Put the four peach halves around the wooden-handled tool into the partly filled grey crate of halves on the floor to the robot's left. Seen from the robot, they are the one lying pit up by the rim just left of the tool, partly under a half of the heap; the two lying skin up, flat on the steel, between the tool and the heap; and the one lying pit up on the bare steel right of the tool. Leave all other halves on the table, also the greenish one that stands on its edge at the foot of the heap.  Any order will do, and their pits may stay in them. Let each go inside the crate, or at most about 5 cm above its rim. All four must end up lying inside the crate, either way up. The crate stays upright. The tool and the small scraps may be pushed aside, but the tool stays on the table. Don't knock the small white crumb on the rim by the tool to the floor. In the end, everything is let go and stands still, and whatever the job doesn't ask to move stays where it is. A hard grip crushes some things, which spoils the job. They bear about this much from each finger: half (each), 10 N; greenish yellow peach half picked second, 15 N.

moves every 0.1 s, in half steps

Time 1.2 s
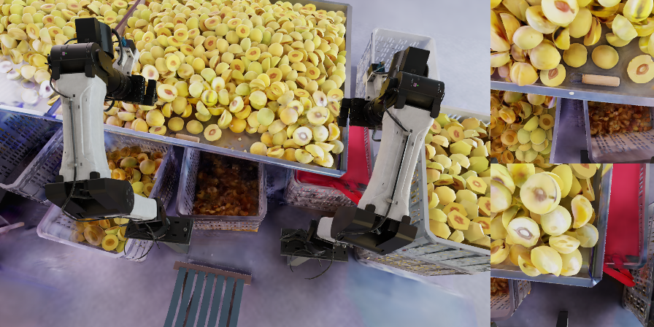C563 R576640353506588546599500488095 L427639372504589546599501489094

L518522508497506500500
L537546515497512500500
L541552517496514498500
L545550521499514498500
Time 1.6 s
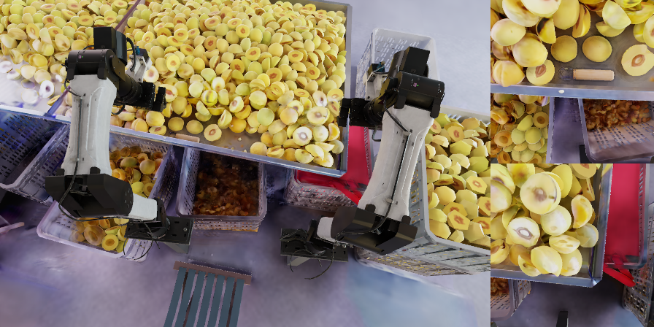C563 R576640353506588546599500488095 L432647373507591541598500482094

L545542527504512499500
L555552529503514497500
L540536524503510497500
L538536525503510497494
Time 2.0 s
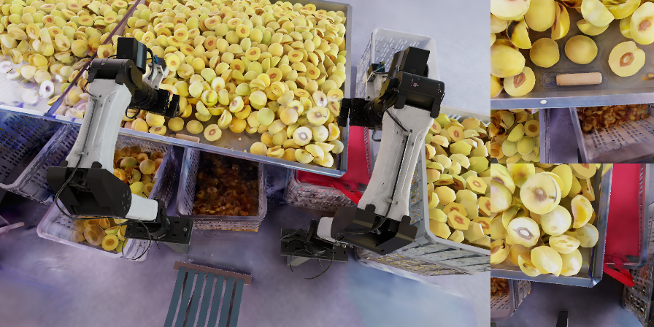C563 R576640353506588546599500488095 L439656376511591540597500474093

L542542530503512497494
L555562529497516497500
L542548524497510497500
L542546527500510497500
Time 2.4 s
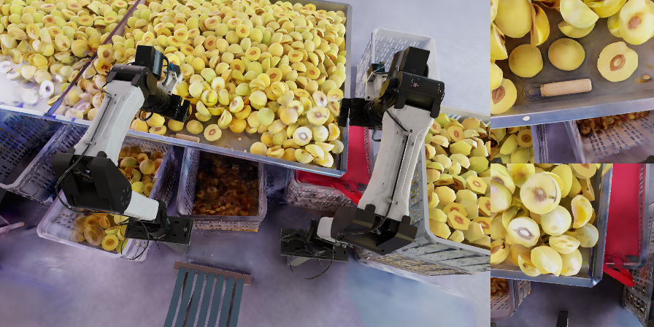C563 R576640353506588546599500488095 L446664378514592536595499467089

L548546527502512496500
L558558529499516496500
L545546524497512497500
L545546524499512496495
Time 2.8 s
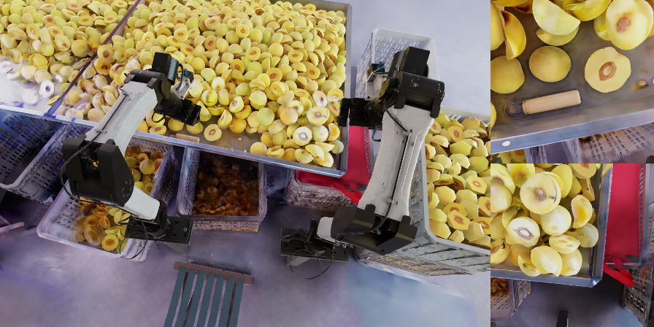C563 R576640353506588546599500488095 L453673382516593534592499460088

L551548525499514496495
L558558524498516494500
L550550520496514495500
L541540517498512494500
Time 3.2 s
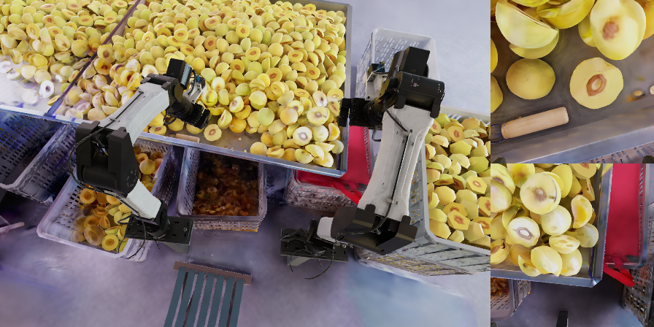C563 R576640353506588546599500488095 L459682385518593531589498455085

L539530517499512493500
L537530512499512493500
L535532507498512494500
L531526505496512495500
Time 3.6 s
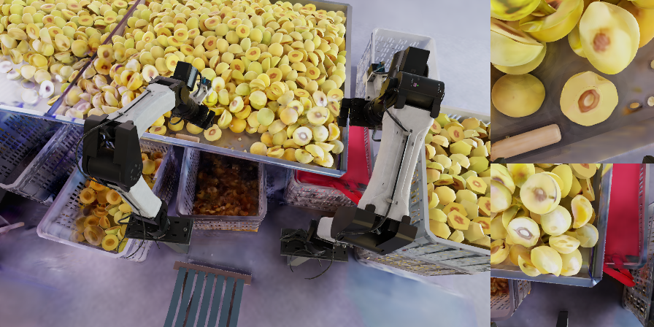C563 R576640353506588546599500488095 L463686388521593530587496452085

L527520503497510497500
L524518503497510497500
L524514503499510496500
L521516503497510497500
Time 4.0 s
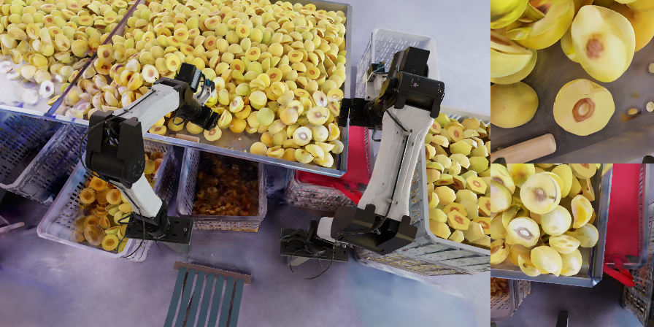C563 R576640353506588546599500488095 L465689389522593529586496450085

L523518502497510497500
L518514500497508497500
L517508498497508497500
L513504497497506497500
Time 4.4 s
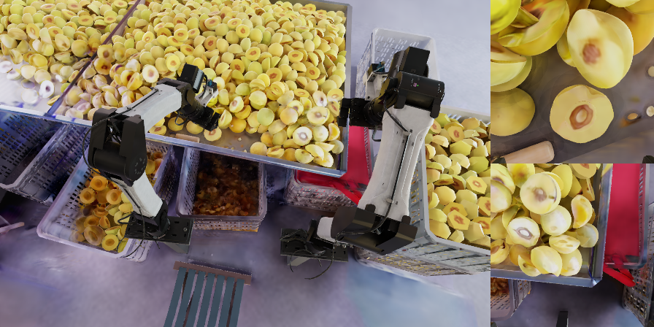C563 R576640353506588546599500488095 L467690389522593529585496448085

L512504495496506495500
L512504495497506497500
L512504495497506497500
L509504495
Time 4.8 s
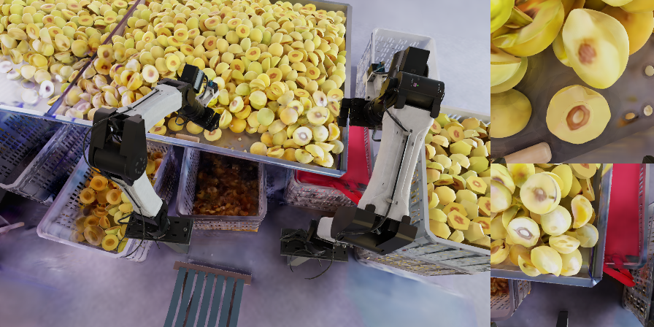C563 R576640353506588546599500488095 L467691389523593528585495447085

L506502498
hold
hold
hold
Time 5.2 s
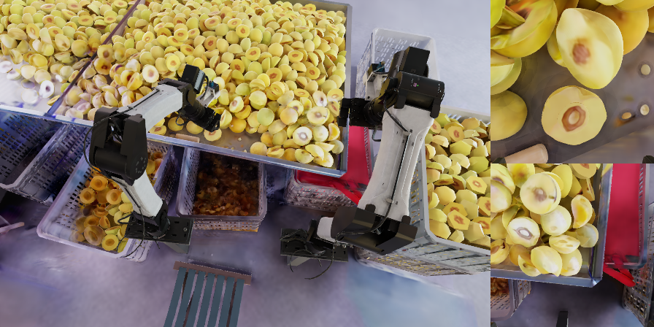C563 R576640353506588546599500488095 L468691389524593527584494446085

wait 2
L504524505501492502500
L508548509503486503500
L511572512503480503500
L508584515504474505500
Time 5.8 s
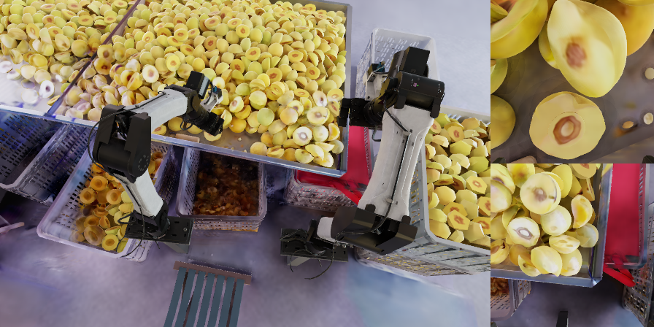C563 R576640353506588546599500488095 L470699388523594526585494448085

L503572521508474503500
L501558526511478504500
L498544525513482502500
L497540524510486502500
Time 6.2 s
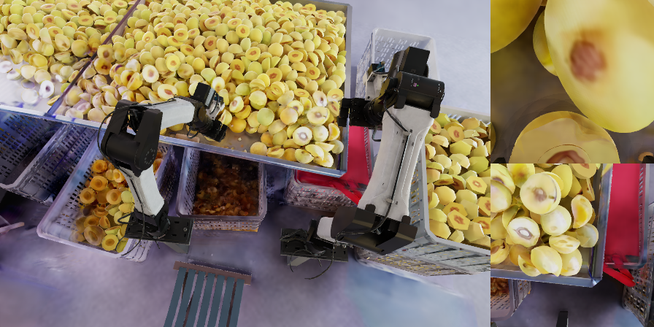C563 R576640353506588546599500488095 L472709389520593529588495454085

L495540518507488502500
L493540514504490502500
L494528508504492502495
L492514507504492502495
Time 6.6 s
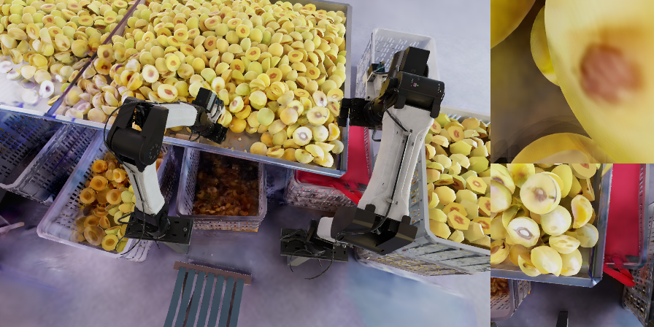C563 R576640353506588546599500488095 L472714391520593530589495455081

L492504507504492502495
L493502504504492502495
L491504502503492503495
L490506501501494504495
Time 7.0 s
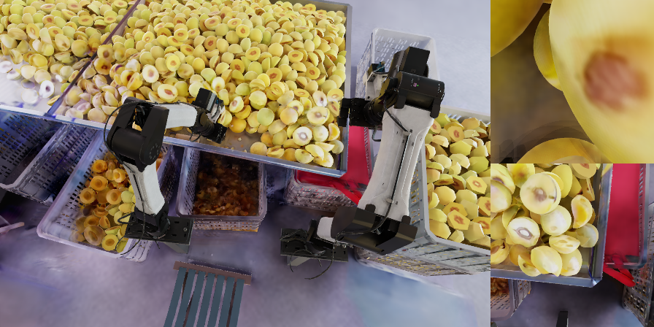C563 R576640353506588546599500488095 L472714391520593532590496456075

L492504499501494504495
L494502500501496502495
L497502500501498502495
L498500501500500500495
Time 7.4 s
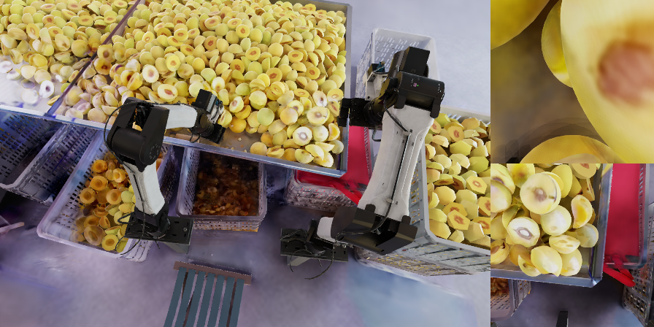C563 R576640353506588546599500488095 L471715391518593532591497458068

L501496502500500500495
L501496502500500500495
L501496502500500500495
L501496502500500500495
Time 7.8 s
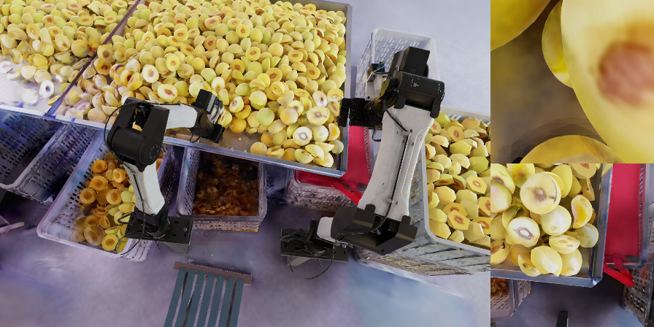C563 R576640353506588546599500488095 L471715391518593533591497458062

L501498502500500500495
L501498502500500500495
L501496502500500500495
L501496502500500500495
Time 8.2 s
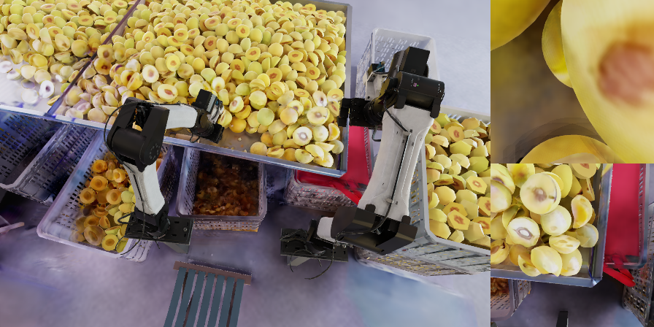C563 R576640353506588546599500488095 L471715391518593533591497458057

L501496502500500500495
L501498502500500500495
L501498502500500500509
L498486501
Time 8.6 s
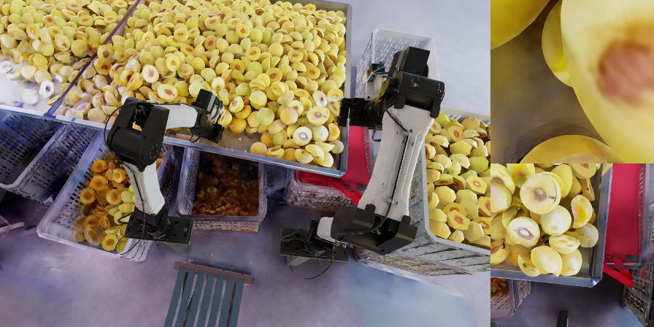C563 R576640353506588546599500488095 L471715391517593532591497458057

L496476501
L493462501
L491448502
L490436504506502498500
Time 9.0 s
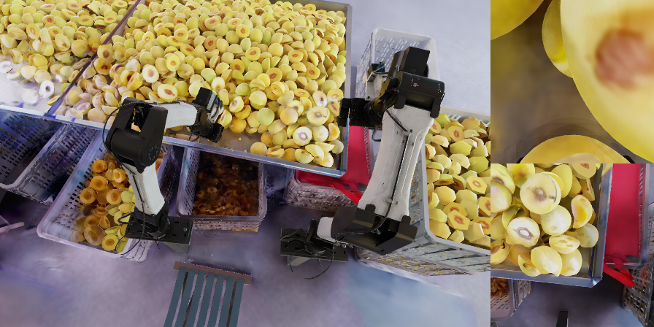C563 R576640353506588546599500488095 L471712390517594530591497458057

L491430502507502496500
L492428497506502498500
L489430491
L490422485
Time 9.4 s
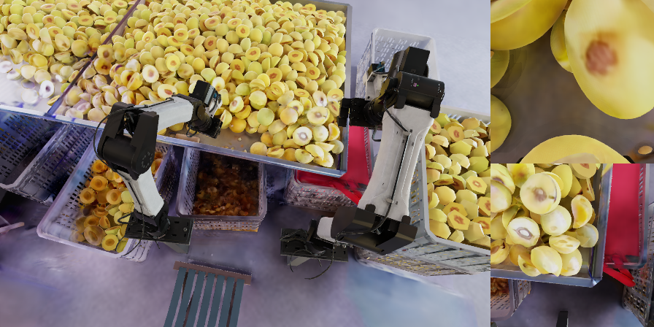C563 R576640353506588546599500488095 L470703389517594531591497458057

L491414481
L492434485
L495458491
L495482494
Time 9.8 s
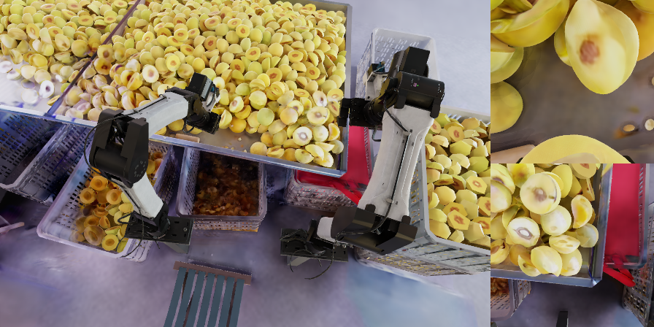C563 R576640353506588546599500488095 L469695387517593532591497458057

L496490495
L498488501
L500488503
L501488504506502498500
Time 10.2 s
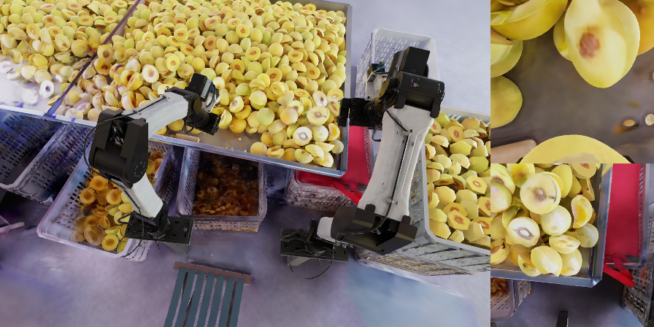C563 R576640353506588546599500488095 L469695386517594531591497458057

L498490504
L500494503
hold
L500504503
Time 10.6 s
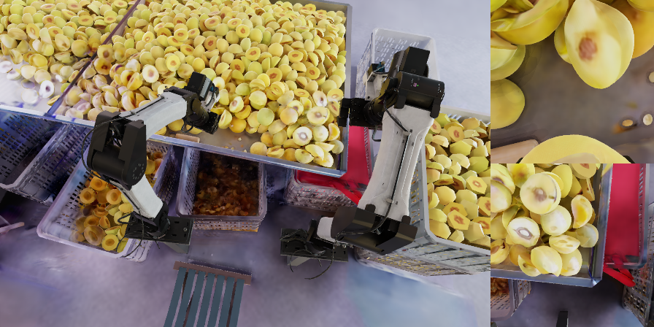C563 R576640353506588546599500488095 L469693387518593532590498457057

L500504503
L500504500
L500506497
L500506497
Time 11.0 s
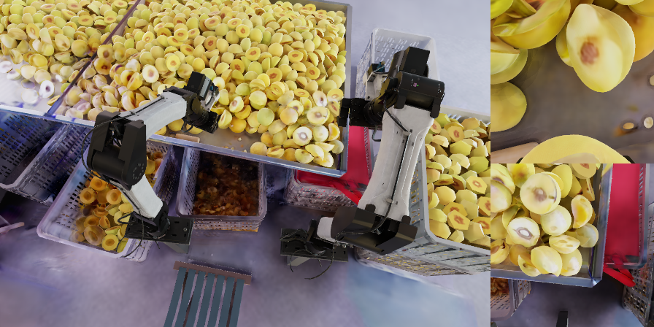C563 R576640353506588546599500488095 L469693387518592534590498457057

L500506497
L500506497
L500504497
L469504495497494500500
L439502495498490501500
L432500495498488501500
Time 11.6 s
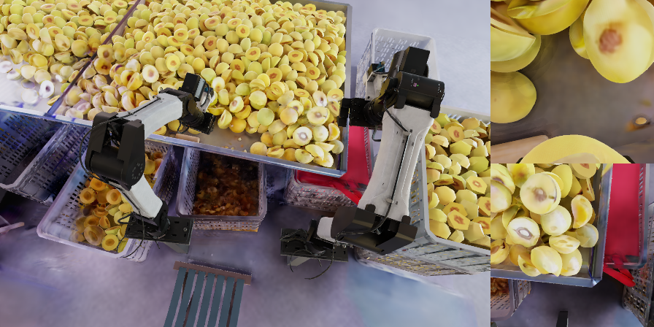C563 R576640353506588546599500488095 L463695387516593533592497461057

L429490495501490502500
L429488495500490500500
L420492490500490500500
L438496490498492501500
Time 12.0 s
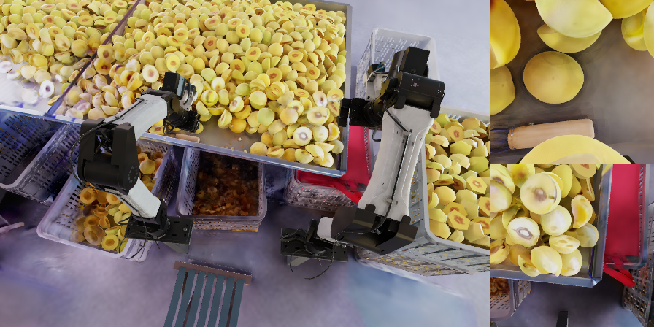C563 R576640353506588546599500488095 L450694387513593535595498470057

L441498485497494500500
L439498485497494500500
L426498480497490500500
L439498482496492501500
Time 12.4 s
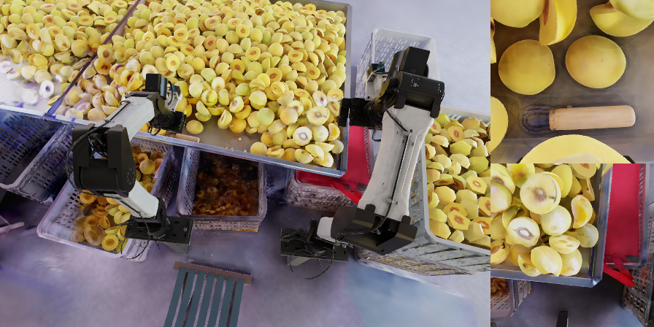C563 R576640353506588546599500488095 L438693386510593536597498477057

L443498478496492501500
L439498473497492500500
L428498467497488500500
L441498472497490500500
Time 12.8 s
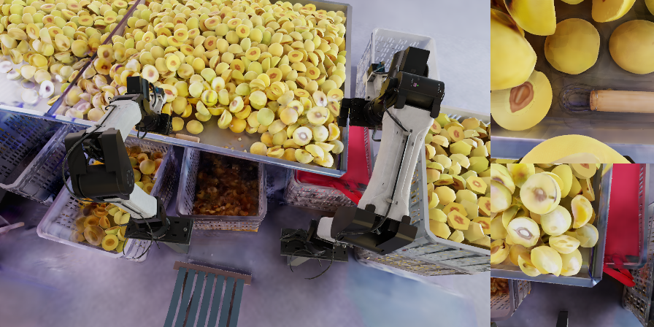C563 R576640353506588546599500488095 L427693383507593537599499485057

L448500468497492500500
L447502461496492498500
L438504451496488498500
L450500461497490500500
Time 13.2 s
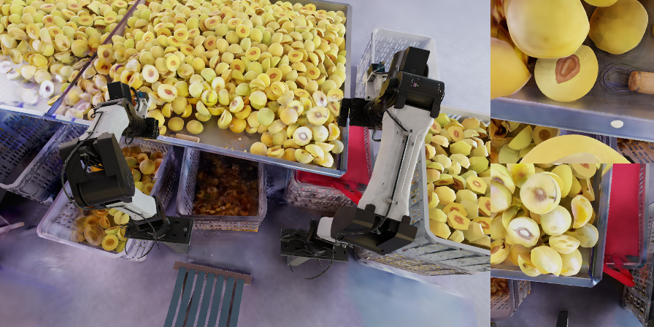C563 R576640353506588546599500488095 L417694379504593537600499492057

L457506457497492500500
L458514452496492498500
L449520441496488498500
L459514456497490500500
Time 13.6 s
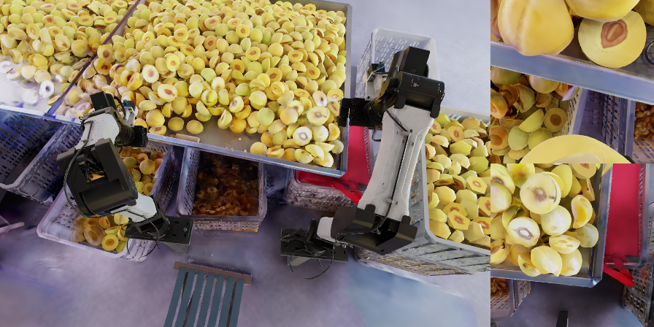C563 R576640353506588546599500488095 L407696370500594535600499502057

L467524465499492498500
L467538471502494499500
L460554466502492499500
L466542476502494499500
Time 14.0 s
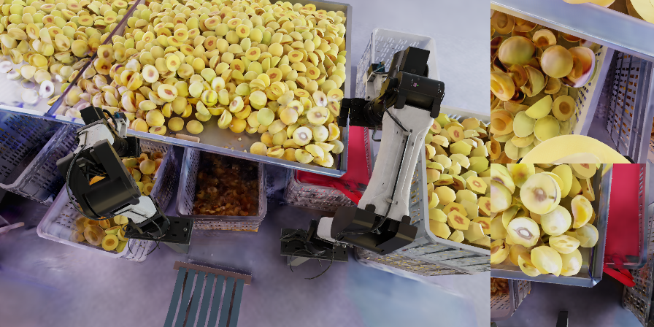C563 R576640353506588546599500488095 L401702362498594534600499510057

L471548491503496500500
L472560498503498500500
L469580492502496499500
L476564494
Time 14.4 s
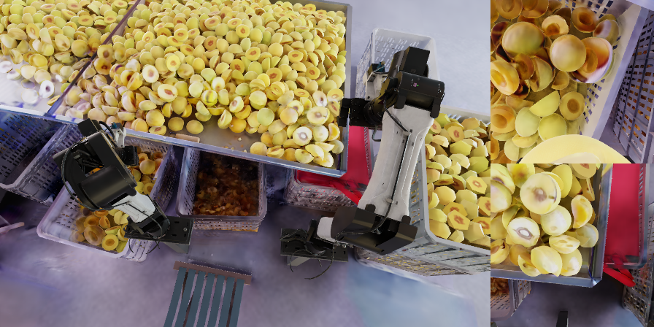C563 R576640353506588546599500488095 L397711360497594533599498513057

L477560501504498502500
L475564508507498502500
L473580505504496502500
L480566504
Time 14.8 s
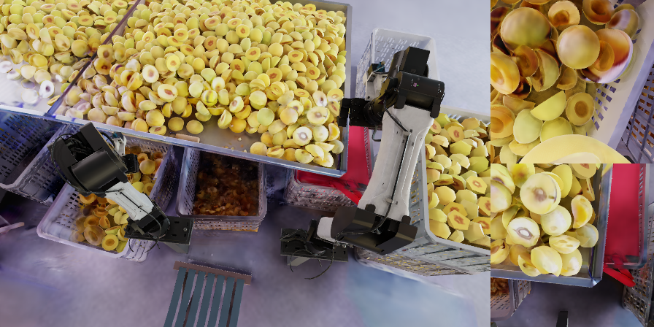C563 R576640353506588546599500488095 L393723357497595532599498516057

L477562507504498502500
L474558510507498505500
L477564504504496502500
L484560500
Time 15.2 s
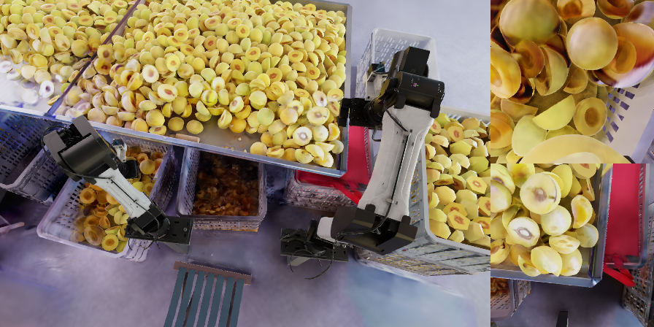C563 R576640353506588546599500488095 L390733357495594532598499519057

L487536506
L488530508
L491528505503500500500
L497534500
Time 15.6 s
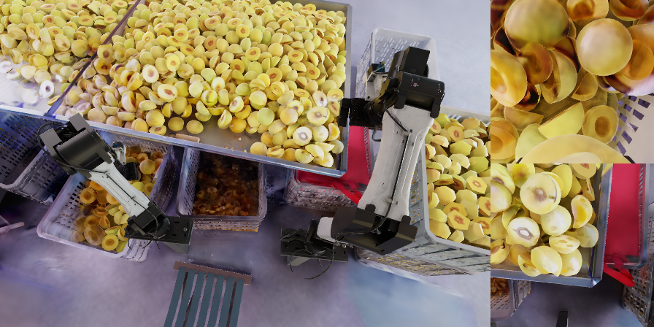C563 R576640353506588546599500488095 L387737358493594534598500520057

L500532497
L499528498
L500526497500500497500
L500528497
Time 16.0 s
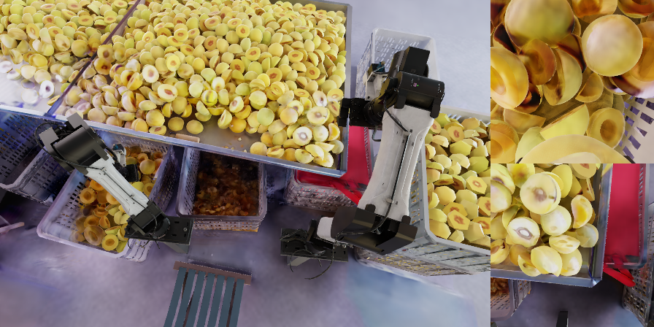C563 R576640353506588546599500488095 L386740357492594534598501520057

L502528499
L504522499
L507516499
L506510500
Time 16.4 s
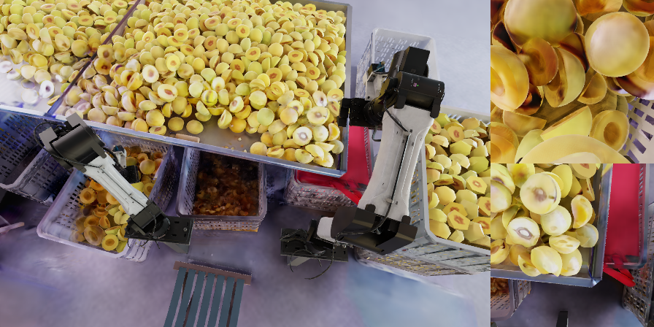C563 R576640353506588546599500488095 L386742357492594534598501520057

L507510499
L509512498
L509512498
L507510496
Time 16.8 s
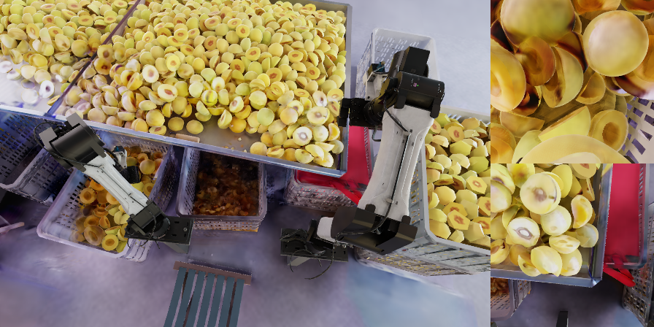C563 R576640353506588546599500488095 L386743357493594534598500520057

L504504499
hold
hold
L498500501500498500521
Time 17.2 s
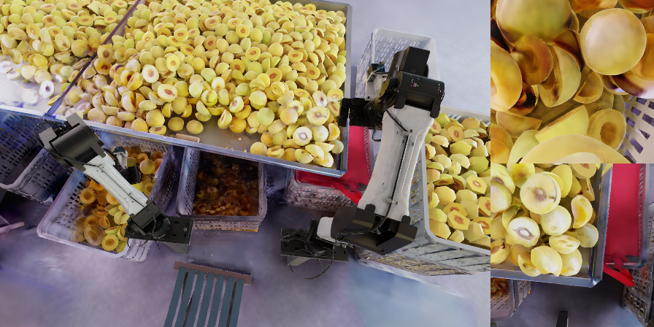C563 R576640353506588546599500488095 L387744357494594534598499520061

L498500501500498500521
L500500500500498500512
hold
hold
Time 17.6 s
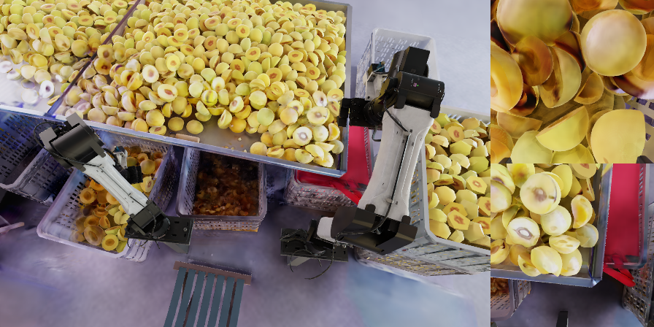C563 R576640353506588546599500488095 L387743357494594534598499520077

hold
L524474503502504499500
L545448509503508500500
L571416512506512500500
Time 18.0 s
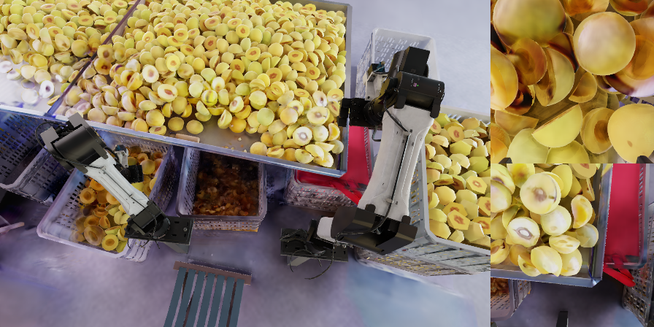C563 R576640353506588546599500488095 L390739358494593536598500517077

L588396516507514502500
L594396508504514499500
L597402498500512494500
L597410489495510494500
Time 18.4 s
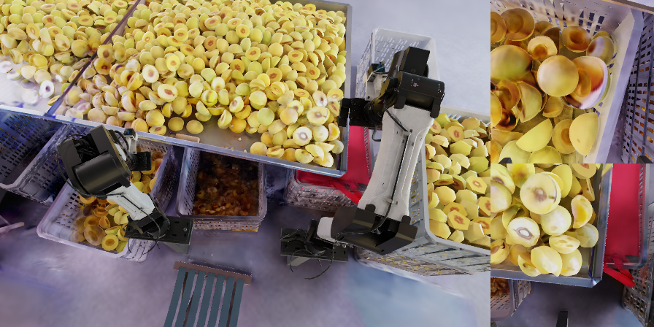C563 R576640353506588546599500488095 L403720365496589545600502506077

L600416484493510495500
L596414485493510495500
L587406493496508498500
L583408507497506500500
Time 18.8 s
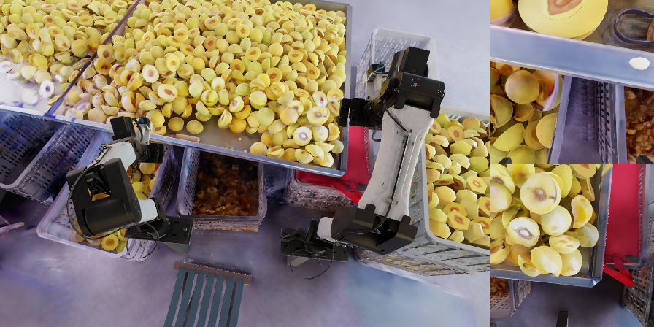C563 R576640353506588546599500488095 L419705367503588548600500494077

L585414516497506503500
L575440525497502503500
L562458531498500504500
L550470539498496504500
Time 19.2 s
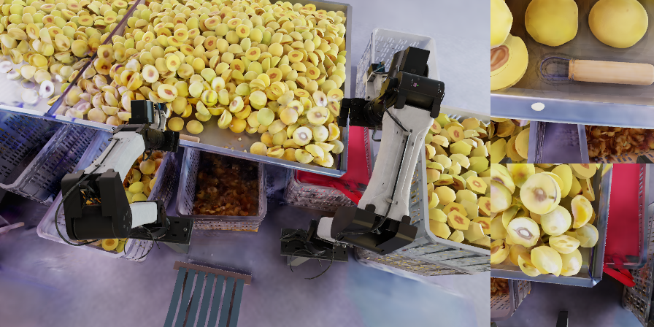C563 R576640353506588546599500488095 L434695372508588547599499485077

L548484551500496506500
L545486564505498506500
L541490565508498506500
L525486555510496505500
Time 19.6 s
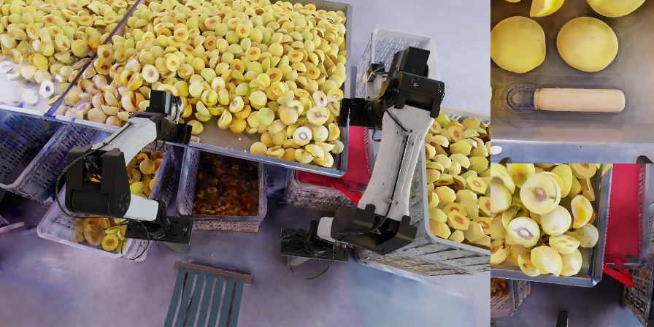C563 R576640353506588546599500488095 L443696379509589544598500482077

L521482554512496505500
L516482552512496505500
L519484549511498504500
L515486545511498504500
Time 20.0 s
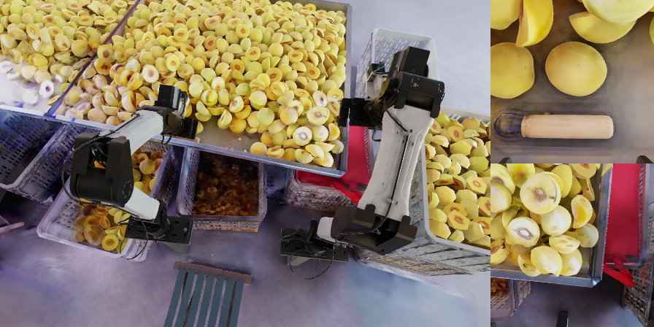C563 R576640353506588546599500488095 L447696385509589545598500481077

L511484540511496504500
L509484535510496505500
L508484533510496505500
L508484530510498505500
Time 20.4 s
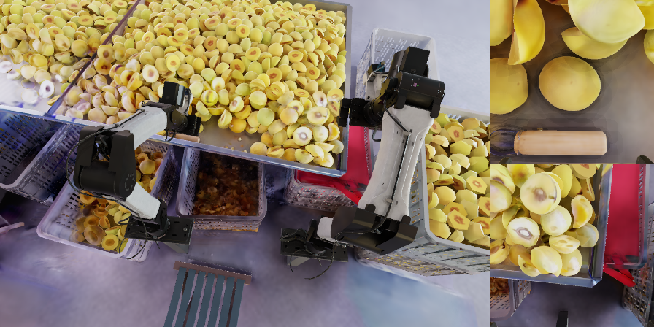C563 R576640353506588546599500488095 L450696388509588546598500480077

L508484530510498505500
L508484530510498505500
L504484526510496505500
L499484520508496503500
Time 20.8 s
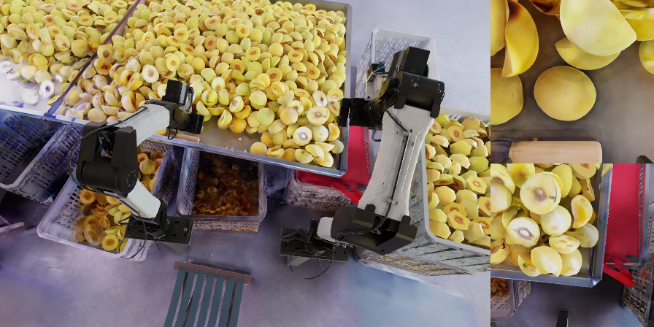C563 R576640353506588546599500488095 L451696390509588546598501479077

L496484517508496503500
L496484517508496503500
L496484517508496503500
L496484517508496503500
L496486514508496503500
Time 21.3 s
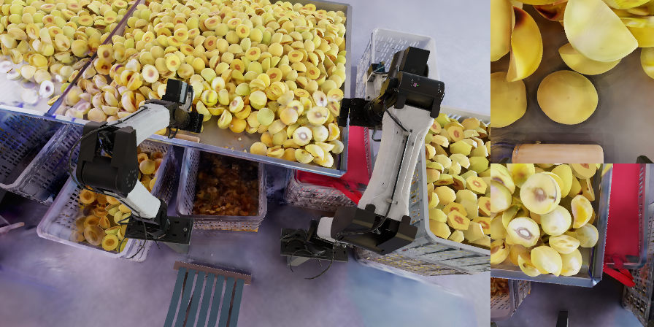C563 R576640353506588546599500488095 L451696391508587548598501480077

L497492508505498503500
L498496504
hold
hold
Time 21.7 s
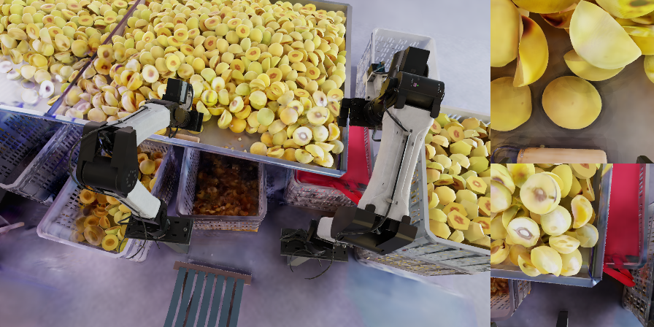C563 R576640353506588546599500488095 L451695393506586550598503482077

hold
hold
L502520511
L503542521
L504564531
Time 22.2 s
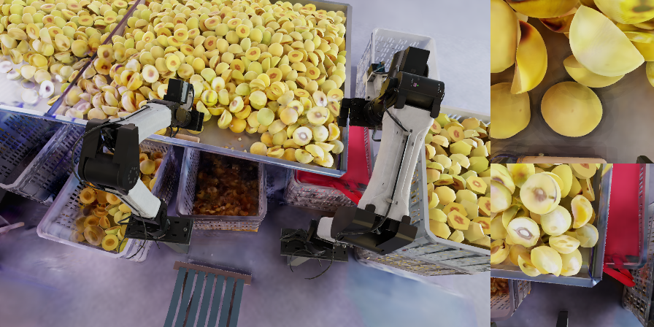C563 R576640353506588546599500488095 L451698395506586550598503482077

L502572533
L500552521
L499544517
L499540511
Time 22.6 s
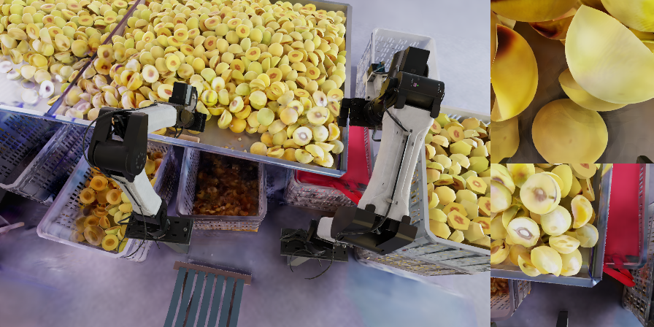C563 R576640353506588546599500488095 L452705399507586551598503482077

L497540503
L496546495
L495544491
L495546491
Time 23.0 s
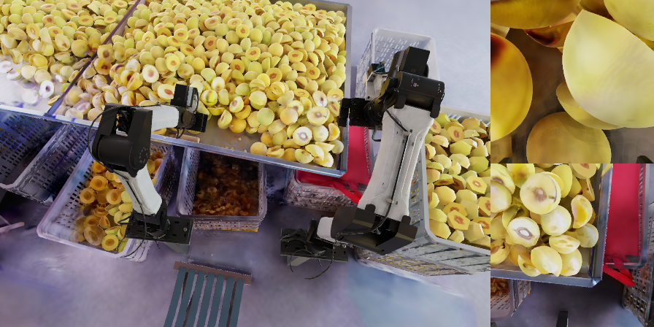C563 R576640353506588546599500488095 L452708401507585552598503482077

L494542487
L494540487
L495538488
L494540487
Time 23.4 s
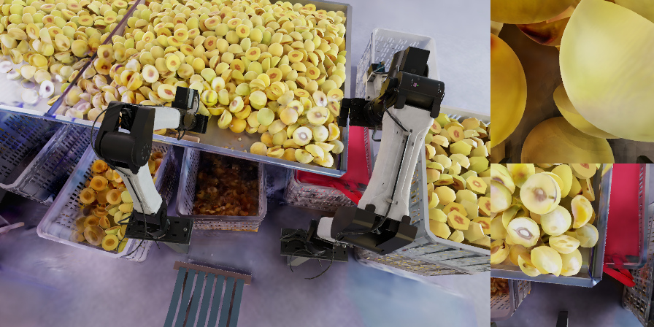C563 R576640353506588546599500488095 L453711402507585553598503482077

L494542484493502501500
L494536484493502501500
L494530484493502501500
L493526483493502501500
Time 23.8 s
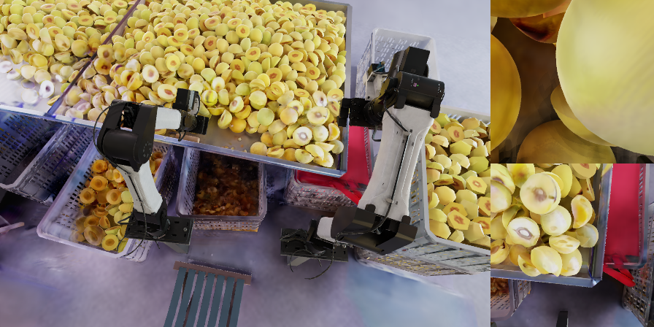C563 R576640353506588546599500488095 L453713402507585552598503482077

L493526483493502501500
L493526483493502501500
L493526480493502501500
L493522483493502501500
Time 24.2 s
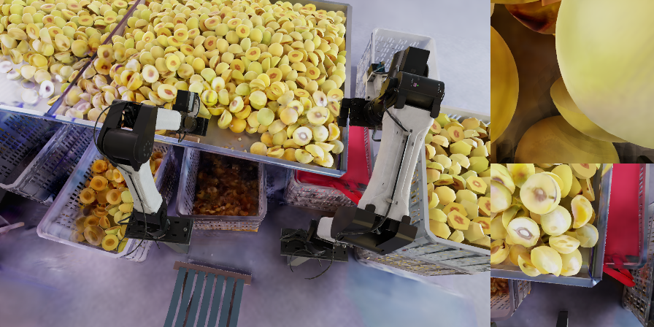C563 R576640353506588546599500488095 L452714401507585552598503482077

L495514488
L499504496
L500504497
L500504497
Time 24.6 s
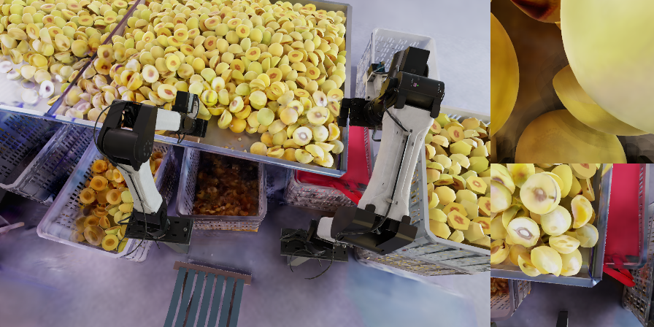C563 R576640353506588546599500488095 L452715400506586551598504481077

L500504497
L500504497
L500502497
L500502497
L500502497
hold
L500502497
L500502497500500500495
L500502497500500500495
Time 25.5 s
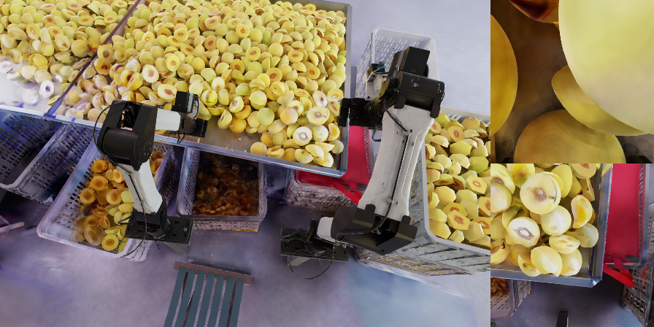C563 R576640353506588546599500488095 L452715400507586551598503481076

L500502497498500501495
L499502498498498501495
L497502497498498501495
L499502498498498501495
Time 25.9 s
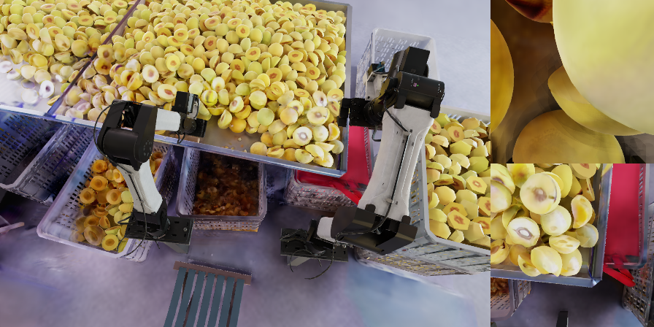C563 R576640353506588546599500488095 L452716400508586550598503480068

L499502498498498501495
L497502497498498501495
L496502498498498501495
L496502498498498501495
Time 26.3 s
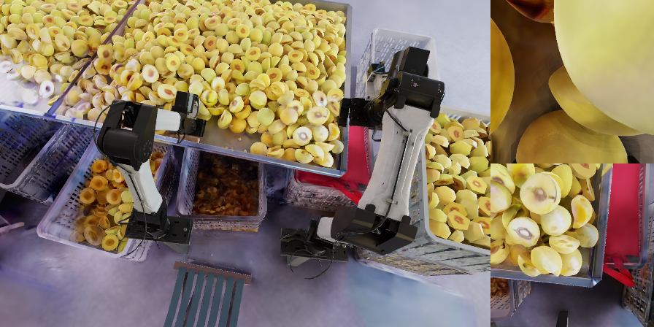C563 R576640353506588546599500488095 L452716400508586551598503481061

L499502498498500501495
L497502497498500501495
L497502497498500501495
L497502497498500501495
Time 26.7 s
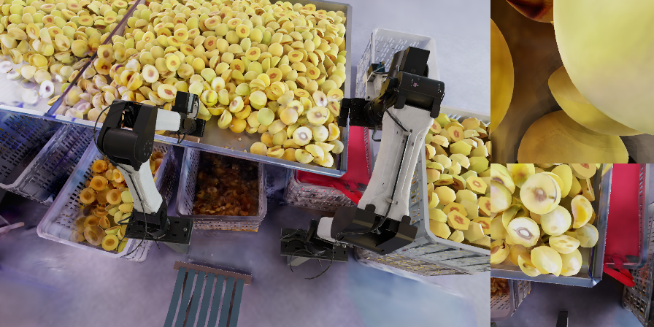C563 R576640353506588546599500488095 L452716400508586550598502481059

L499502498498500501495
L496490493498500501508
L494476487
L490462482
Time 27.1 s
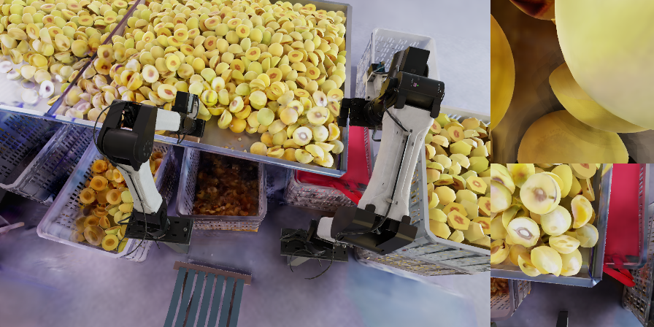C563 R576640353506588546599500488095 L452715399507587549598503481059

L489448478
L491436481
L494424490511500498500
L498412494514502495500
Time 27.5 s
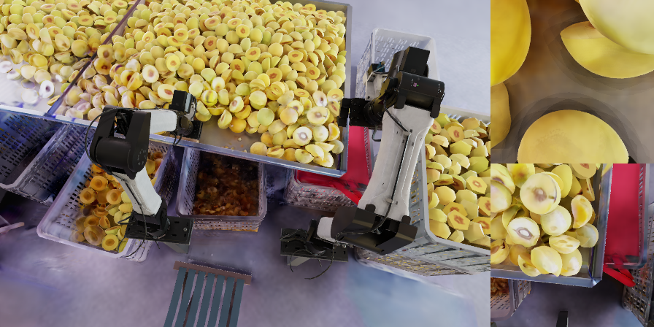C563 R576640353506588546599500488095 L450711393505589545598504481059

L499408493514502495500
L499398487514502495500
L501390483514502495500
L505408496514502495500
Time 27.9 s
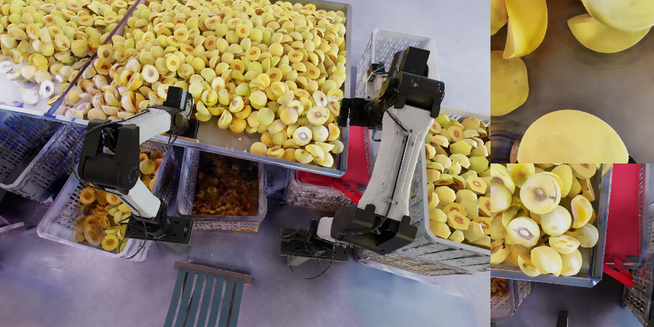C563 R576640353506588546599500488095 L448701388505590544598504482059

L506428510514502495500
L508450522514502495500
L508456525516502494500
L511454530519502494500
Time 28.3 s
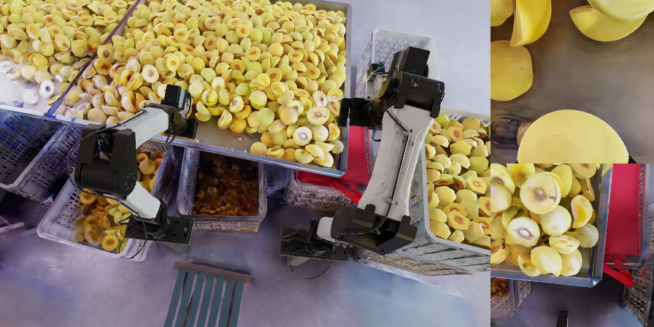C563 R576640353506588546599500488095 L448699386504591542598504482059

L512452532520502493500
L512454532520502493500
L511462528516502494500
L509476519512502495500
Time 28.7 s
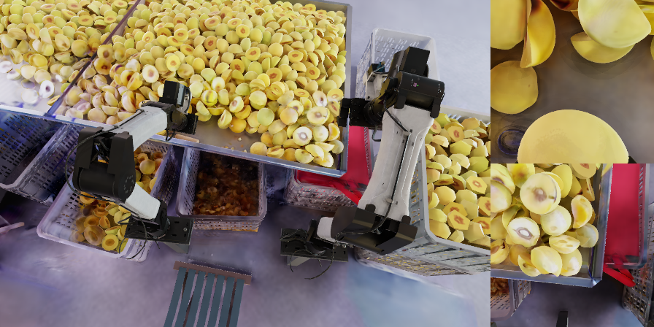C563 R576640353506588546599500488095 L448694389505587549598504482059

L505490509506502498500
hold
L503502497
L502506496
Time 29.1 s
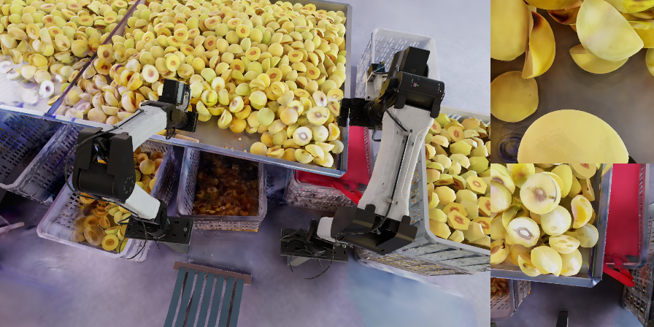C563 R576640353506588546599500488095 L449693390506586551598504482059

L500506494
L499506496
L499506496
L499506496
L499506496
L499506496
L499506496
L499506496
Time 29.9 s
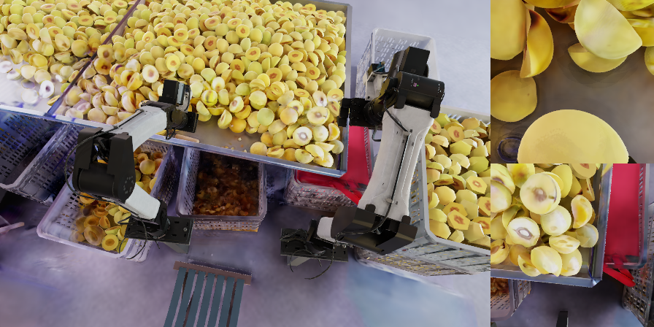C563 R576640353506588546599500488095 L449693390507586550598504481059

hold
hold
L471500494497494500500
L441498488494488500500
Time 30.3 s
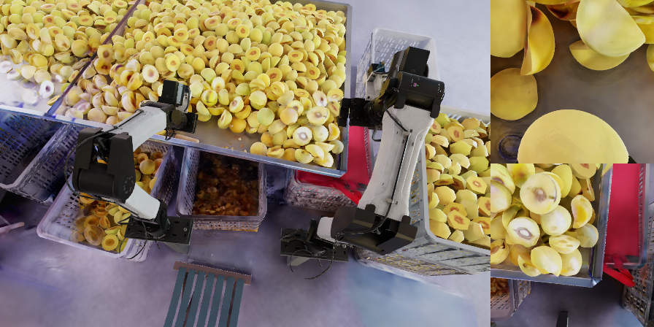C563 R576640353506588546599500488095 L447694390506586550598503483059

L434498486494488500500
L429498474492488499500
L433502466490490498500
L423504458487488498500
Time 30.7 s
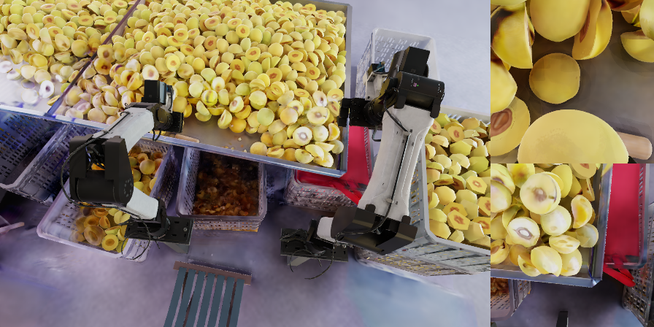C563 R576640353506588546599500488095 L436693388502587550600503490059

L444506467489492499500
L450506461489494499500
L448508455489494496500
L436508445488492495500
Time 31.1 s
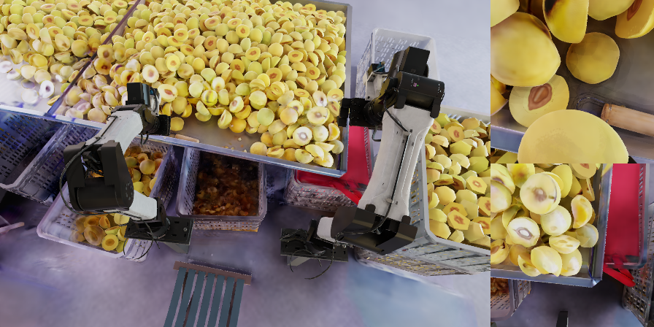C563 R576640353506588546599500488095 L426692384499588547600502497059

L448506455489492496500
L458508452490496498500
L458512443489496496500
L449512433490494495500
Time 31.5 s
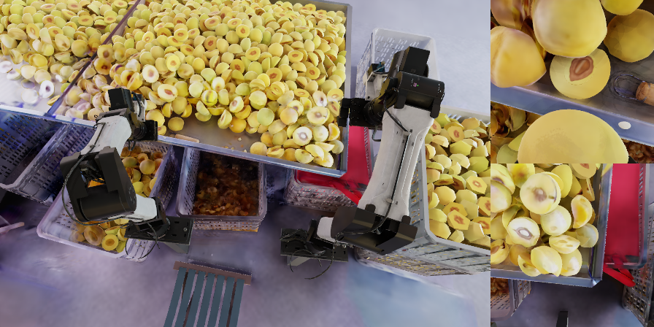C563 R576640353506588546599500488095 L414693376496590544600501505059

L458510446492496497500
L467518447490498495500
L467528444490500495500
L459536435489498494500
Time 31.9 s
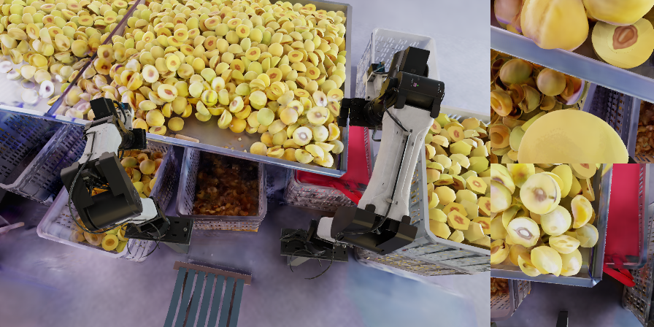C563 R576640353506588546599500488095 L406695367494591541599501511059

L471528448492498497500
L477536459493502495500
L476546460496502495500
L466560455496498495500
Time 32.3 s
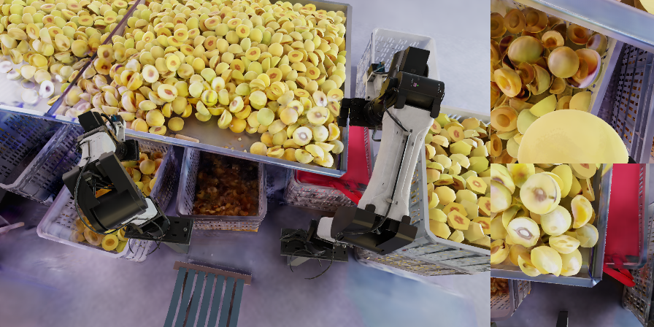C563 R576640353506588546599500488095 L400701359494592538599501515059

L474548470
L480554480
L480562486500504497500
L474578480499500496500
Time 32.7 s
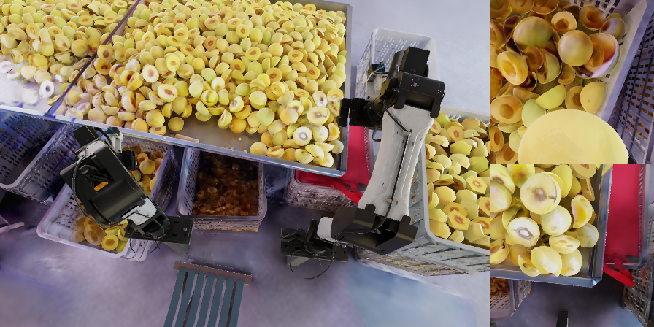C563 R576640353506588546599500488095 L396708354493593536599501516059

L481560485
L479558492
L478562496506502500500
L475582487
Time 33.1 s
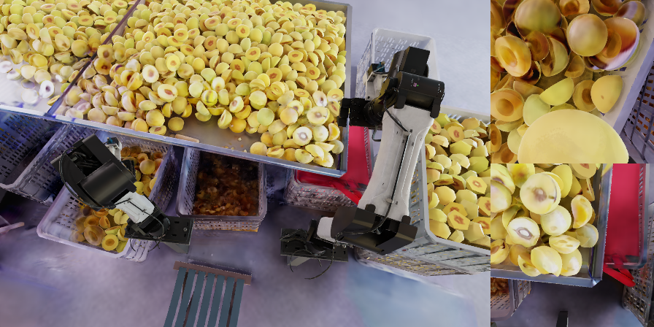C563 R576640353506588546599500488095 L392721350494594534598500519059

L485564489
L480558496504502499500
L477554501507502502500
L479562494
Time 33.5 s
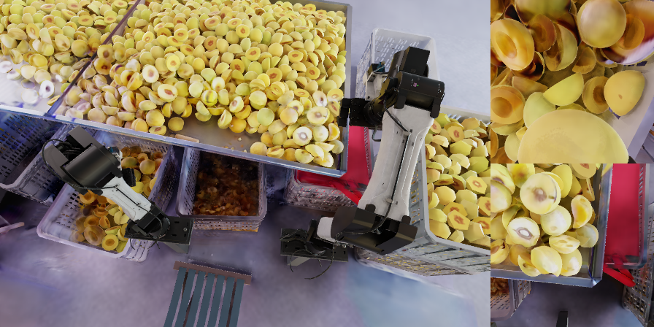C563 R576640353506588546599500488095 L389731347493594534598500520059

L486558491503500497500
L492534499
L493528501
L497528500
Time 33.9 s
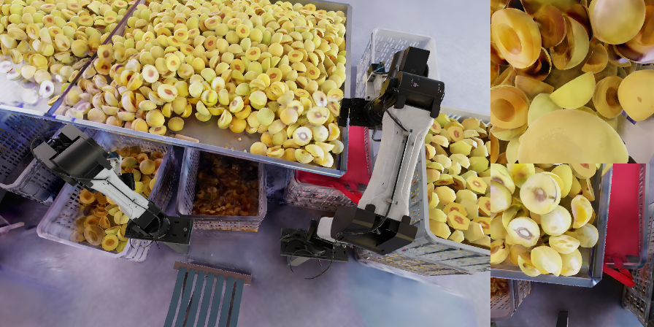C563 R576640353506588546599500488095 L386736347492593535598501520059

L502534493
L506532492499500493500
L506528495499500493500
L506526495499500493500
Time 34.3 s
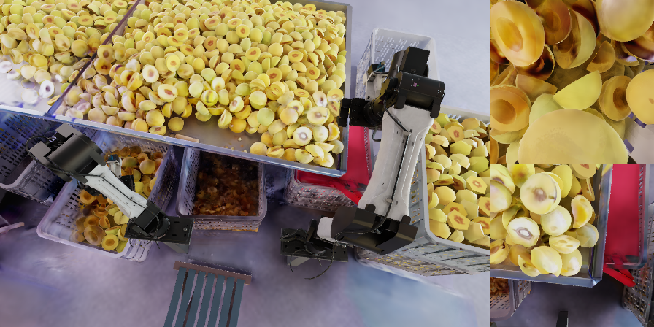C563 R576640353506588546599500488095 L385739346491593535598501521059

L506528492499500493500
L505526493499500493500
L505520496
L507514499500502494500
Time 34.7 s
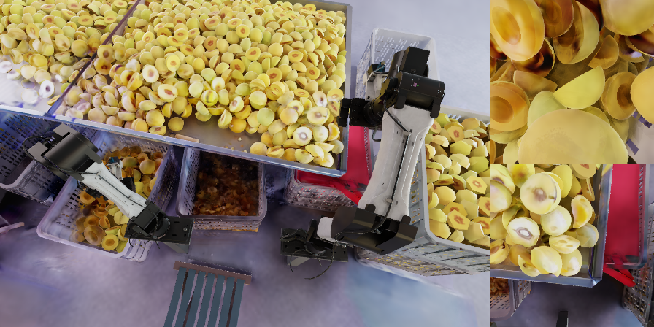C563 R576640353506588546599500488095 L385742345492594534598501521059

L507510499
L507510499500502494500
L511512498499500493500
L513512497501500492500
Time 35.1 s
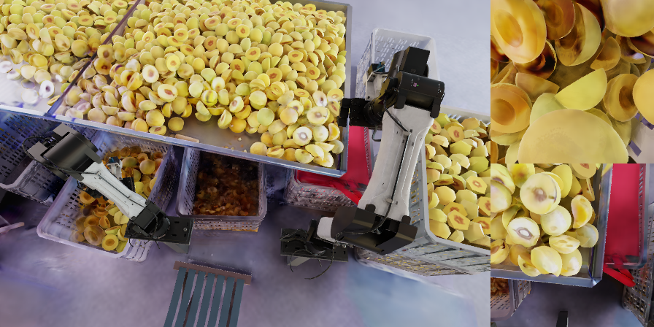C563 R576640353506588546599500488095 L385742345492593535598501520059

L511510498499500493500
L507504499
hold
hold
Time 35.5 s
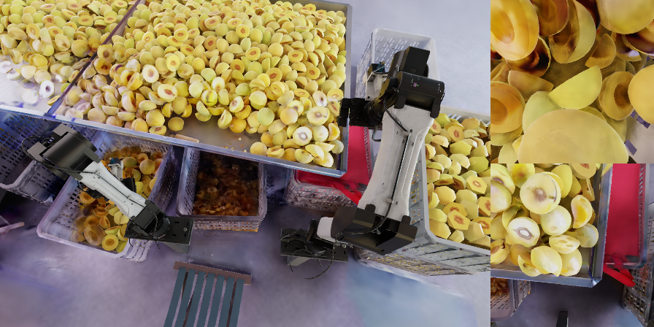C563 R576640353506588546599500488095 L385743345493594535598499520059

hold
hold
hold
L502502499499500498514
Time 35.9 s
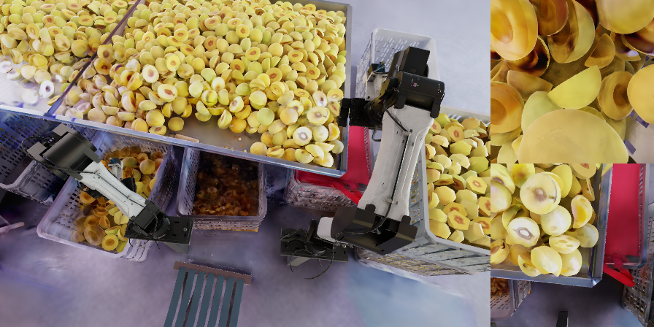C563 R576640353506588546599500488095 L386743345494594534598499520061

L500502500500500500513
L500502500500500500507
hold
hold
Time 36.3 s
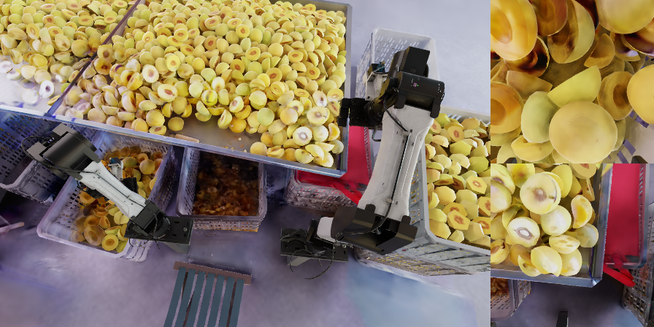C563 R576640353506588546599500488095 L386743345494594534598499520071

hold
L518474511503502503500
L537446524505504503500
L557414535508504506500
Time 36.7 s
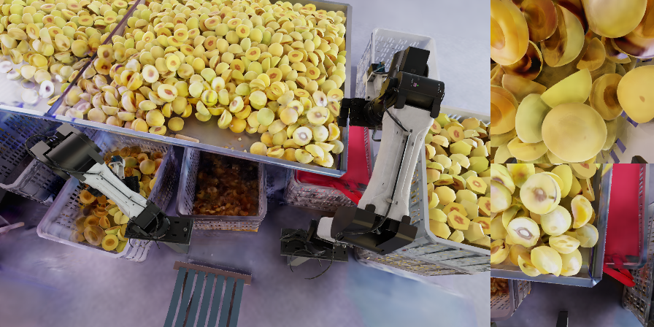C563 R576640353506588546599500488095 L389739347494593537598500518071

L565398541509504508500
L571398536507500508500
L575406525501498504500
L577412518500494503500
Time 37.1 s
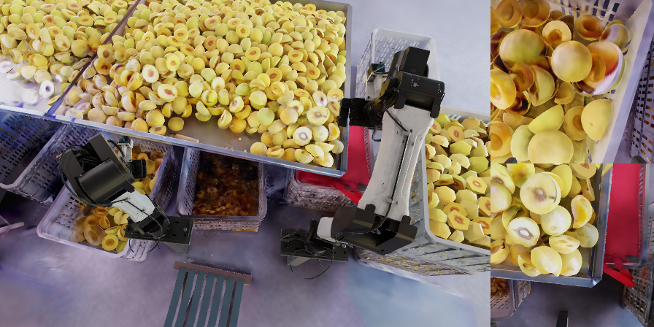C563 R576640353506588546599500488095 L399720358491588547599506509071

L573414513497492503500
L568410517498492504500
L559404525500490506500
L557406535502490509500
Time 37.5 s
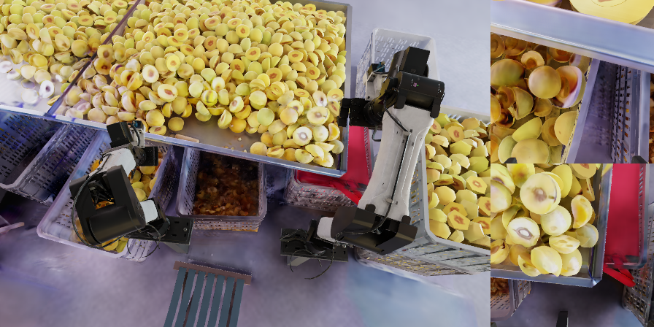C563 R576640353506588546599500488095 L412707364492586550600507505071

L557412541502490511500
L551434546502488511500
L539448551505486512500
L528462553505484512500
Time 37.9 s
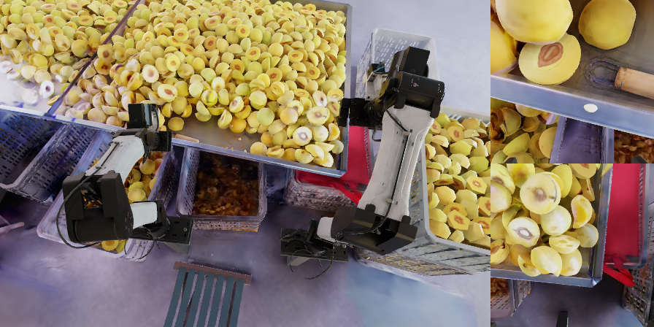C563 R576640353506588546599500488095 L425696373491585551600510501071

L526474560506486510500
L527474570511488512500
L525476574512490511500
L513474560514490509500
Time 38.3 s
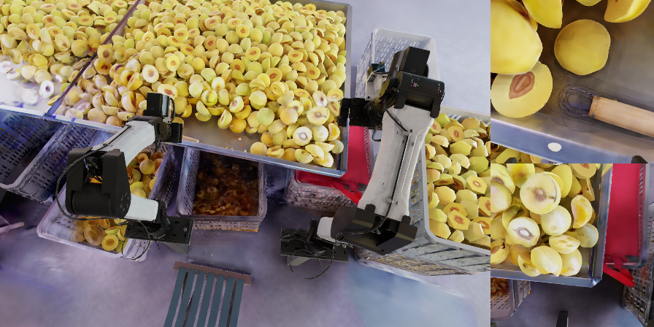C563 R576640353506588546599500488095 L432696382489586550599513500071

L506472559518490508500
L505474554518490508500
L509476553515492508500
L508476549515492508500
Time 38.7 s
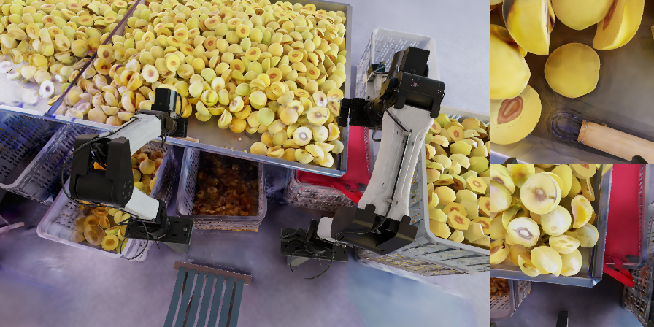C563 R576640353506588546599500488095 L435697387487585551599514501071

L504474544515492508500
L500474540514492507500
L499474535514492507500
L499474535514494507500
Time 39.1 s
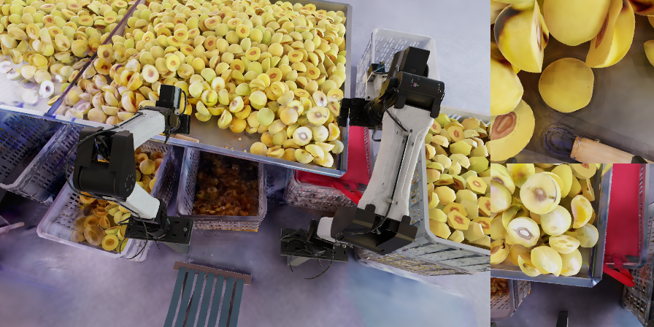C563 R576640353506588546599500488095 L437697391486584552599515501071

L501476534514494507500
L501478534512494505500
L497476530512494505500
L494476524512494505500
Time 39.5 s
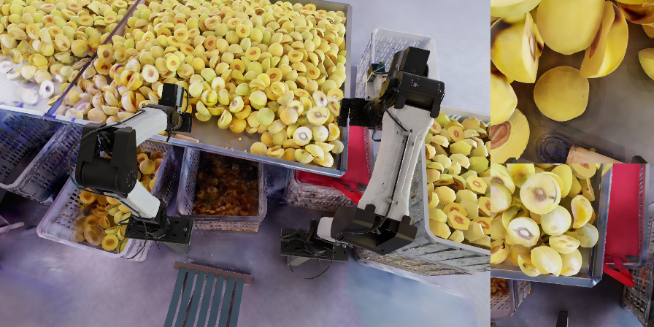C563 R576640353506588546599500488095 L438697393486584553599516501071

L493474519512494505500
L492476518512494505500
L492476518511494506500
L492476518511494506500
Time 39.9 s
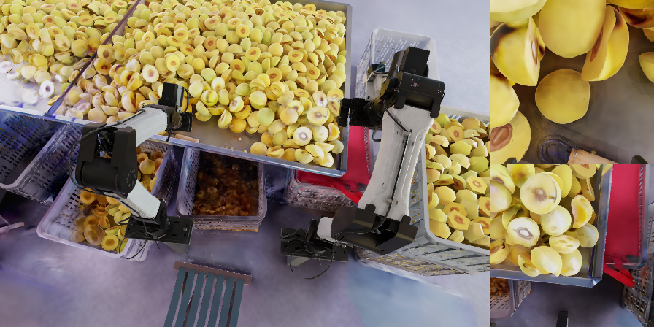C563 R576640353506588546599500488095 L438696393485583554599516502071

L493478517510494505500
L495484512507496502500
L497490505
L498494501
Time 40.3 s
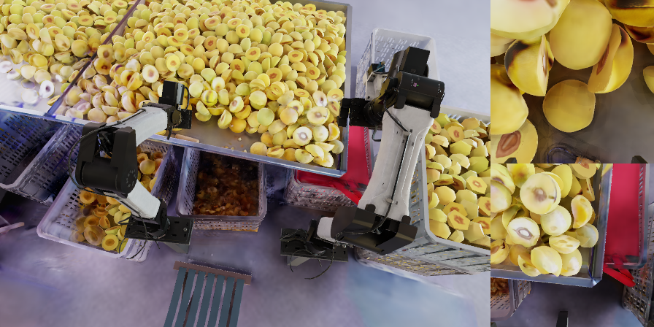C563 R576640353506588546599500488095 L437694395483581556598518504071

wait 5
L496520511
L494542524
L493564535498504501500
L492578536496504501500
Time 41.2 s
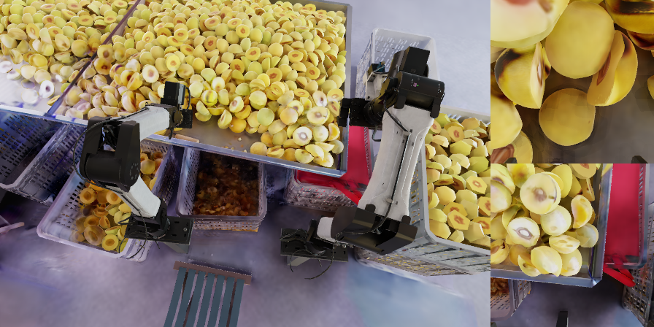C563 R576640353506588546599500488095 L437699399482581556598518505071

L492558528496506501500
L496546522500506500500
L496540520500506500500
L498536515500506500500
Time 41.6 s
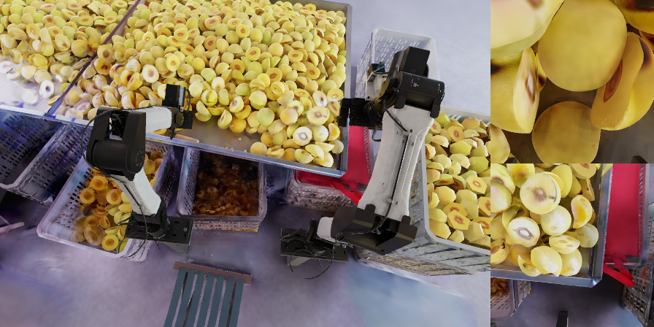C563 R576640353506588546599500488095 L436705402482580557598519505071

L495544507497506500500
L495540504497506500500
L496544501496506498500
L496544495494506500500
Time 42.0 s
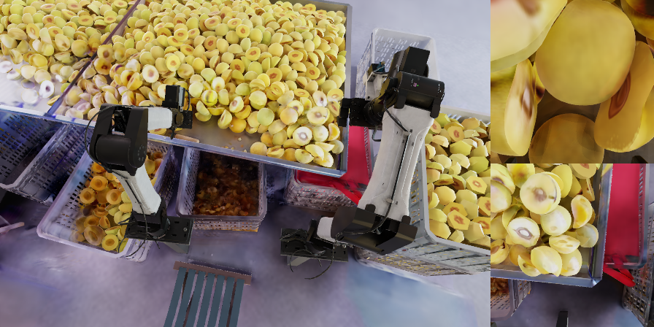C563 R576640353506588546599500488095 L435707404482579558598518505071

L495546491492506499500
L495546488492506499500
L494550487492506499500
L495552488493506501500
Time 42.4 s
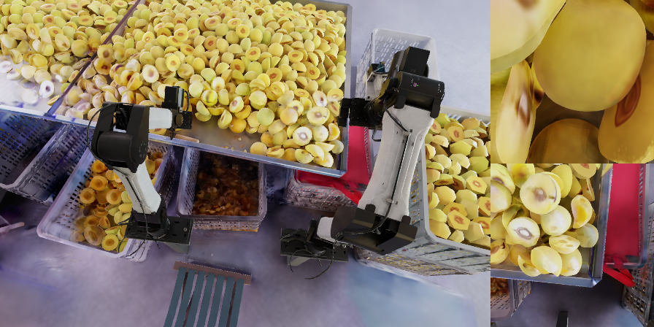C563 R576640353506588546599500488095 L434709405483579558598518505071

L497546487493506501500
L498538486493506501500
L500532484492504499500
L498532483492504499500
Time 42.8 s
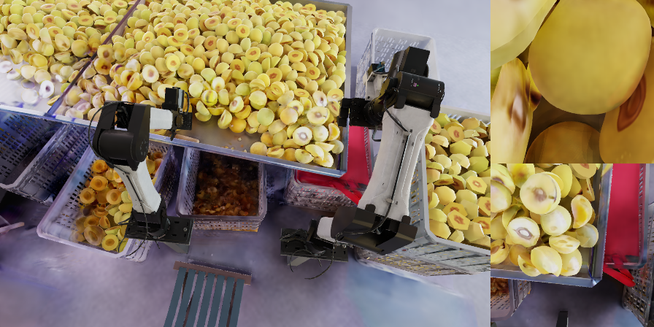C563 R576640353506588546599500488095 L434711406483579559598518504071

L498532483492504499500
L498532483492504499500
L500528484492504499500
L501520489494504500500
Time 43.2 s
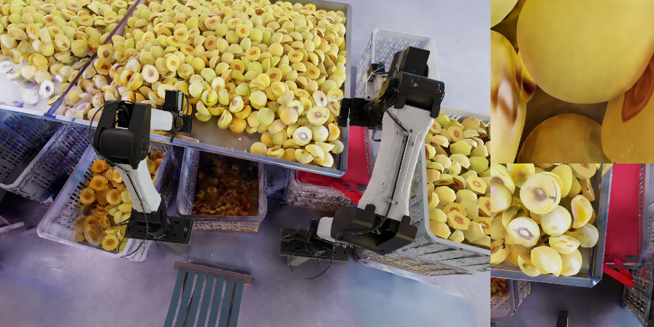C563 R576640353506588546599500488095 L434714404483581556598518503071

L502508496
L500504497
L500504497
L500504497
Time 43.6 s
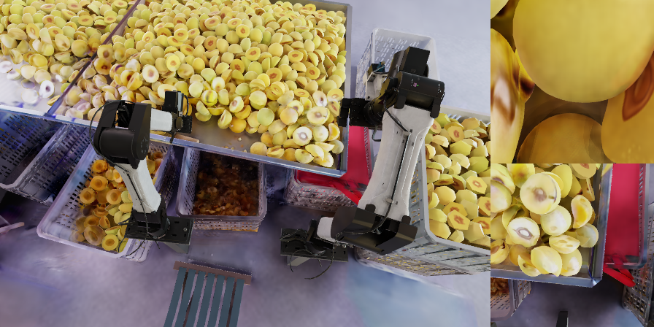C563 R576640353506588546599500488095 L434714404484581557598518502071

L500504497
L499504496
L499504496
L500504497
L499504496
L499504496
L499504496
L499504496498500501495
L499504496498500501495
L500502497498500501495
L500502497497500500495
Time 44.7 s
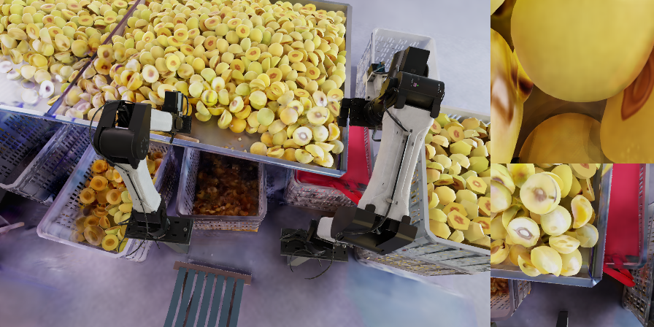C563 R576640353506588546599500488095 L434714404484581557598518502065

L500502497497500500495
L500502497497500500495
L500502497498498501495
L500502497498498501495
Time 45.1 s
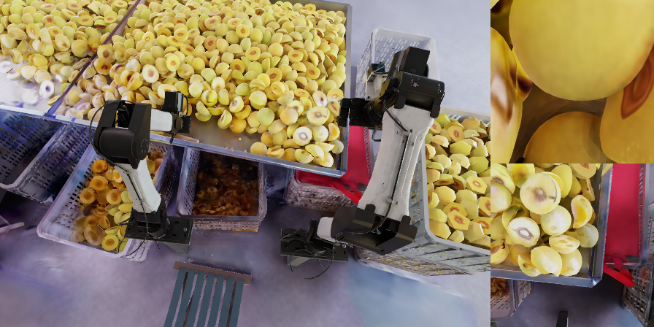C563 R576640353506588546599500488095 L434714404484581557598518502058

L500502497498498501495
L499500498498498501495
L499500498498498501495
L500500500500500500495
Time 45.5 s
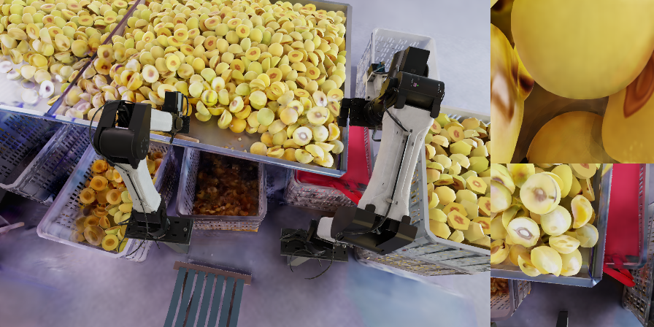C563 R576640353506588546599500488095 L434714404484581556598518502053

L500500500500500500495
L498500501500498500495
L500500500500500500508
L498490491
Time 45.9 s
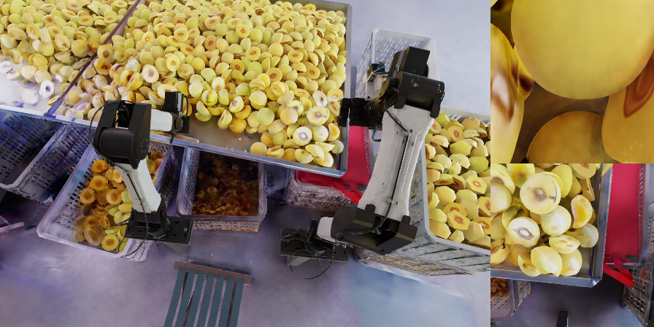C563 R576640353506588546599500488095 L434714404484581556598518502053

L495478483
L493466471
L492452464
L494442466
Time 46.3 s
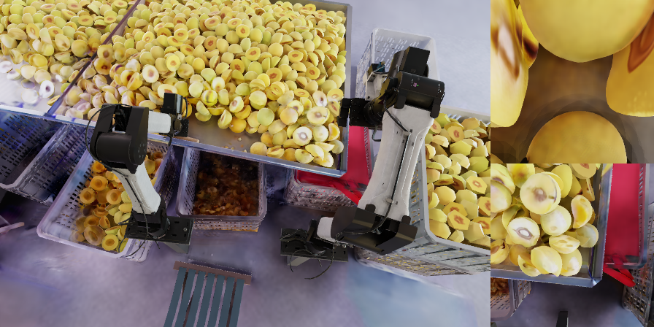C563 R576640353506588546599500488095 L433714398483584551598519501053

L493430477510500499500
L494418487514500498500
L495412488514500498500
L494404484511500498500
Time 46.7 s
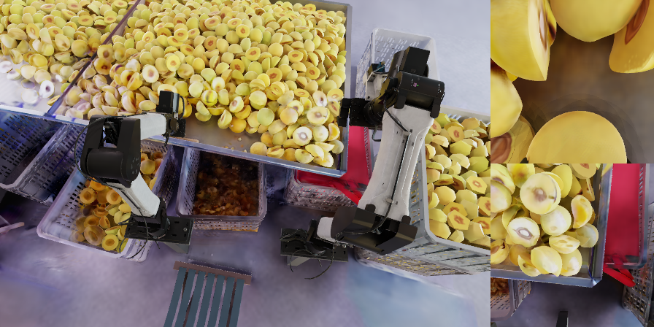C563 R576640353506588546599500488095 L432706392483584551598519501053

L495396483513500499500
L497412497514500498500
L499428514517500498500
L500448524517500498500
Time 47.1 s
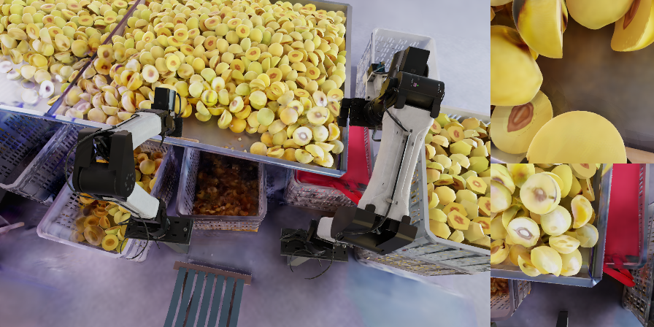C563 R576640353506588546599500488095 L432699388483586549598520500053

L501456526519500497500
L501452531521500497500
L502452533521500497500
L502454533521502497500
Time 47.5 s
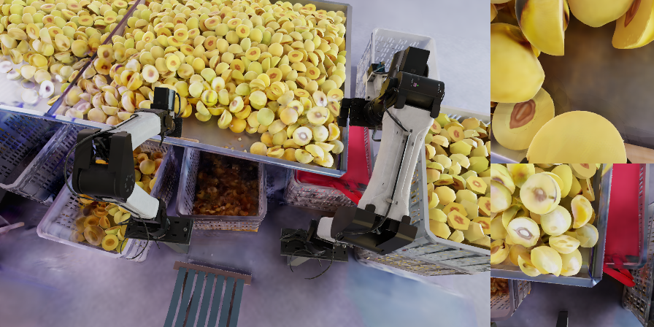C563 R576640353506588546599500488095 L431698388483585550598519501053

L502460530519502497500
L502476520511502498500
L504490510506502500500
L503500503
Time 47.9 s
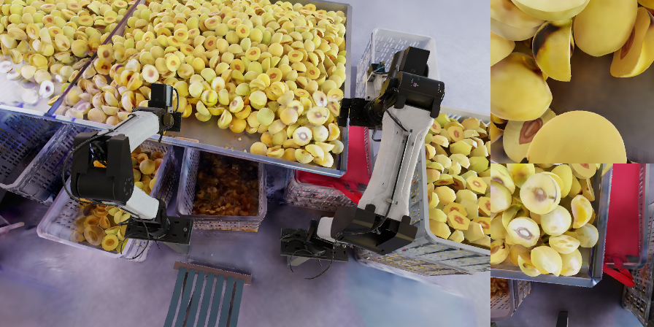C563 R576640353506588546599500488095 L431693392484581556598518503053

hold
L502504499
L502504496
L502504496
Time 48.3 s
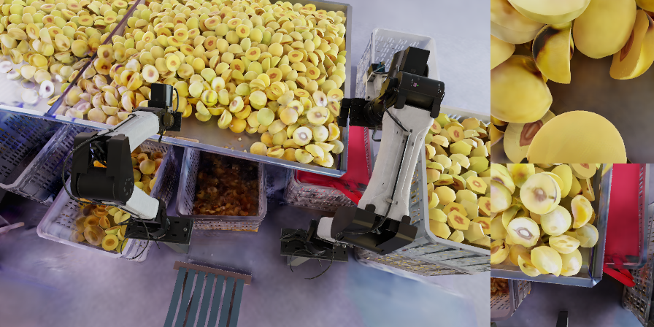C563 R576640353506588546599500488095 L431693392484581556598518502053

L500504497
L499504496
L497504497
L499504496
L500504497
L474504480495496497500
L450506461492494494500
L447506458492494494500
L445510447488496492500
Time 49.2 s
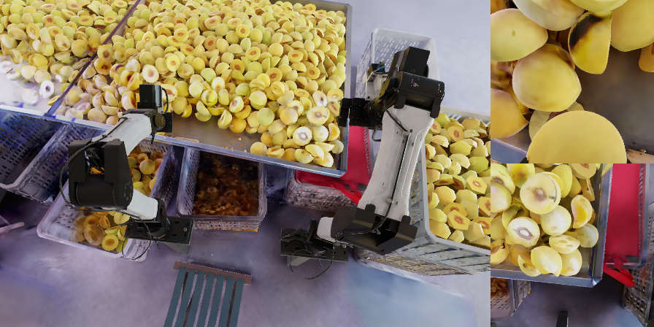C563 R576640353506588546599500488095 L425692389482581555598517507053

L450516443485498489500
L442520434484498488500
L461518446486500491500
L465520448485502489500
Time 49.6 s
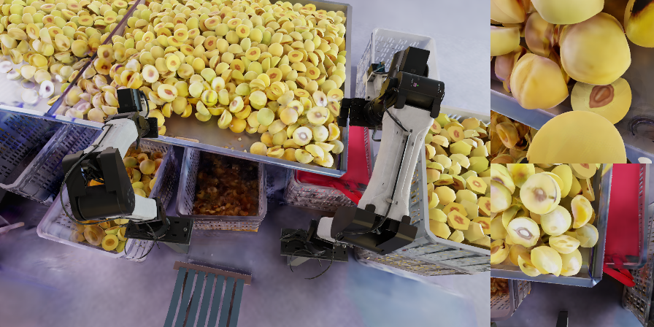C563 R576640353506588546599500488095 L413692382482584551598514512053

L464520447487502488500
L447522437484500485500
L462518448488500489500
L471526451487504488500
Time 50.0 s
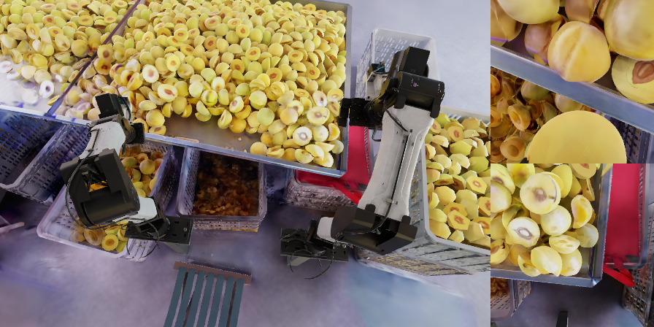C563 R576640353506588546599500488095 L403693375483587547598511516053

L471534451488504486500
L456540443487502485500
L470538454488502486500
L481552460487504485500
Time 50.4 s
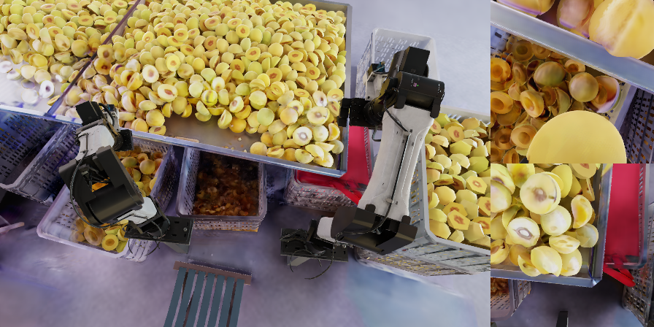C563 R576640353506588546599500488095 L394695368483588544598509519053

L481566463487506485500
L472580458488504484500
L479562467492502488500
L486562481496504490500
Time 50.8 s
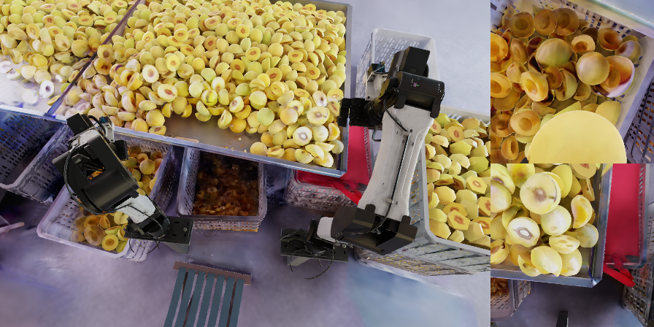C563 R576640353506588546599500488095 L389705362487592537598505520053

L487568488499506490500
L481588485498504489500
L488570484498502491500
L492568491502504493500
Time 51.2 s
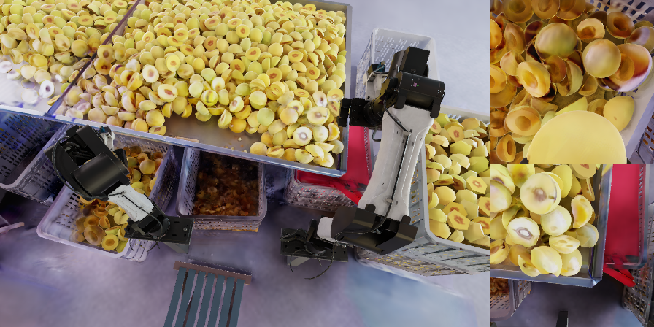C563 R576640353506588546599500488095 L385715359490593534598503521053

L490570498503504495500
L486590493502502493500
L495572491501502492500
L495566494503502495500
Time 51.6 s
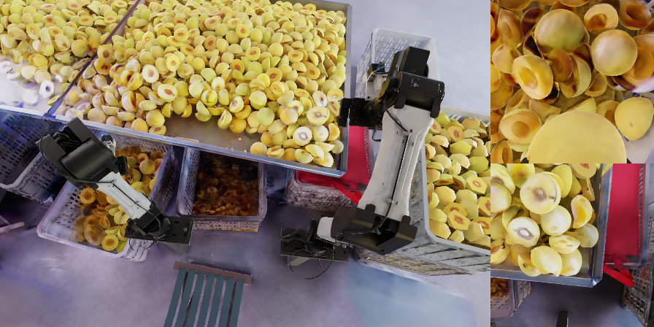C563 R576640353506588546599500488095 L382726358491594534598502520053

L490560498505502496500
L492570494503502495500
L501568489501502492500
L508544493502502493500
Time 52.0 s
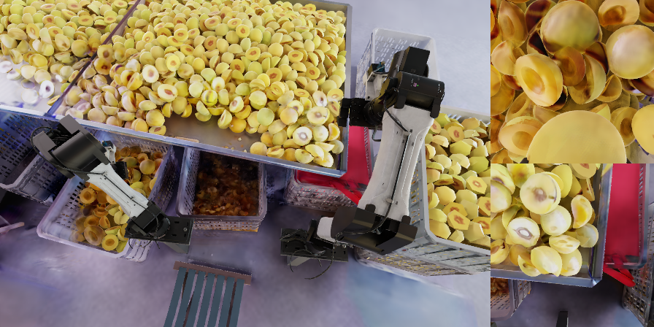C563 R576640353506588546599500488095 L379735357490594534598502521053

L507536496502502493500
L509534495503502492500
L511540491501502489500
L513536491499502490500
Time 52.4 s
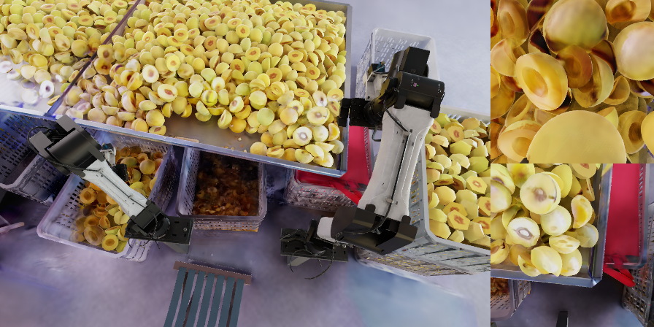C563 R576640353506588546599500488095 L378739356490594534598502521053

L512530495501502492500
L509528498502502493500
L510530496501502492500
L509530495501500492500
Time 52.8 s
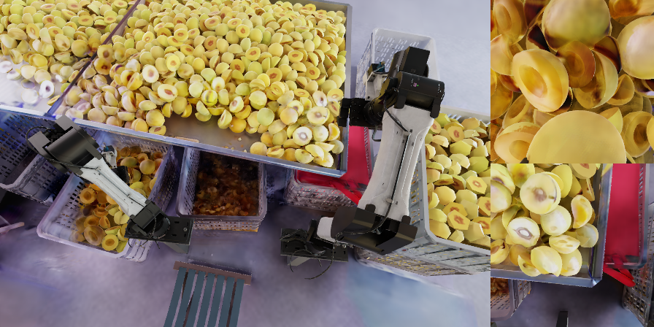C563 R576640353506588546599500488095 L377742356490594534598503521053

L510522496502500490500
L510516499502502490500
L511512501503502492500
L513512499501502492500
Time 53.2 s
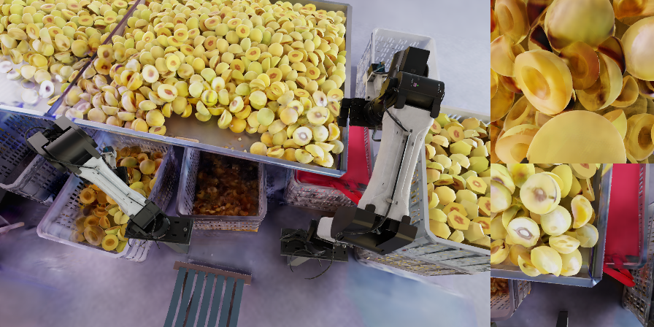C563 R576640353506588546599500488095 L376742356490593534598503521053

L517514495499502490500
L519514494499502490500
L517512495499502490500
L513508497499500493500
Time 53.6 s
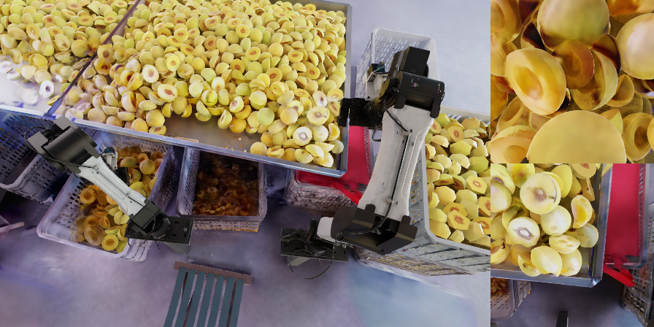C563 R576640353506588546599500488095 L378743356493594534598500520053

L509504498
L506502498
hold
hold
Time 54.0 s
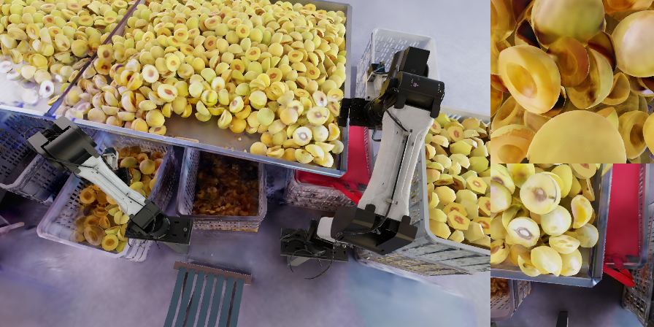C563 R576640353506588546599500488095 L378744356494594534598499520053

hold
hold
L500500500500500500514
L500500500500500500510
L500500500500500500505
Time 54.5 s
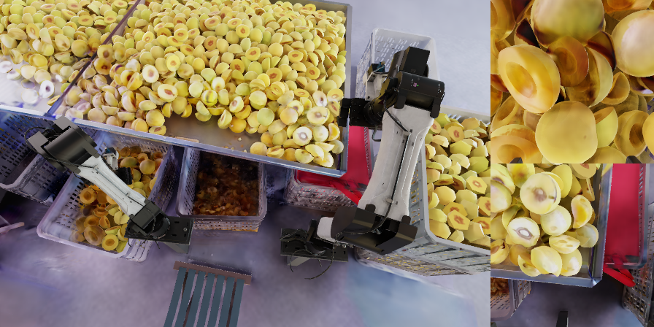C563 R576640353506588546599500488095 L378744356494594534598499520064

hold
hold
hold
L518468508
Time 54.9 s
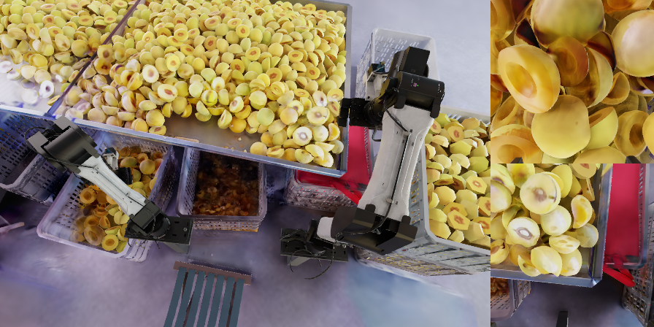C563 R576640353506588546599500488095 L379744356494594534598499520064

L537436518500502503500
L553398528500502506500
L566376533498502510500
L571378523492496507500
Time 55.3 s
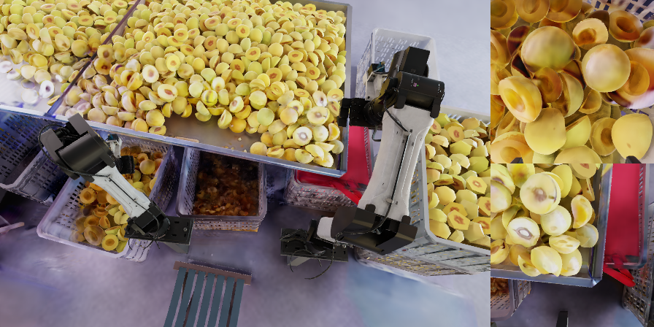C563 R576640353506588546599500488095 L386727364492592539599503515064

L575388509487494503500
L574392502484492500500
L568386507486490505500
L568386517487490506500
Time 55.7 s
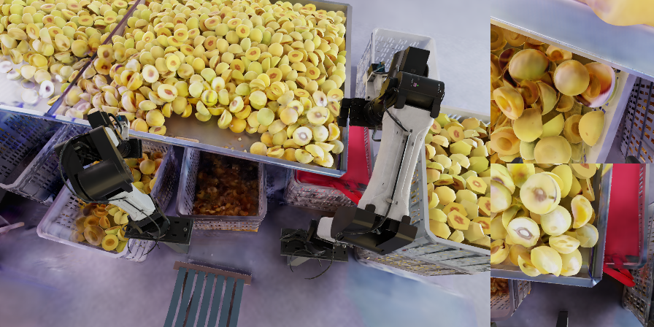C563 R576640353506588546599500488095 L398708370491592537599505512064

L571392523488490508500
L564418524487488506500
L552440523488488508500
L541454523489486509500
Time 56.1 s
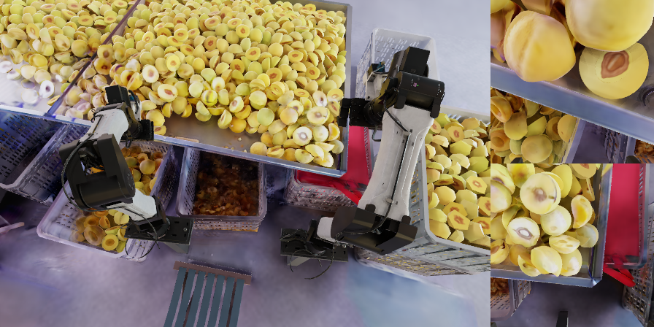C563 R576640353506588546599500488095 L410696377491593536599506510064

L524470516489488509500
L520482520492488509500
L514488519495490510500
L514488525498492510500
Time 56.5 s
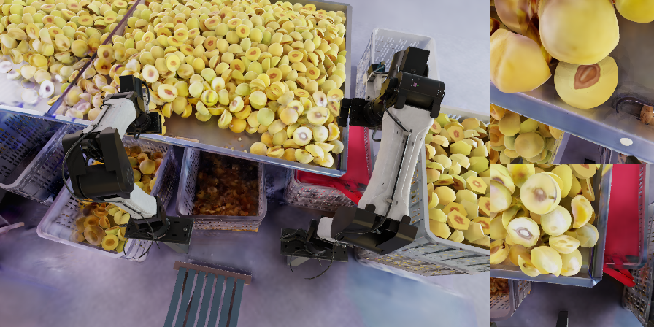C563 R576640353506588546599500488095 L416693381489594532599508511064

L510486526499492508500
L504484523501492510500
L502486520501492510500
L500486516501494510500
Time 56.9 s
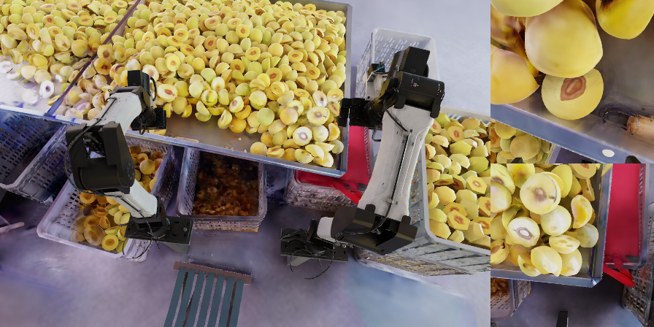C563 R576640353506588546599500488095 L420692385488594531599509512064

L500488516502494509500
L499488517502494509500
L500488516502496509500
L496488514502496509500
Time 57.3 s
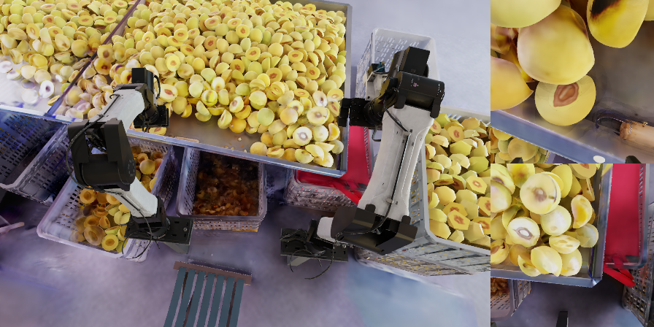C563 R576640353506588546599500488095 L422692387488594530599509512064

L492488509502496509500
L490488506502496509500
L490488506502496509500
L490490506502496509500
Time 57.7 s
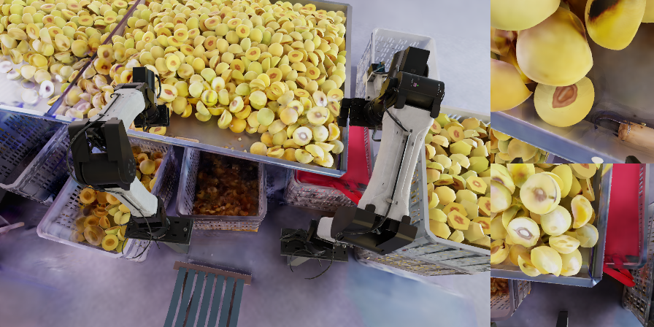C563 R576640353506588546599500488095 L422691387487594530599509512064

L491490505502496509500
L493492504501496507500
L494494502
L496496501
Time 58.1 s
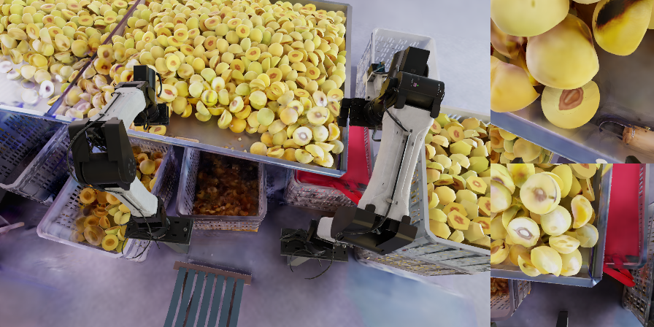C563 R576640353506588546599500488095 L421690388483594531598513514064

hold
hold
hold
hold
L499524508501498502500
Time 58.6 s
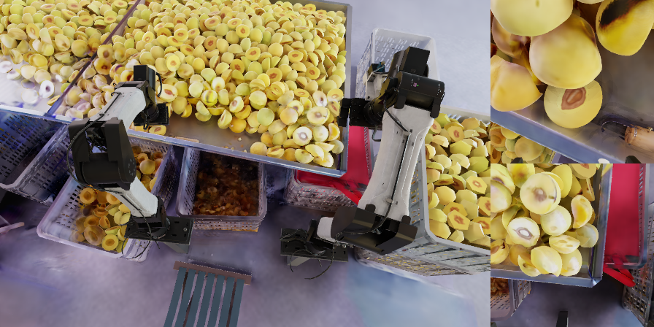C563 R576640353506588546599500488095 L420690388483594530598513514064

L496548517501496504500
L491570524502494506500
L490580522501492507500
L490558516505494506500
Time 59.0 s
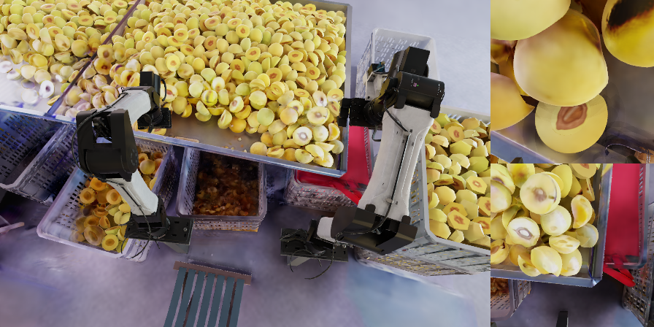C563 R576640353506588546599500488095 L420700390480594528597516516064

L493542519507494505500
L492534518508496503500
L492530515505496503500
L491534508
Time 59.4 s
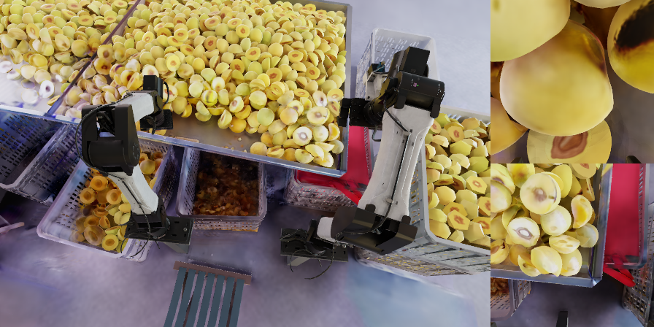C563 R576640353506588546599500488095 L419704393478593530597517518064

L491532505
L493532504
L493530501
L492528499
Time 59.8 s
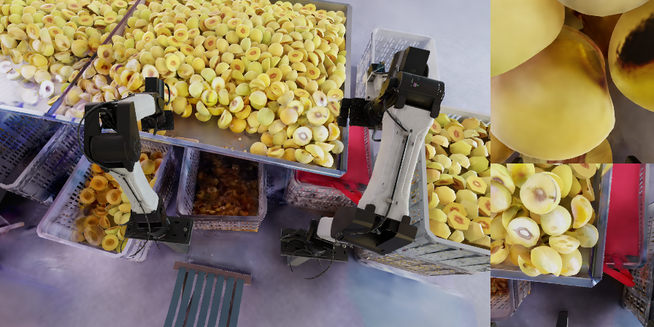C563 R576640353506588546599500488095 L419707395477592531597518519064

L492526499
L490528498
L492530497
L493524495
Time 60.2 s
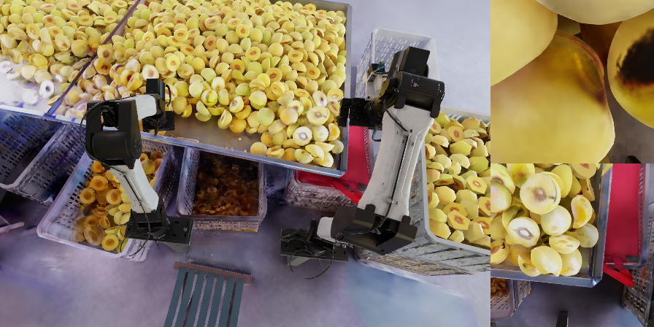C563 R576640353506588546599500488095 L419710396477592531597517519064

L492518494
L493514492
L494514490
L494514490
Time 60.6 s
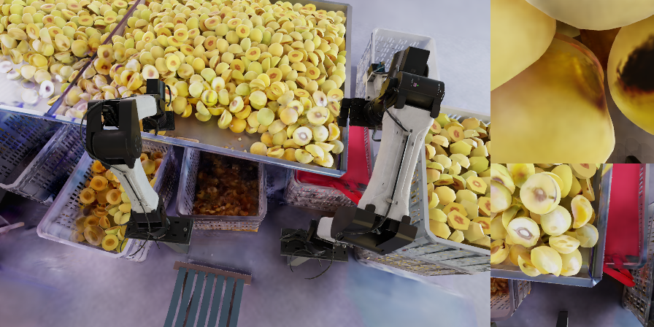C563 R576640353506588546599500488095 L419710396477592532597517519064

L494514490
L494512490
L496510493
L499506496
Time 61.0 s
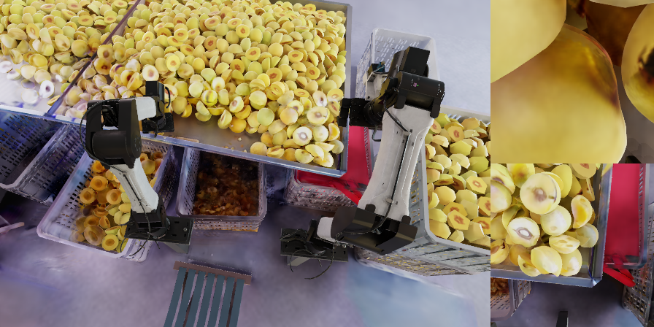C563 R576640353506588546599500488095 L418711395477592531596518520064

L500504497
hold
hold
hold
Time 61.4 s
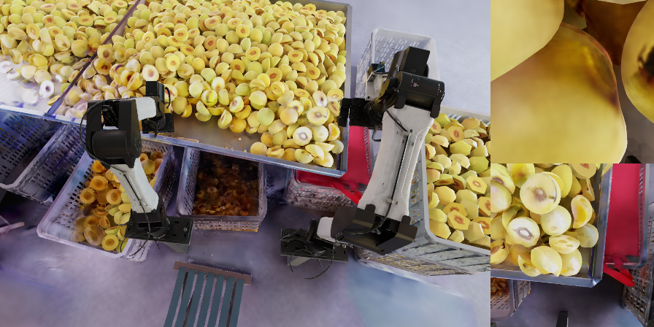C563 R576640353506588546599500488095 L418712395477592531597518519064

hold
L502502499500500500495
L500502497499500498495
L502502499499500498495
L504502499499500498495
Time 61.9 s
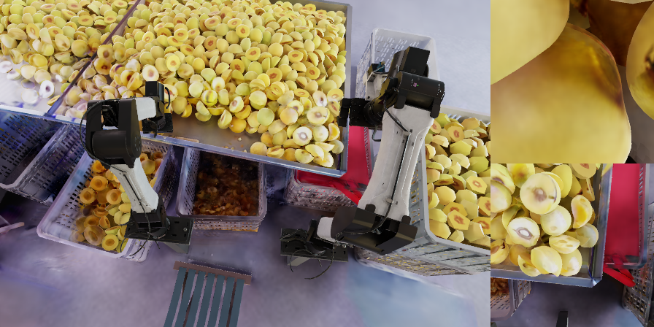C563 R576640353506588546599500488095 L417712395476592531596518519059

L504500499499502498495
L504500499499502498495
L504500499499500498495
L504500499499500498495
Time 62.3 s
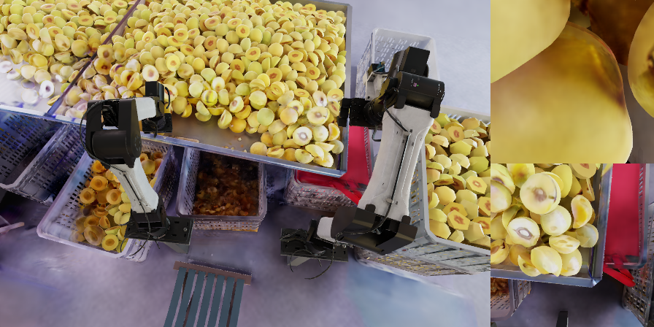C563 R576640353506588546599500488095 L417712395476592531596519519052

L502500499500500500495
L502500499500500500495
L502500499500500500495
L502500499500500500495
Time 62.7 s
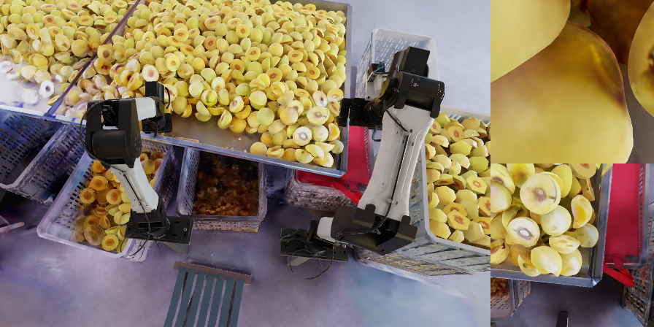C563 R576640353506588546599500488095 L417712395476592531596519519045

L500500500500500500495
L500500500500500500495
L500500500500500500495
L500500500500500500495
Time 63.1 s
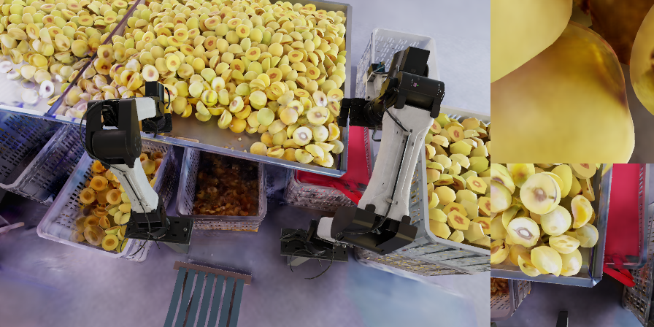C563 R576640353506588546599500488095 L417712395476592531596519519041

L502500499500500497495
L502500499500500497495
L503500500500500497509
hold
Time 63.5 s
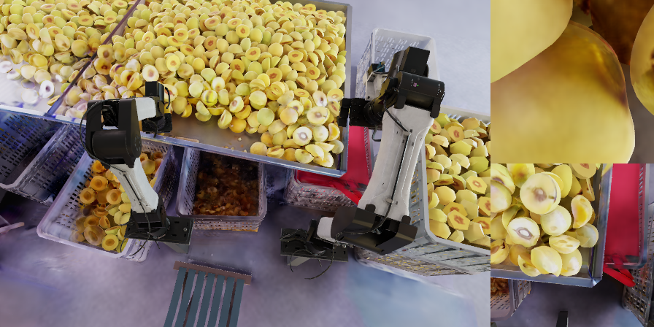C563 R576640353506588546599500488095 L417712395476592531596519519040

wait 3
L514498498
L526496496
L536494492
L550492491
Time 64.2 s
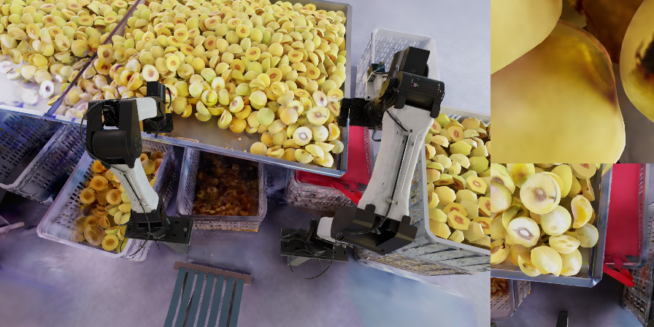C563 R576640353506588546599500488095 L418712395476592531596519520040

L558490487
L552490484
L540476481
L530464482
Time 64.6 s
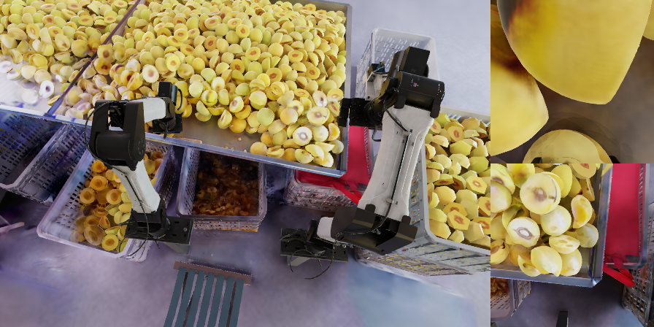C563 R576640353506588546599500488095 L428711393479593531597516517040

L514442482501496504500
L501422492505494506500
L490396498507494508500
L486380496507494508500
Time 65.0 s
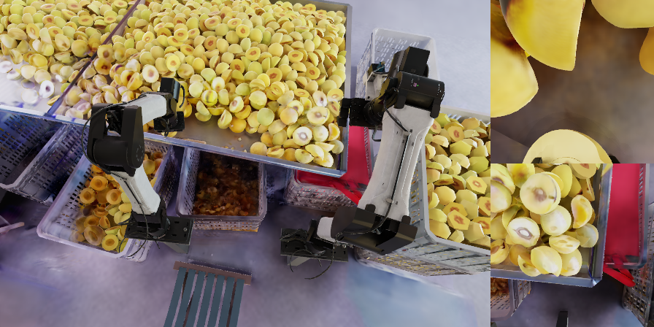C563 R576640353506588546599500488095 L431704391481594529597515517040

L485404495505494509500
L486436496505494509500
L487460503507496508500
L487468509508496509500
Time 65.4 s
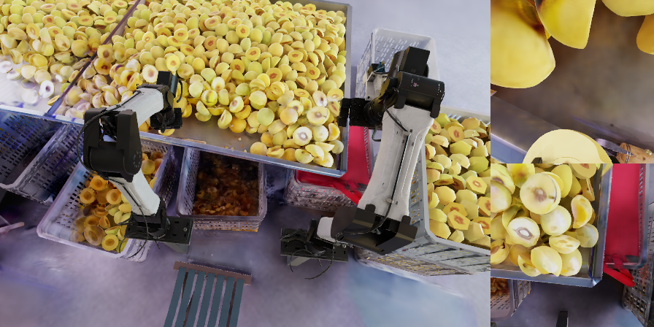C563 R576640353506588546599500488095 L431698388480595525597516517040

L487466519512496508500
L487464522515496508500
L489464523515496508500
L490470519512496508500
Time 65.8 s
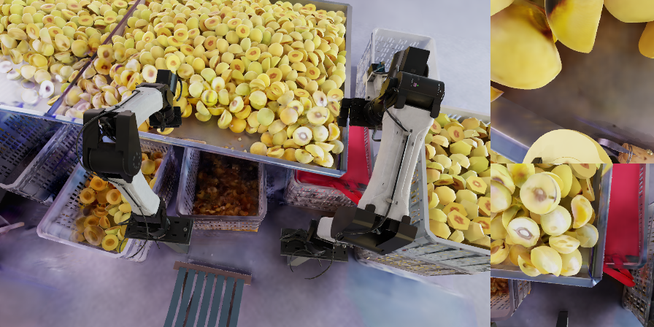C563 R576640353506588546599500488095 L430696389478594528597517518040

L493480514510498505500
L497492508
hold
hold
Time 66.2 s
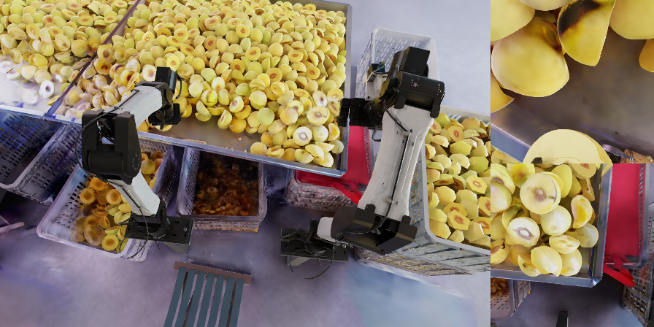C563 R576640353506588546599500488095 L429693391476592531596518519040

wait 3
L500504497
L500504497
L500504497
L500504497
L500504497
L477504477499500498500
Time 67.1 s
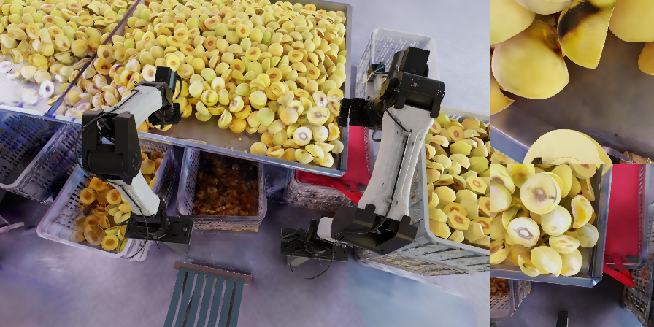C563 R576640353506588546599500488095 L429693391476592531596518519040

L454506460499500496500
L456504459
L447500458500502494500
L452502460501506492500
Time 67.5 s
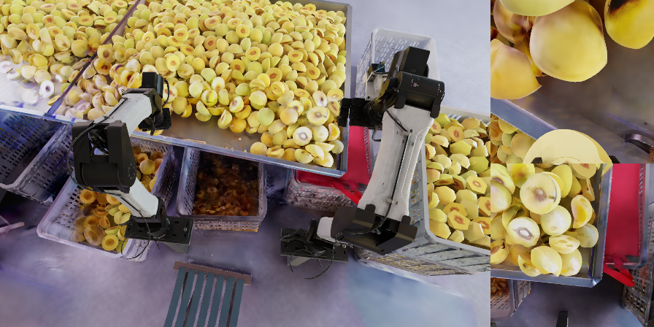C563 R576640353506588546599500488095 L421693384477592531596517522040

L447508451499508490500
L440506446499508490500
L444506448501510489500
L445506450501512489500
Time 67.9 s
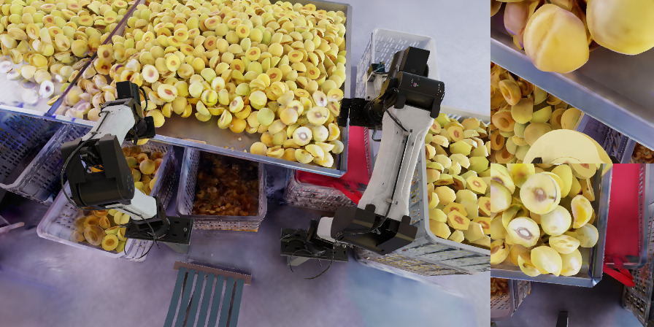C563 R576640353506588546599500488095 L409693375479593531596513525040

L447512451501512489500
L448518450502512490500
L452520451502514490500
L454528453504514489500
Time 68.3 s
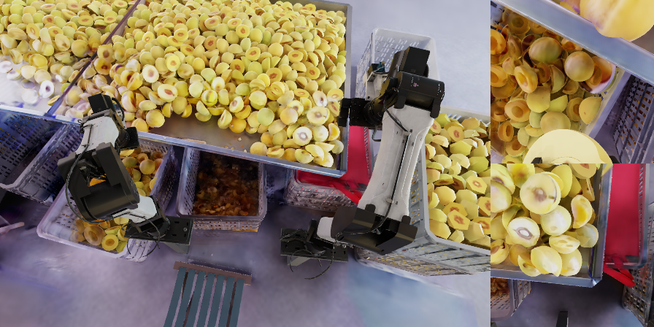C563 R576640353506588546599500488095 L398695365482594530596510526040

L454534460504516489500
L457542460505516490500
L463552466505516490500
L468564470505516490500
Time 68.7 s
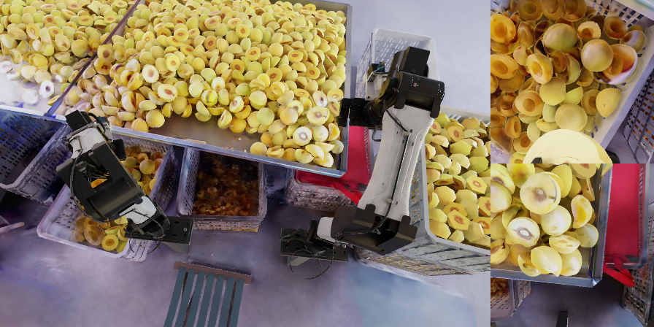C563 R576640353506588546599500488095 L389701357485594531596506526040

L469572474505514490500
L476578479506514492500
L476580484508514493500
L479580489509514495500
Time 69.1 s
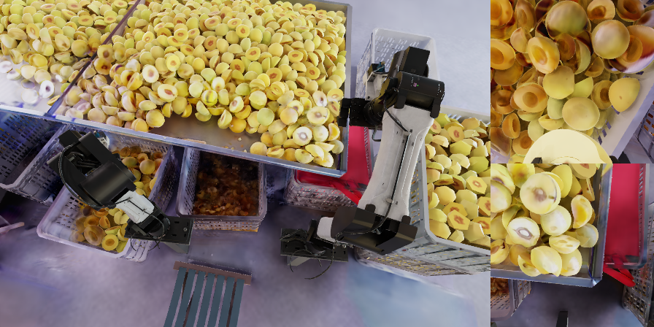C563 R576640353506588546599500488095 L384713350489595530597503525040

L478582490509512495500
L476582491510510496500
L478582493510510496500
L479580492510510496500
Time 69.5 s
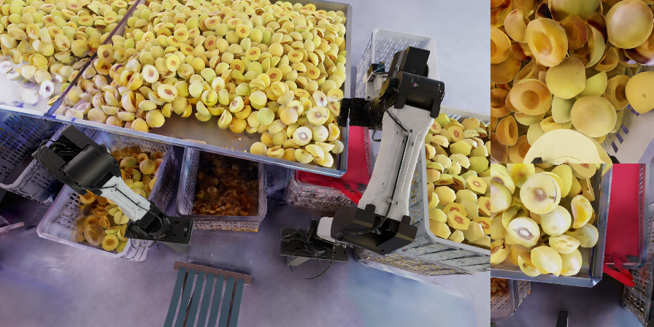C563 R576640353506588546599500488095 L380725347491595530597501524040

L482572495510510499500
L486562496510508499500
L492552499510508499500
L497534503510508496500
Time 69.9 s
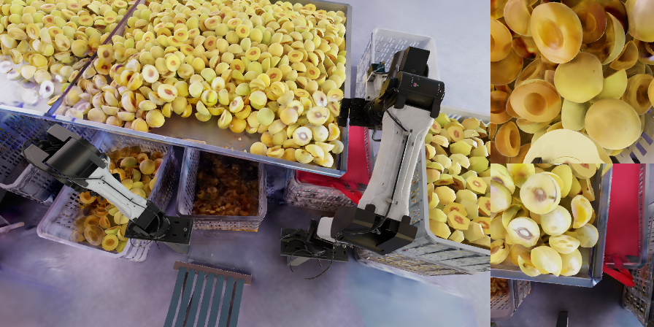C563 R576640353506588546599500488095 L376736344491595531597502523040

L501530502509508495500
L506528500508506493500
L507532499506506492500
L508530501506506492500
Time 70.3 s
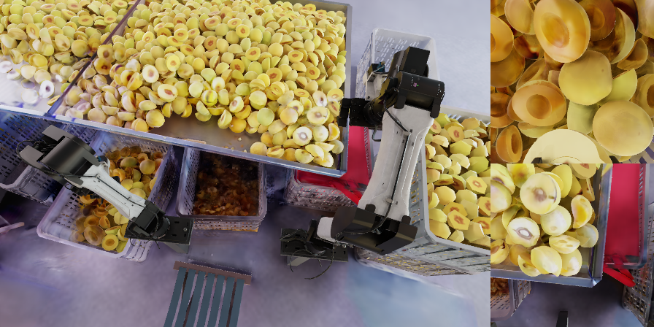C563 R576640353506588546599500488095 L375739343491594532597502523040

L508528501506506492500
L507524502508506493500
L505524503508504493500
L505522503508504493500
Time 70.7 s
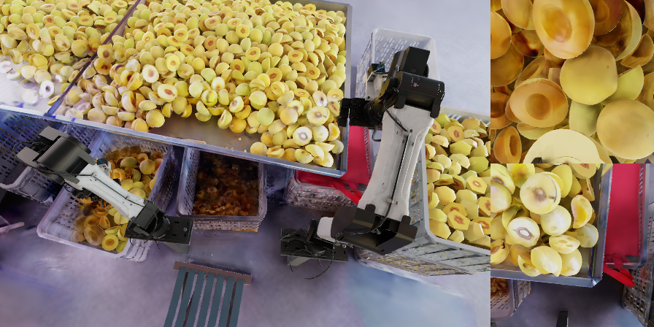C563 R576640353506588546599500488095 L374742342491594532597502522040

L508518503506504492500
L510512505506504492500
L509510508506504492500
L509508508506504492500
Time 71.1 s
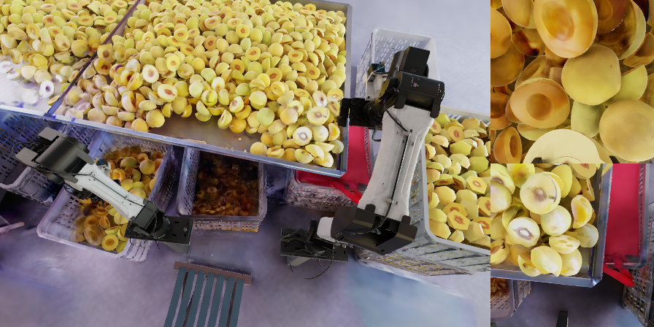C563 R576640353506588546599500488095 L374742342491594532597502522040

L511510506506504492500
L514510507506504492500
L514508504505504493500
L508504503505504496500
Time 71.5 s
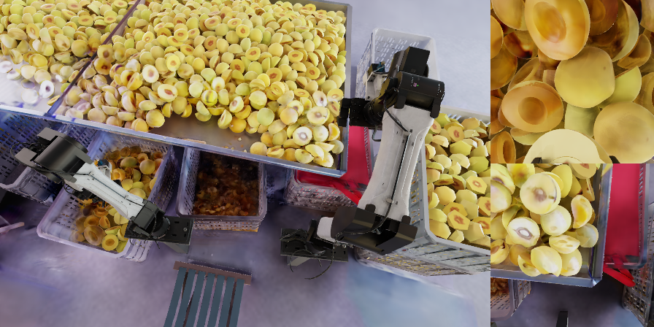C563 R576640353506588546599500488095 L375744343494594534598499521040

L504500502
hold
hold
L500502500499500498533
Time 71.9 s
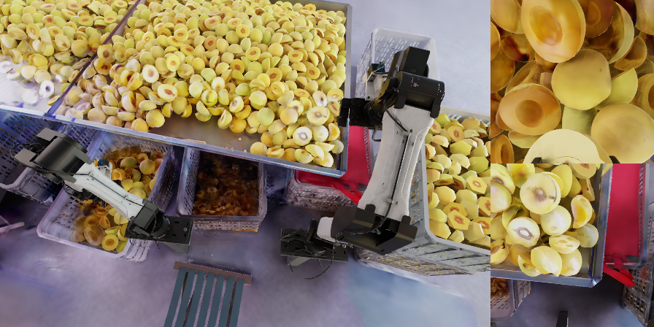C563 R576640353506588546599500488095 L375743343494593535598498520047

L502502499497500500533
L502502499497500500518
L503502497
L502502496
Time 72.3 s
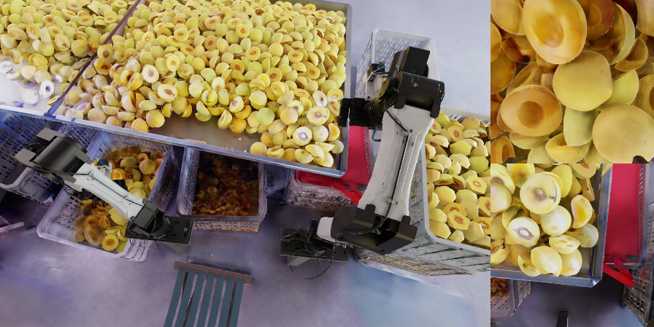C563 R576640353506588546599500488095 L375743343494593536598498520072

L502502496
L505478496
L507454496
L507420496498498501510
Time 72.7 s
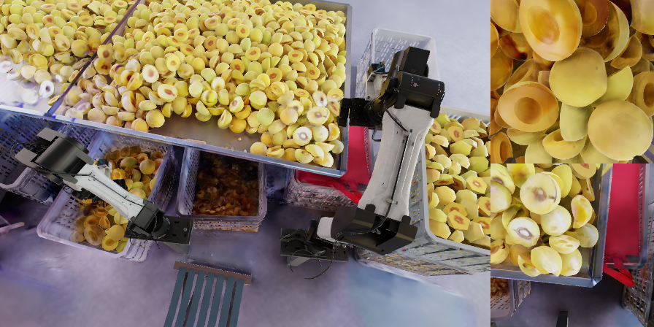C563 R576640353506588546599500488095 L376740343495594535598498520074

L507398496500498503510
L515390492497498500511
L525392489496498495506
L530392489493498492509
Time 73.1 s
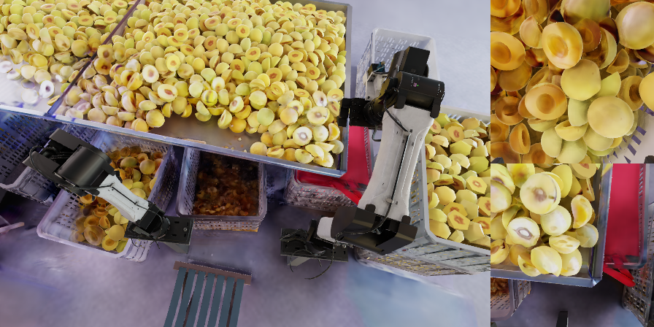C563 R576640353506588546599500488095 L375723344491592537598501520088

L530392489493498492506
L526426490493496492500
L524464487495496491500
L519494486494496490500
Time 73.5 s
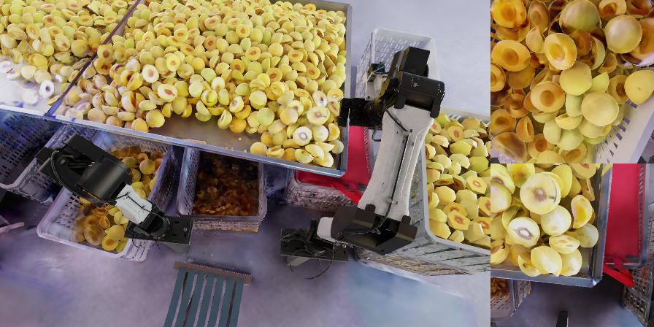C563 R576640353506588546599500488095 L377712344493593537598500519092

L512498489495496494500
L503494495
L499494498
L494492500
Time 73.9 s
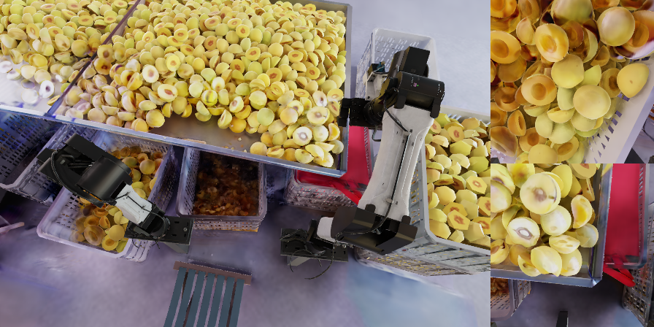C563 R576640353506588546599500488095 L379712343495594535598498520092

L493492501
L494492502
L494492502
L497496503
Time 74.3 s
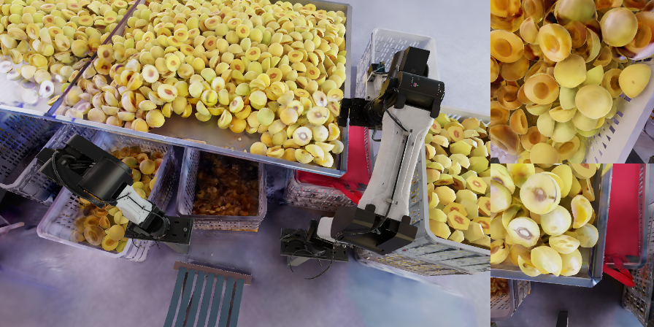C563 R576640353506588546599500488095 L378711342494594535598499521092

hold
hold
hold
hold
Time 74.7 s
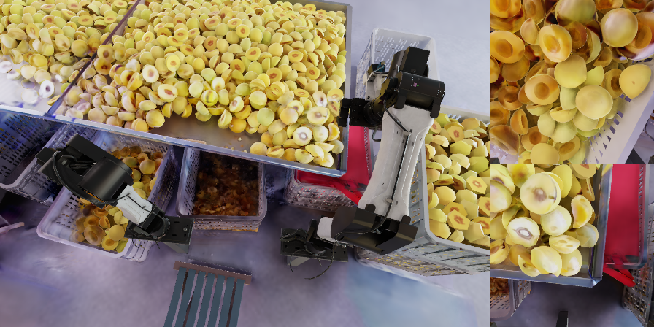C563 R576640353506588546599500488095 L378711343494594535598499521092

hold
hold
hold
hold
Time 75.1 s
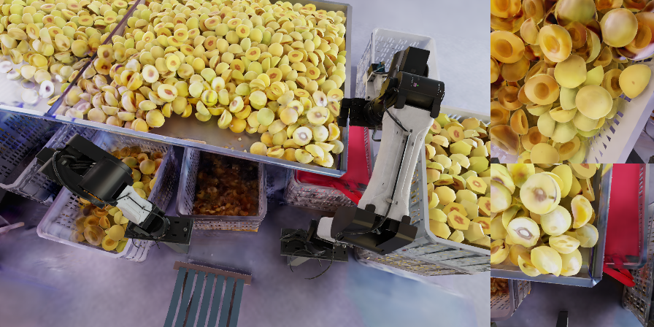C563 R576640353506588546599500488095 L378711343494594535598499521092

hold
hold
hold
hold
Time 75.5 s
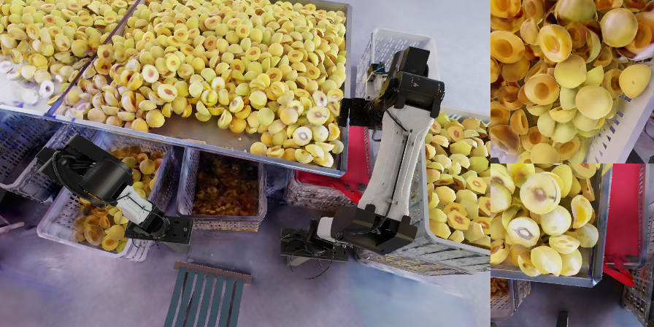C563 R576640353506588546599500488095 L378711343494594535598499521092

done
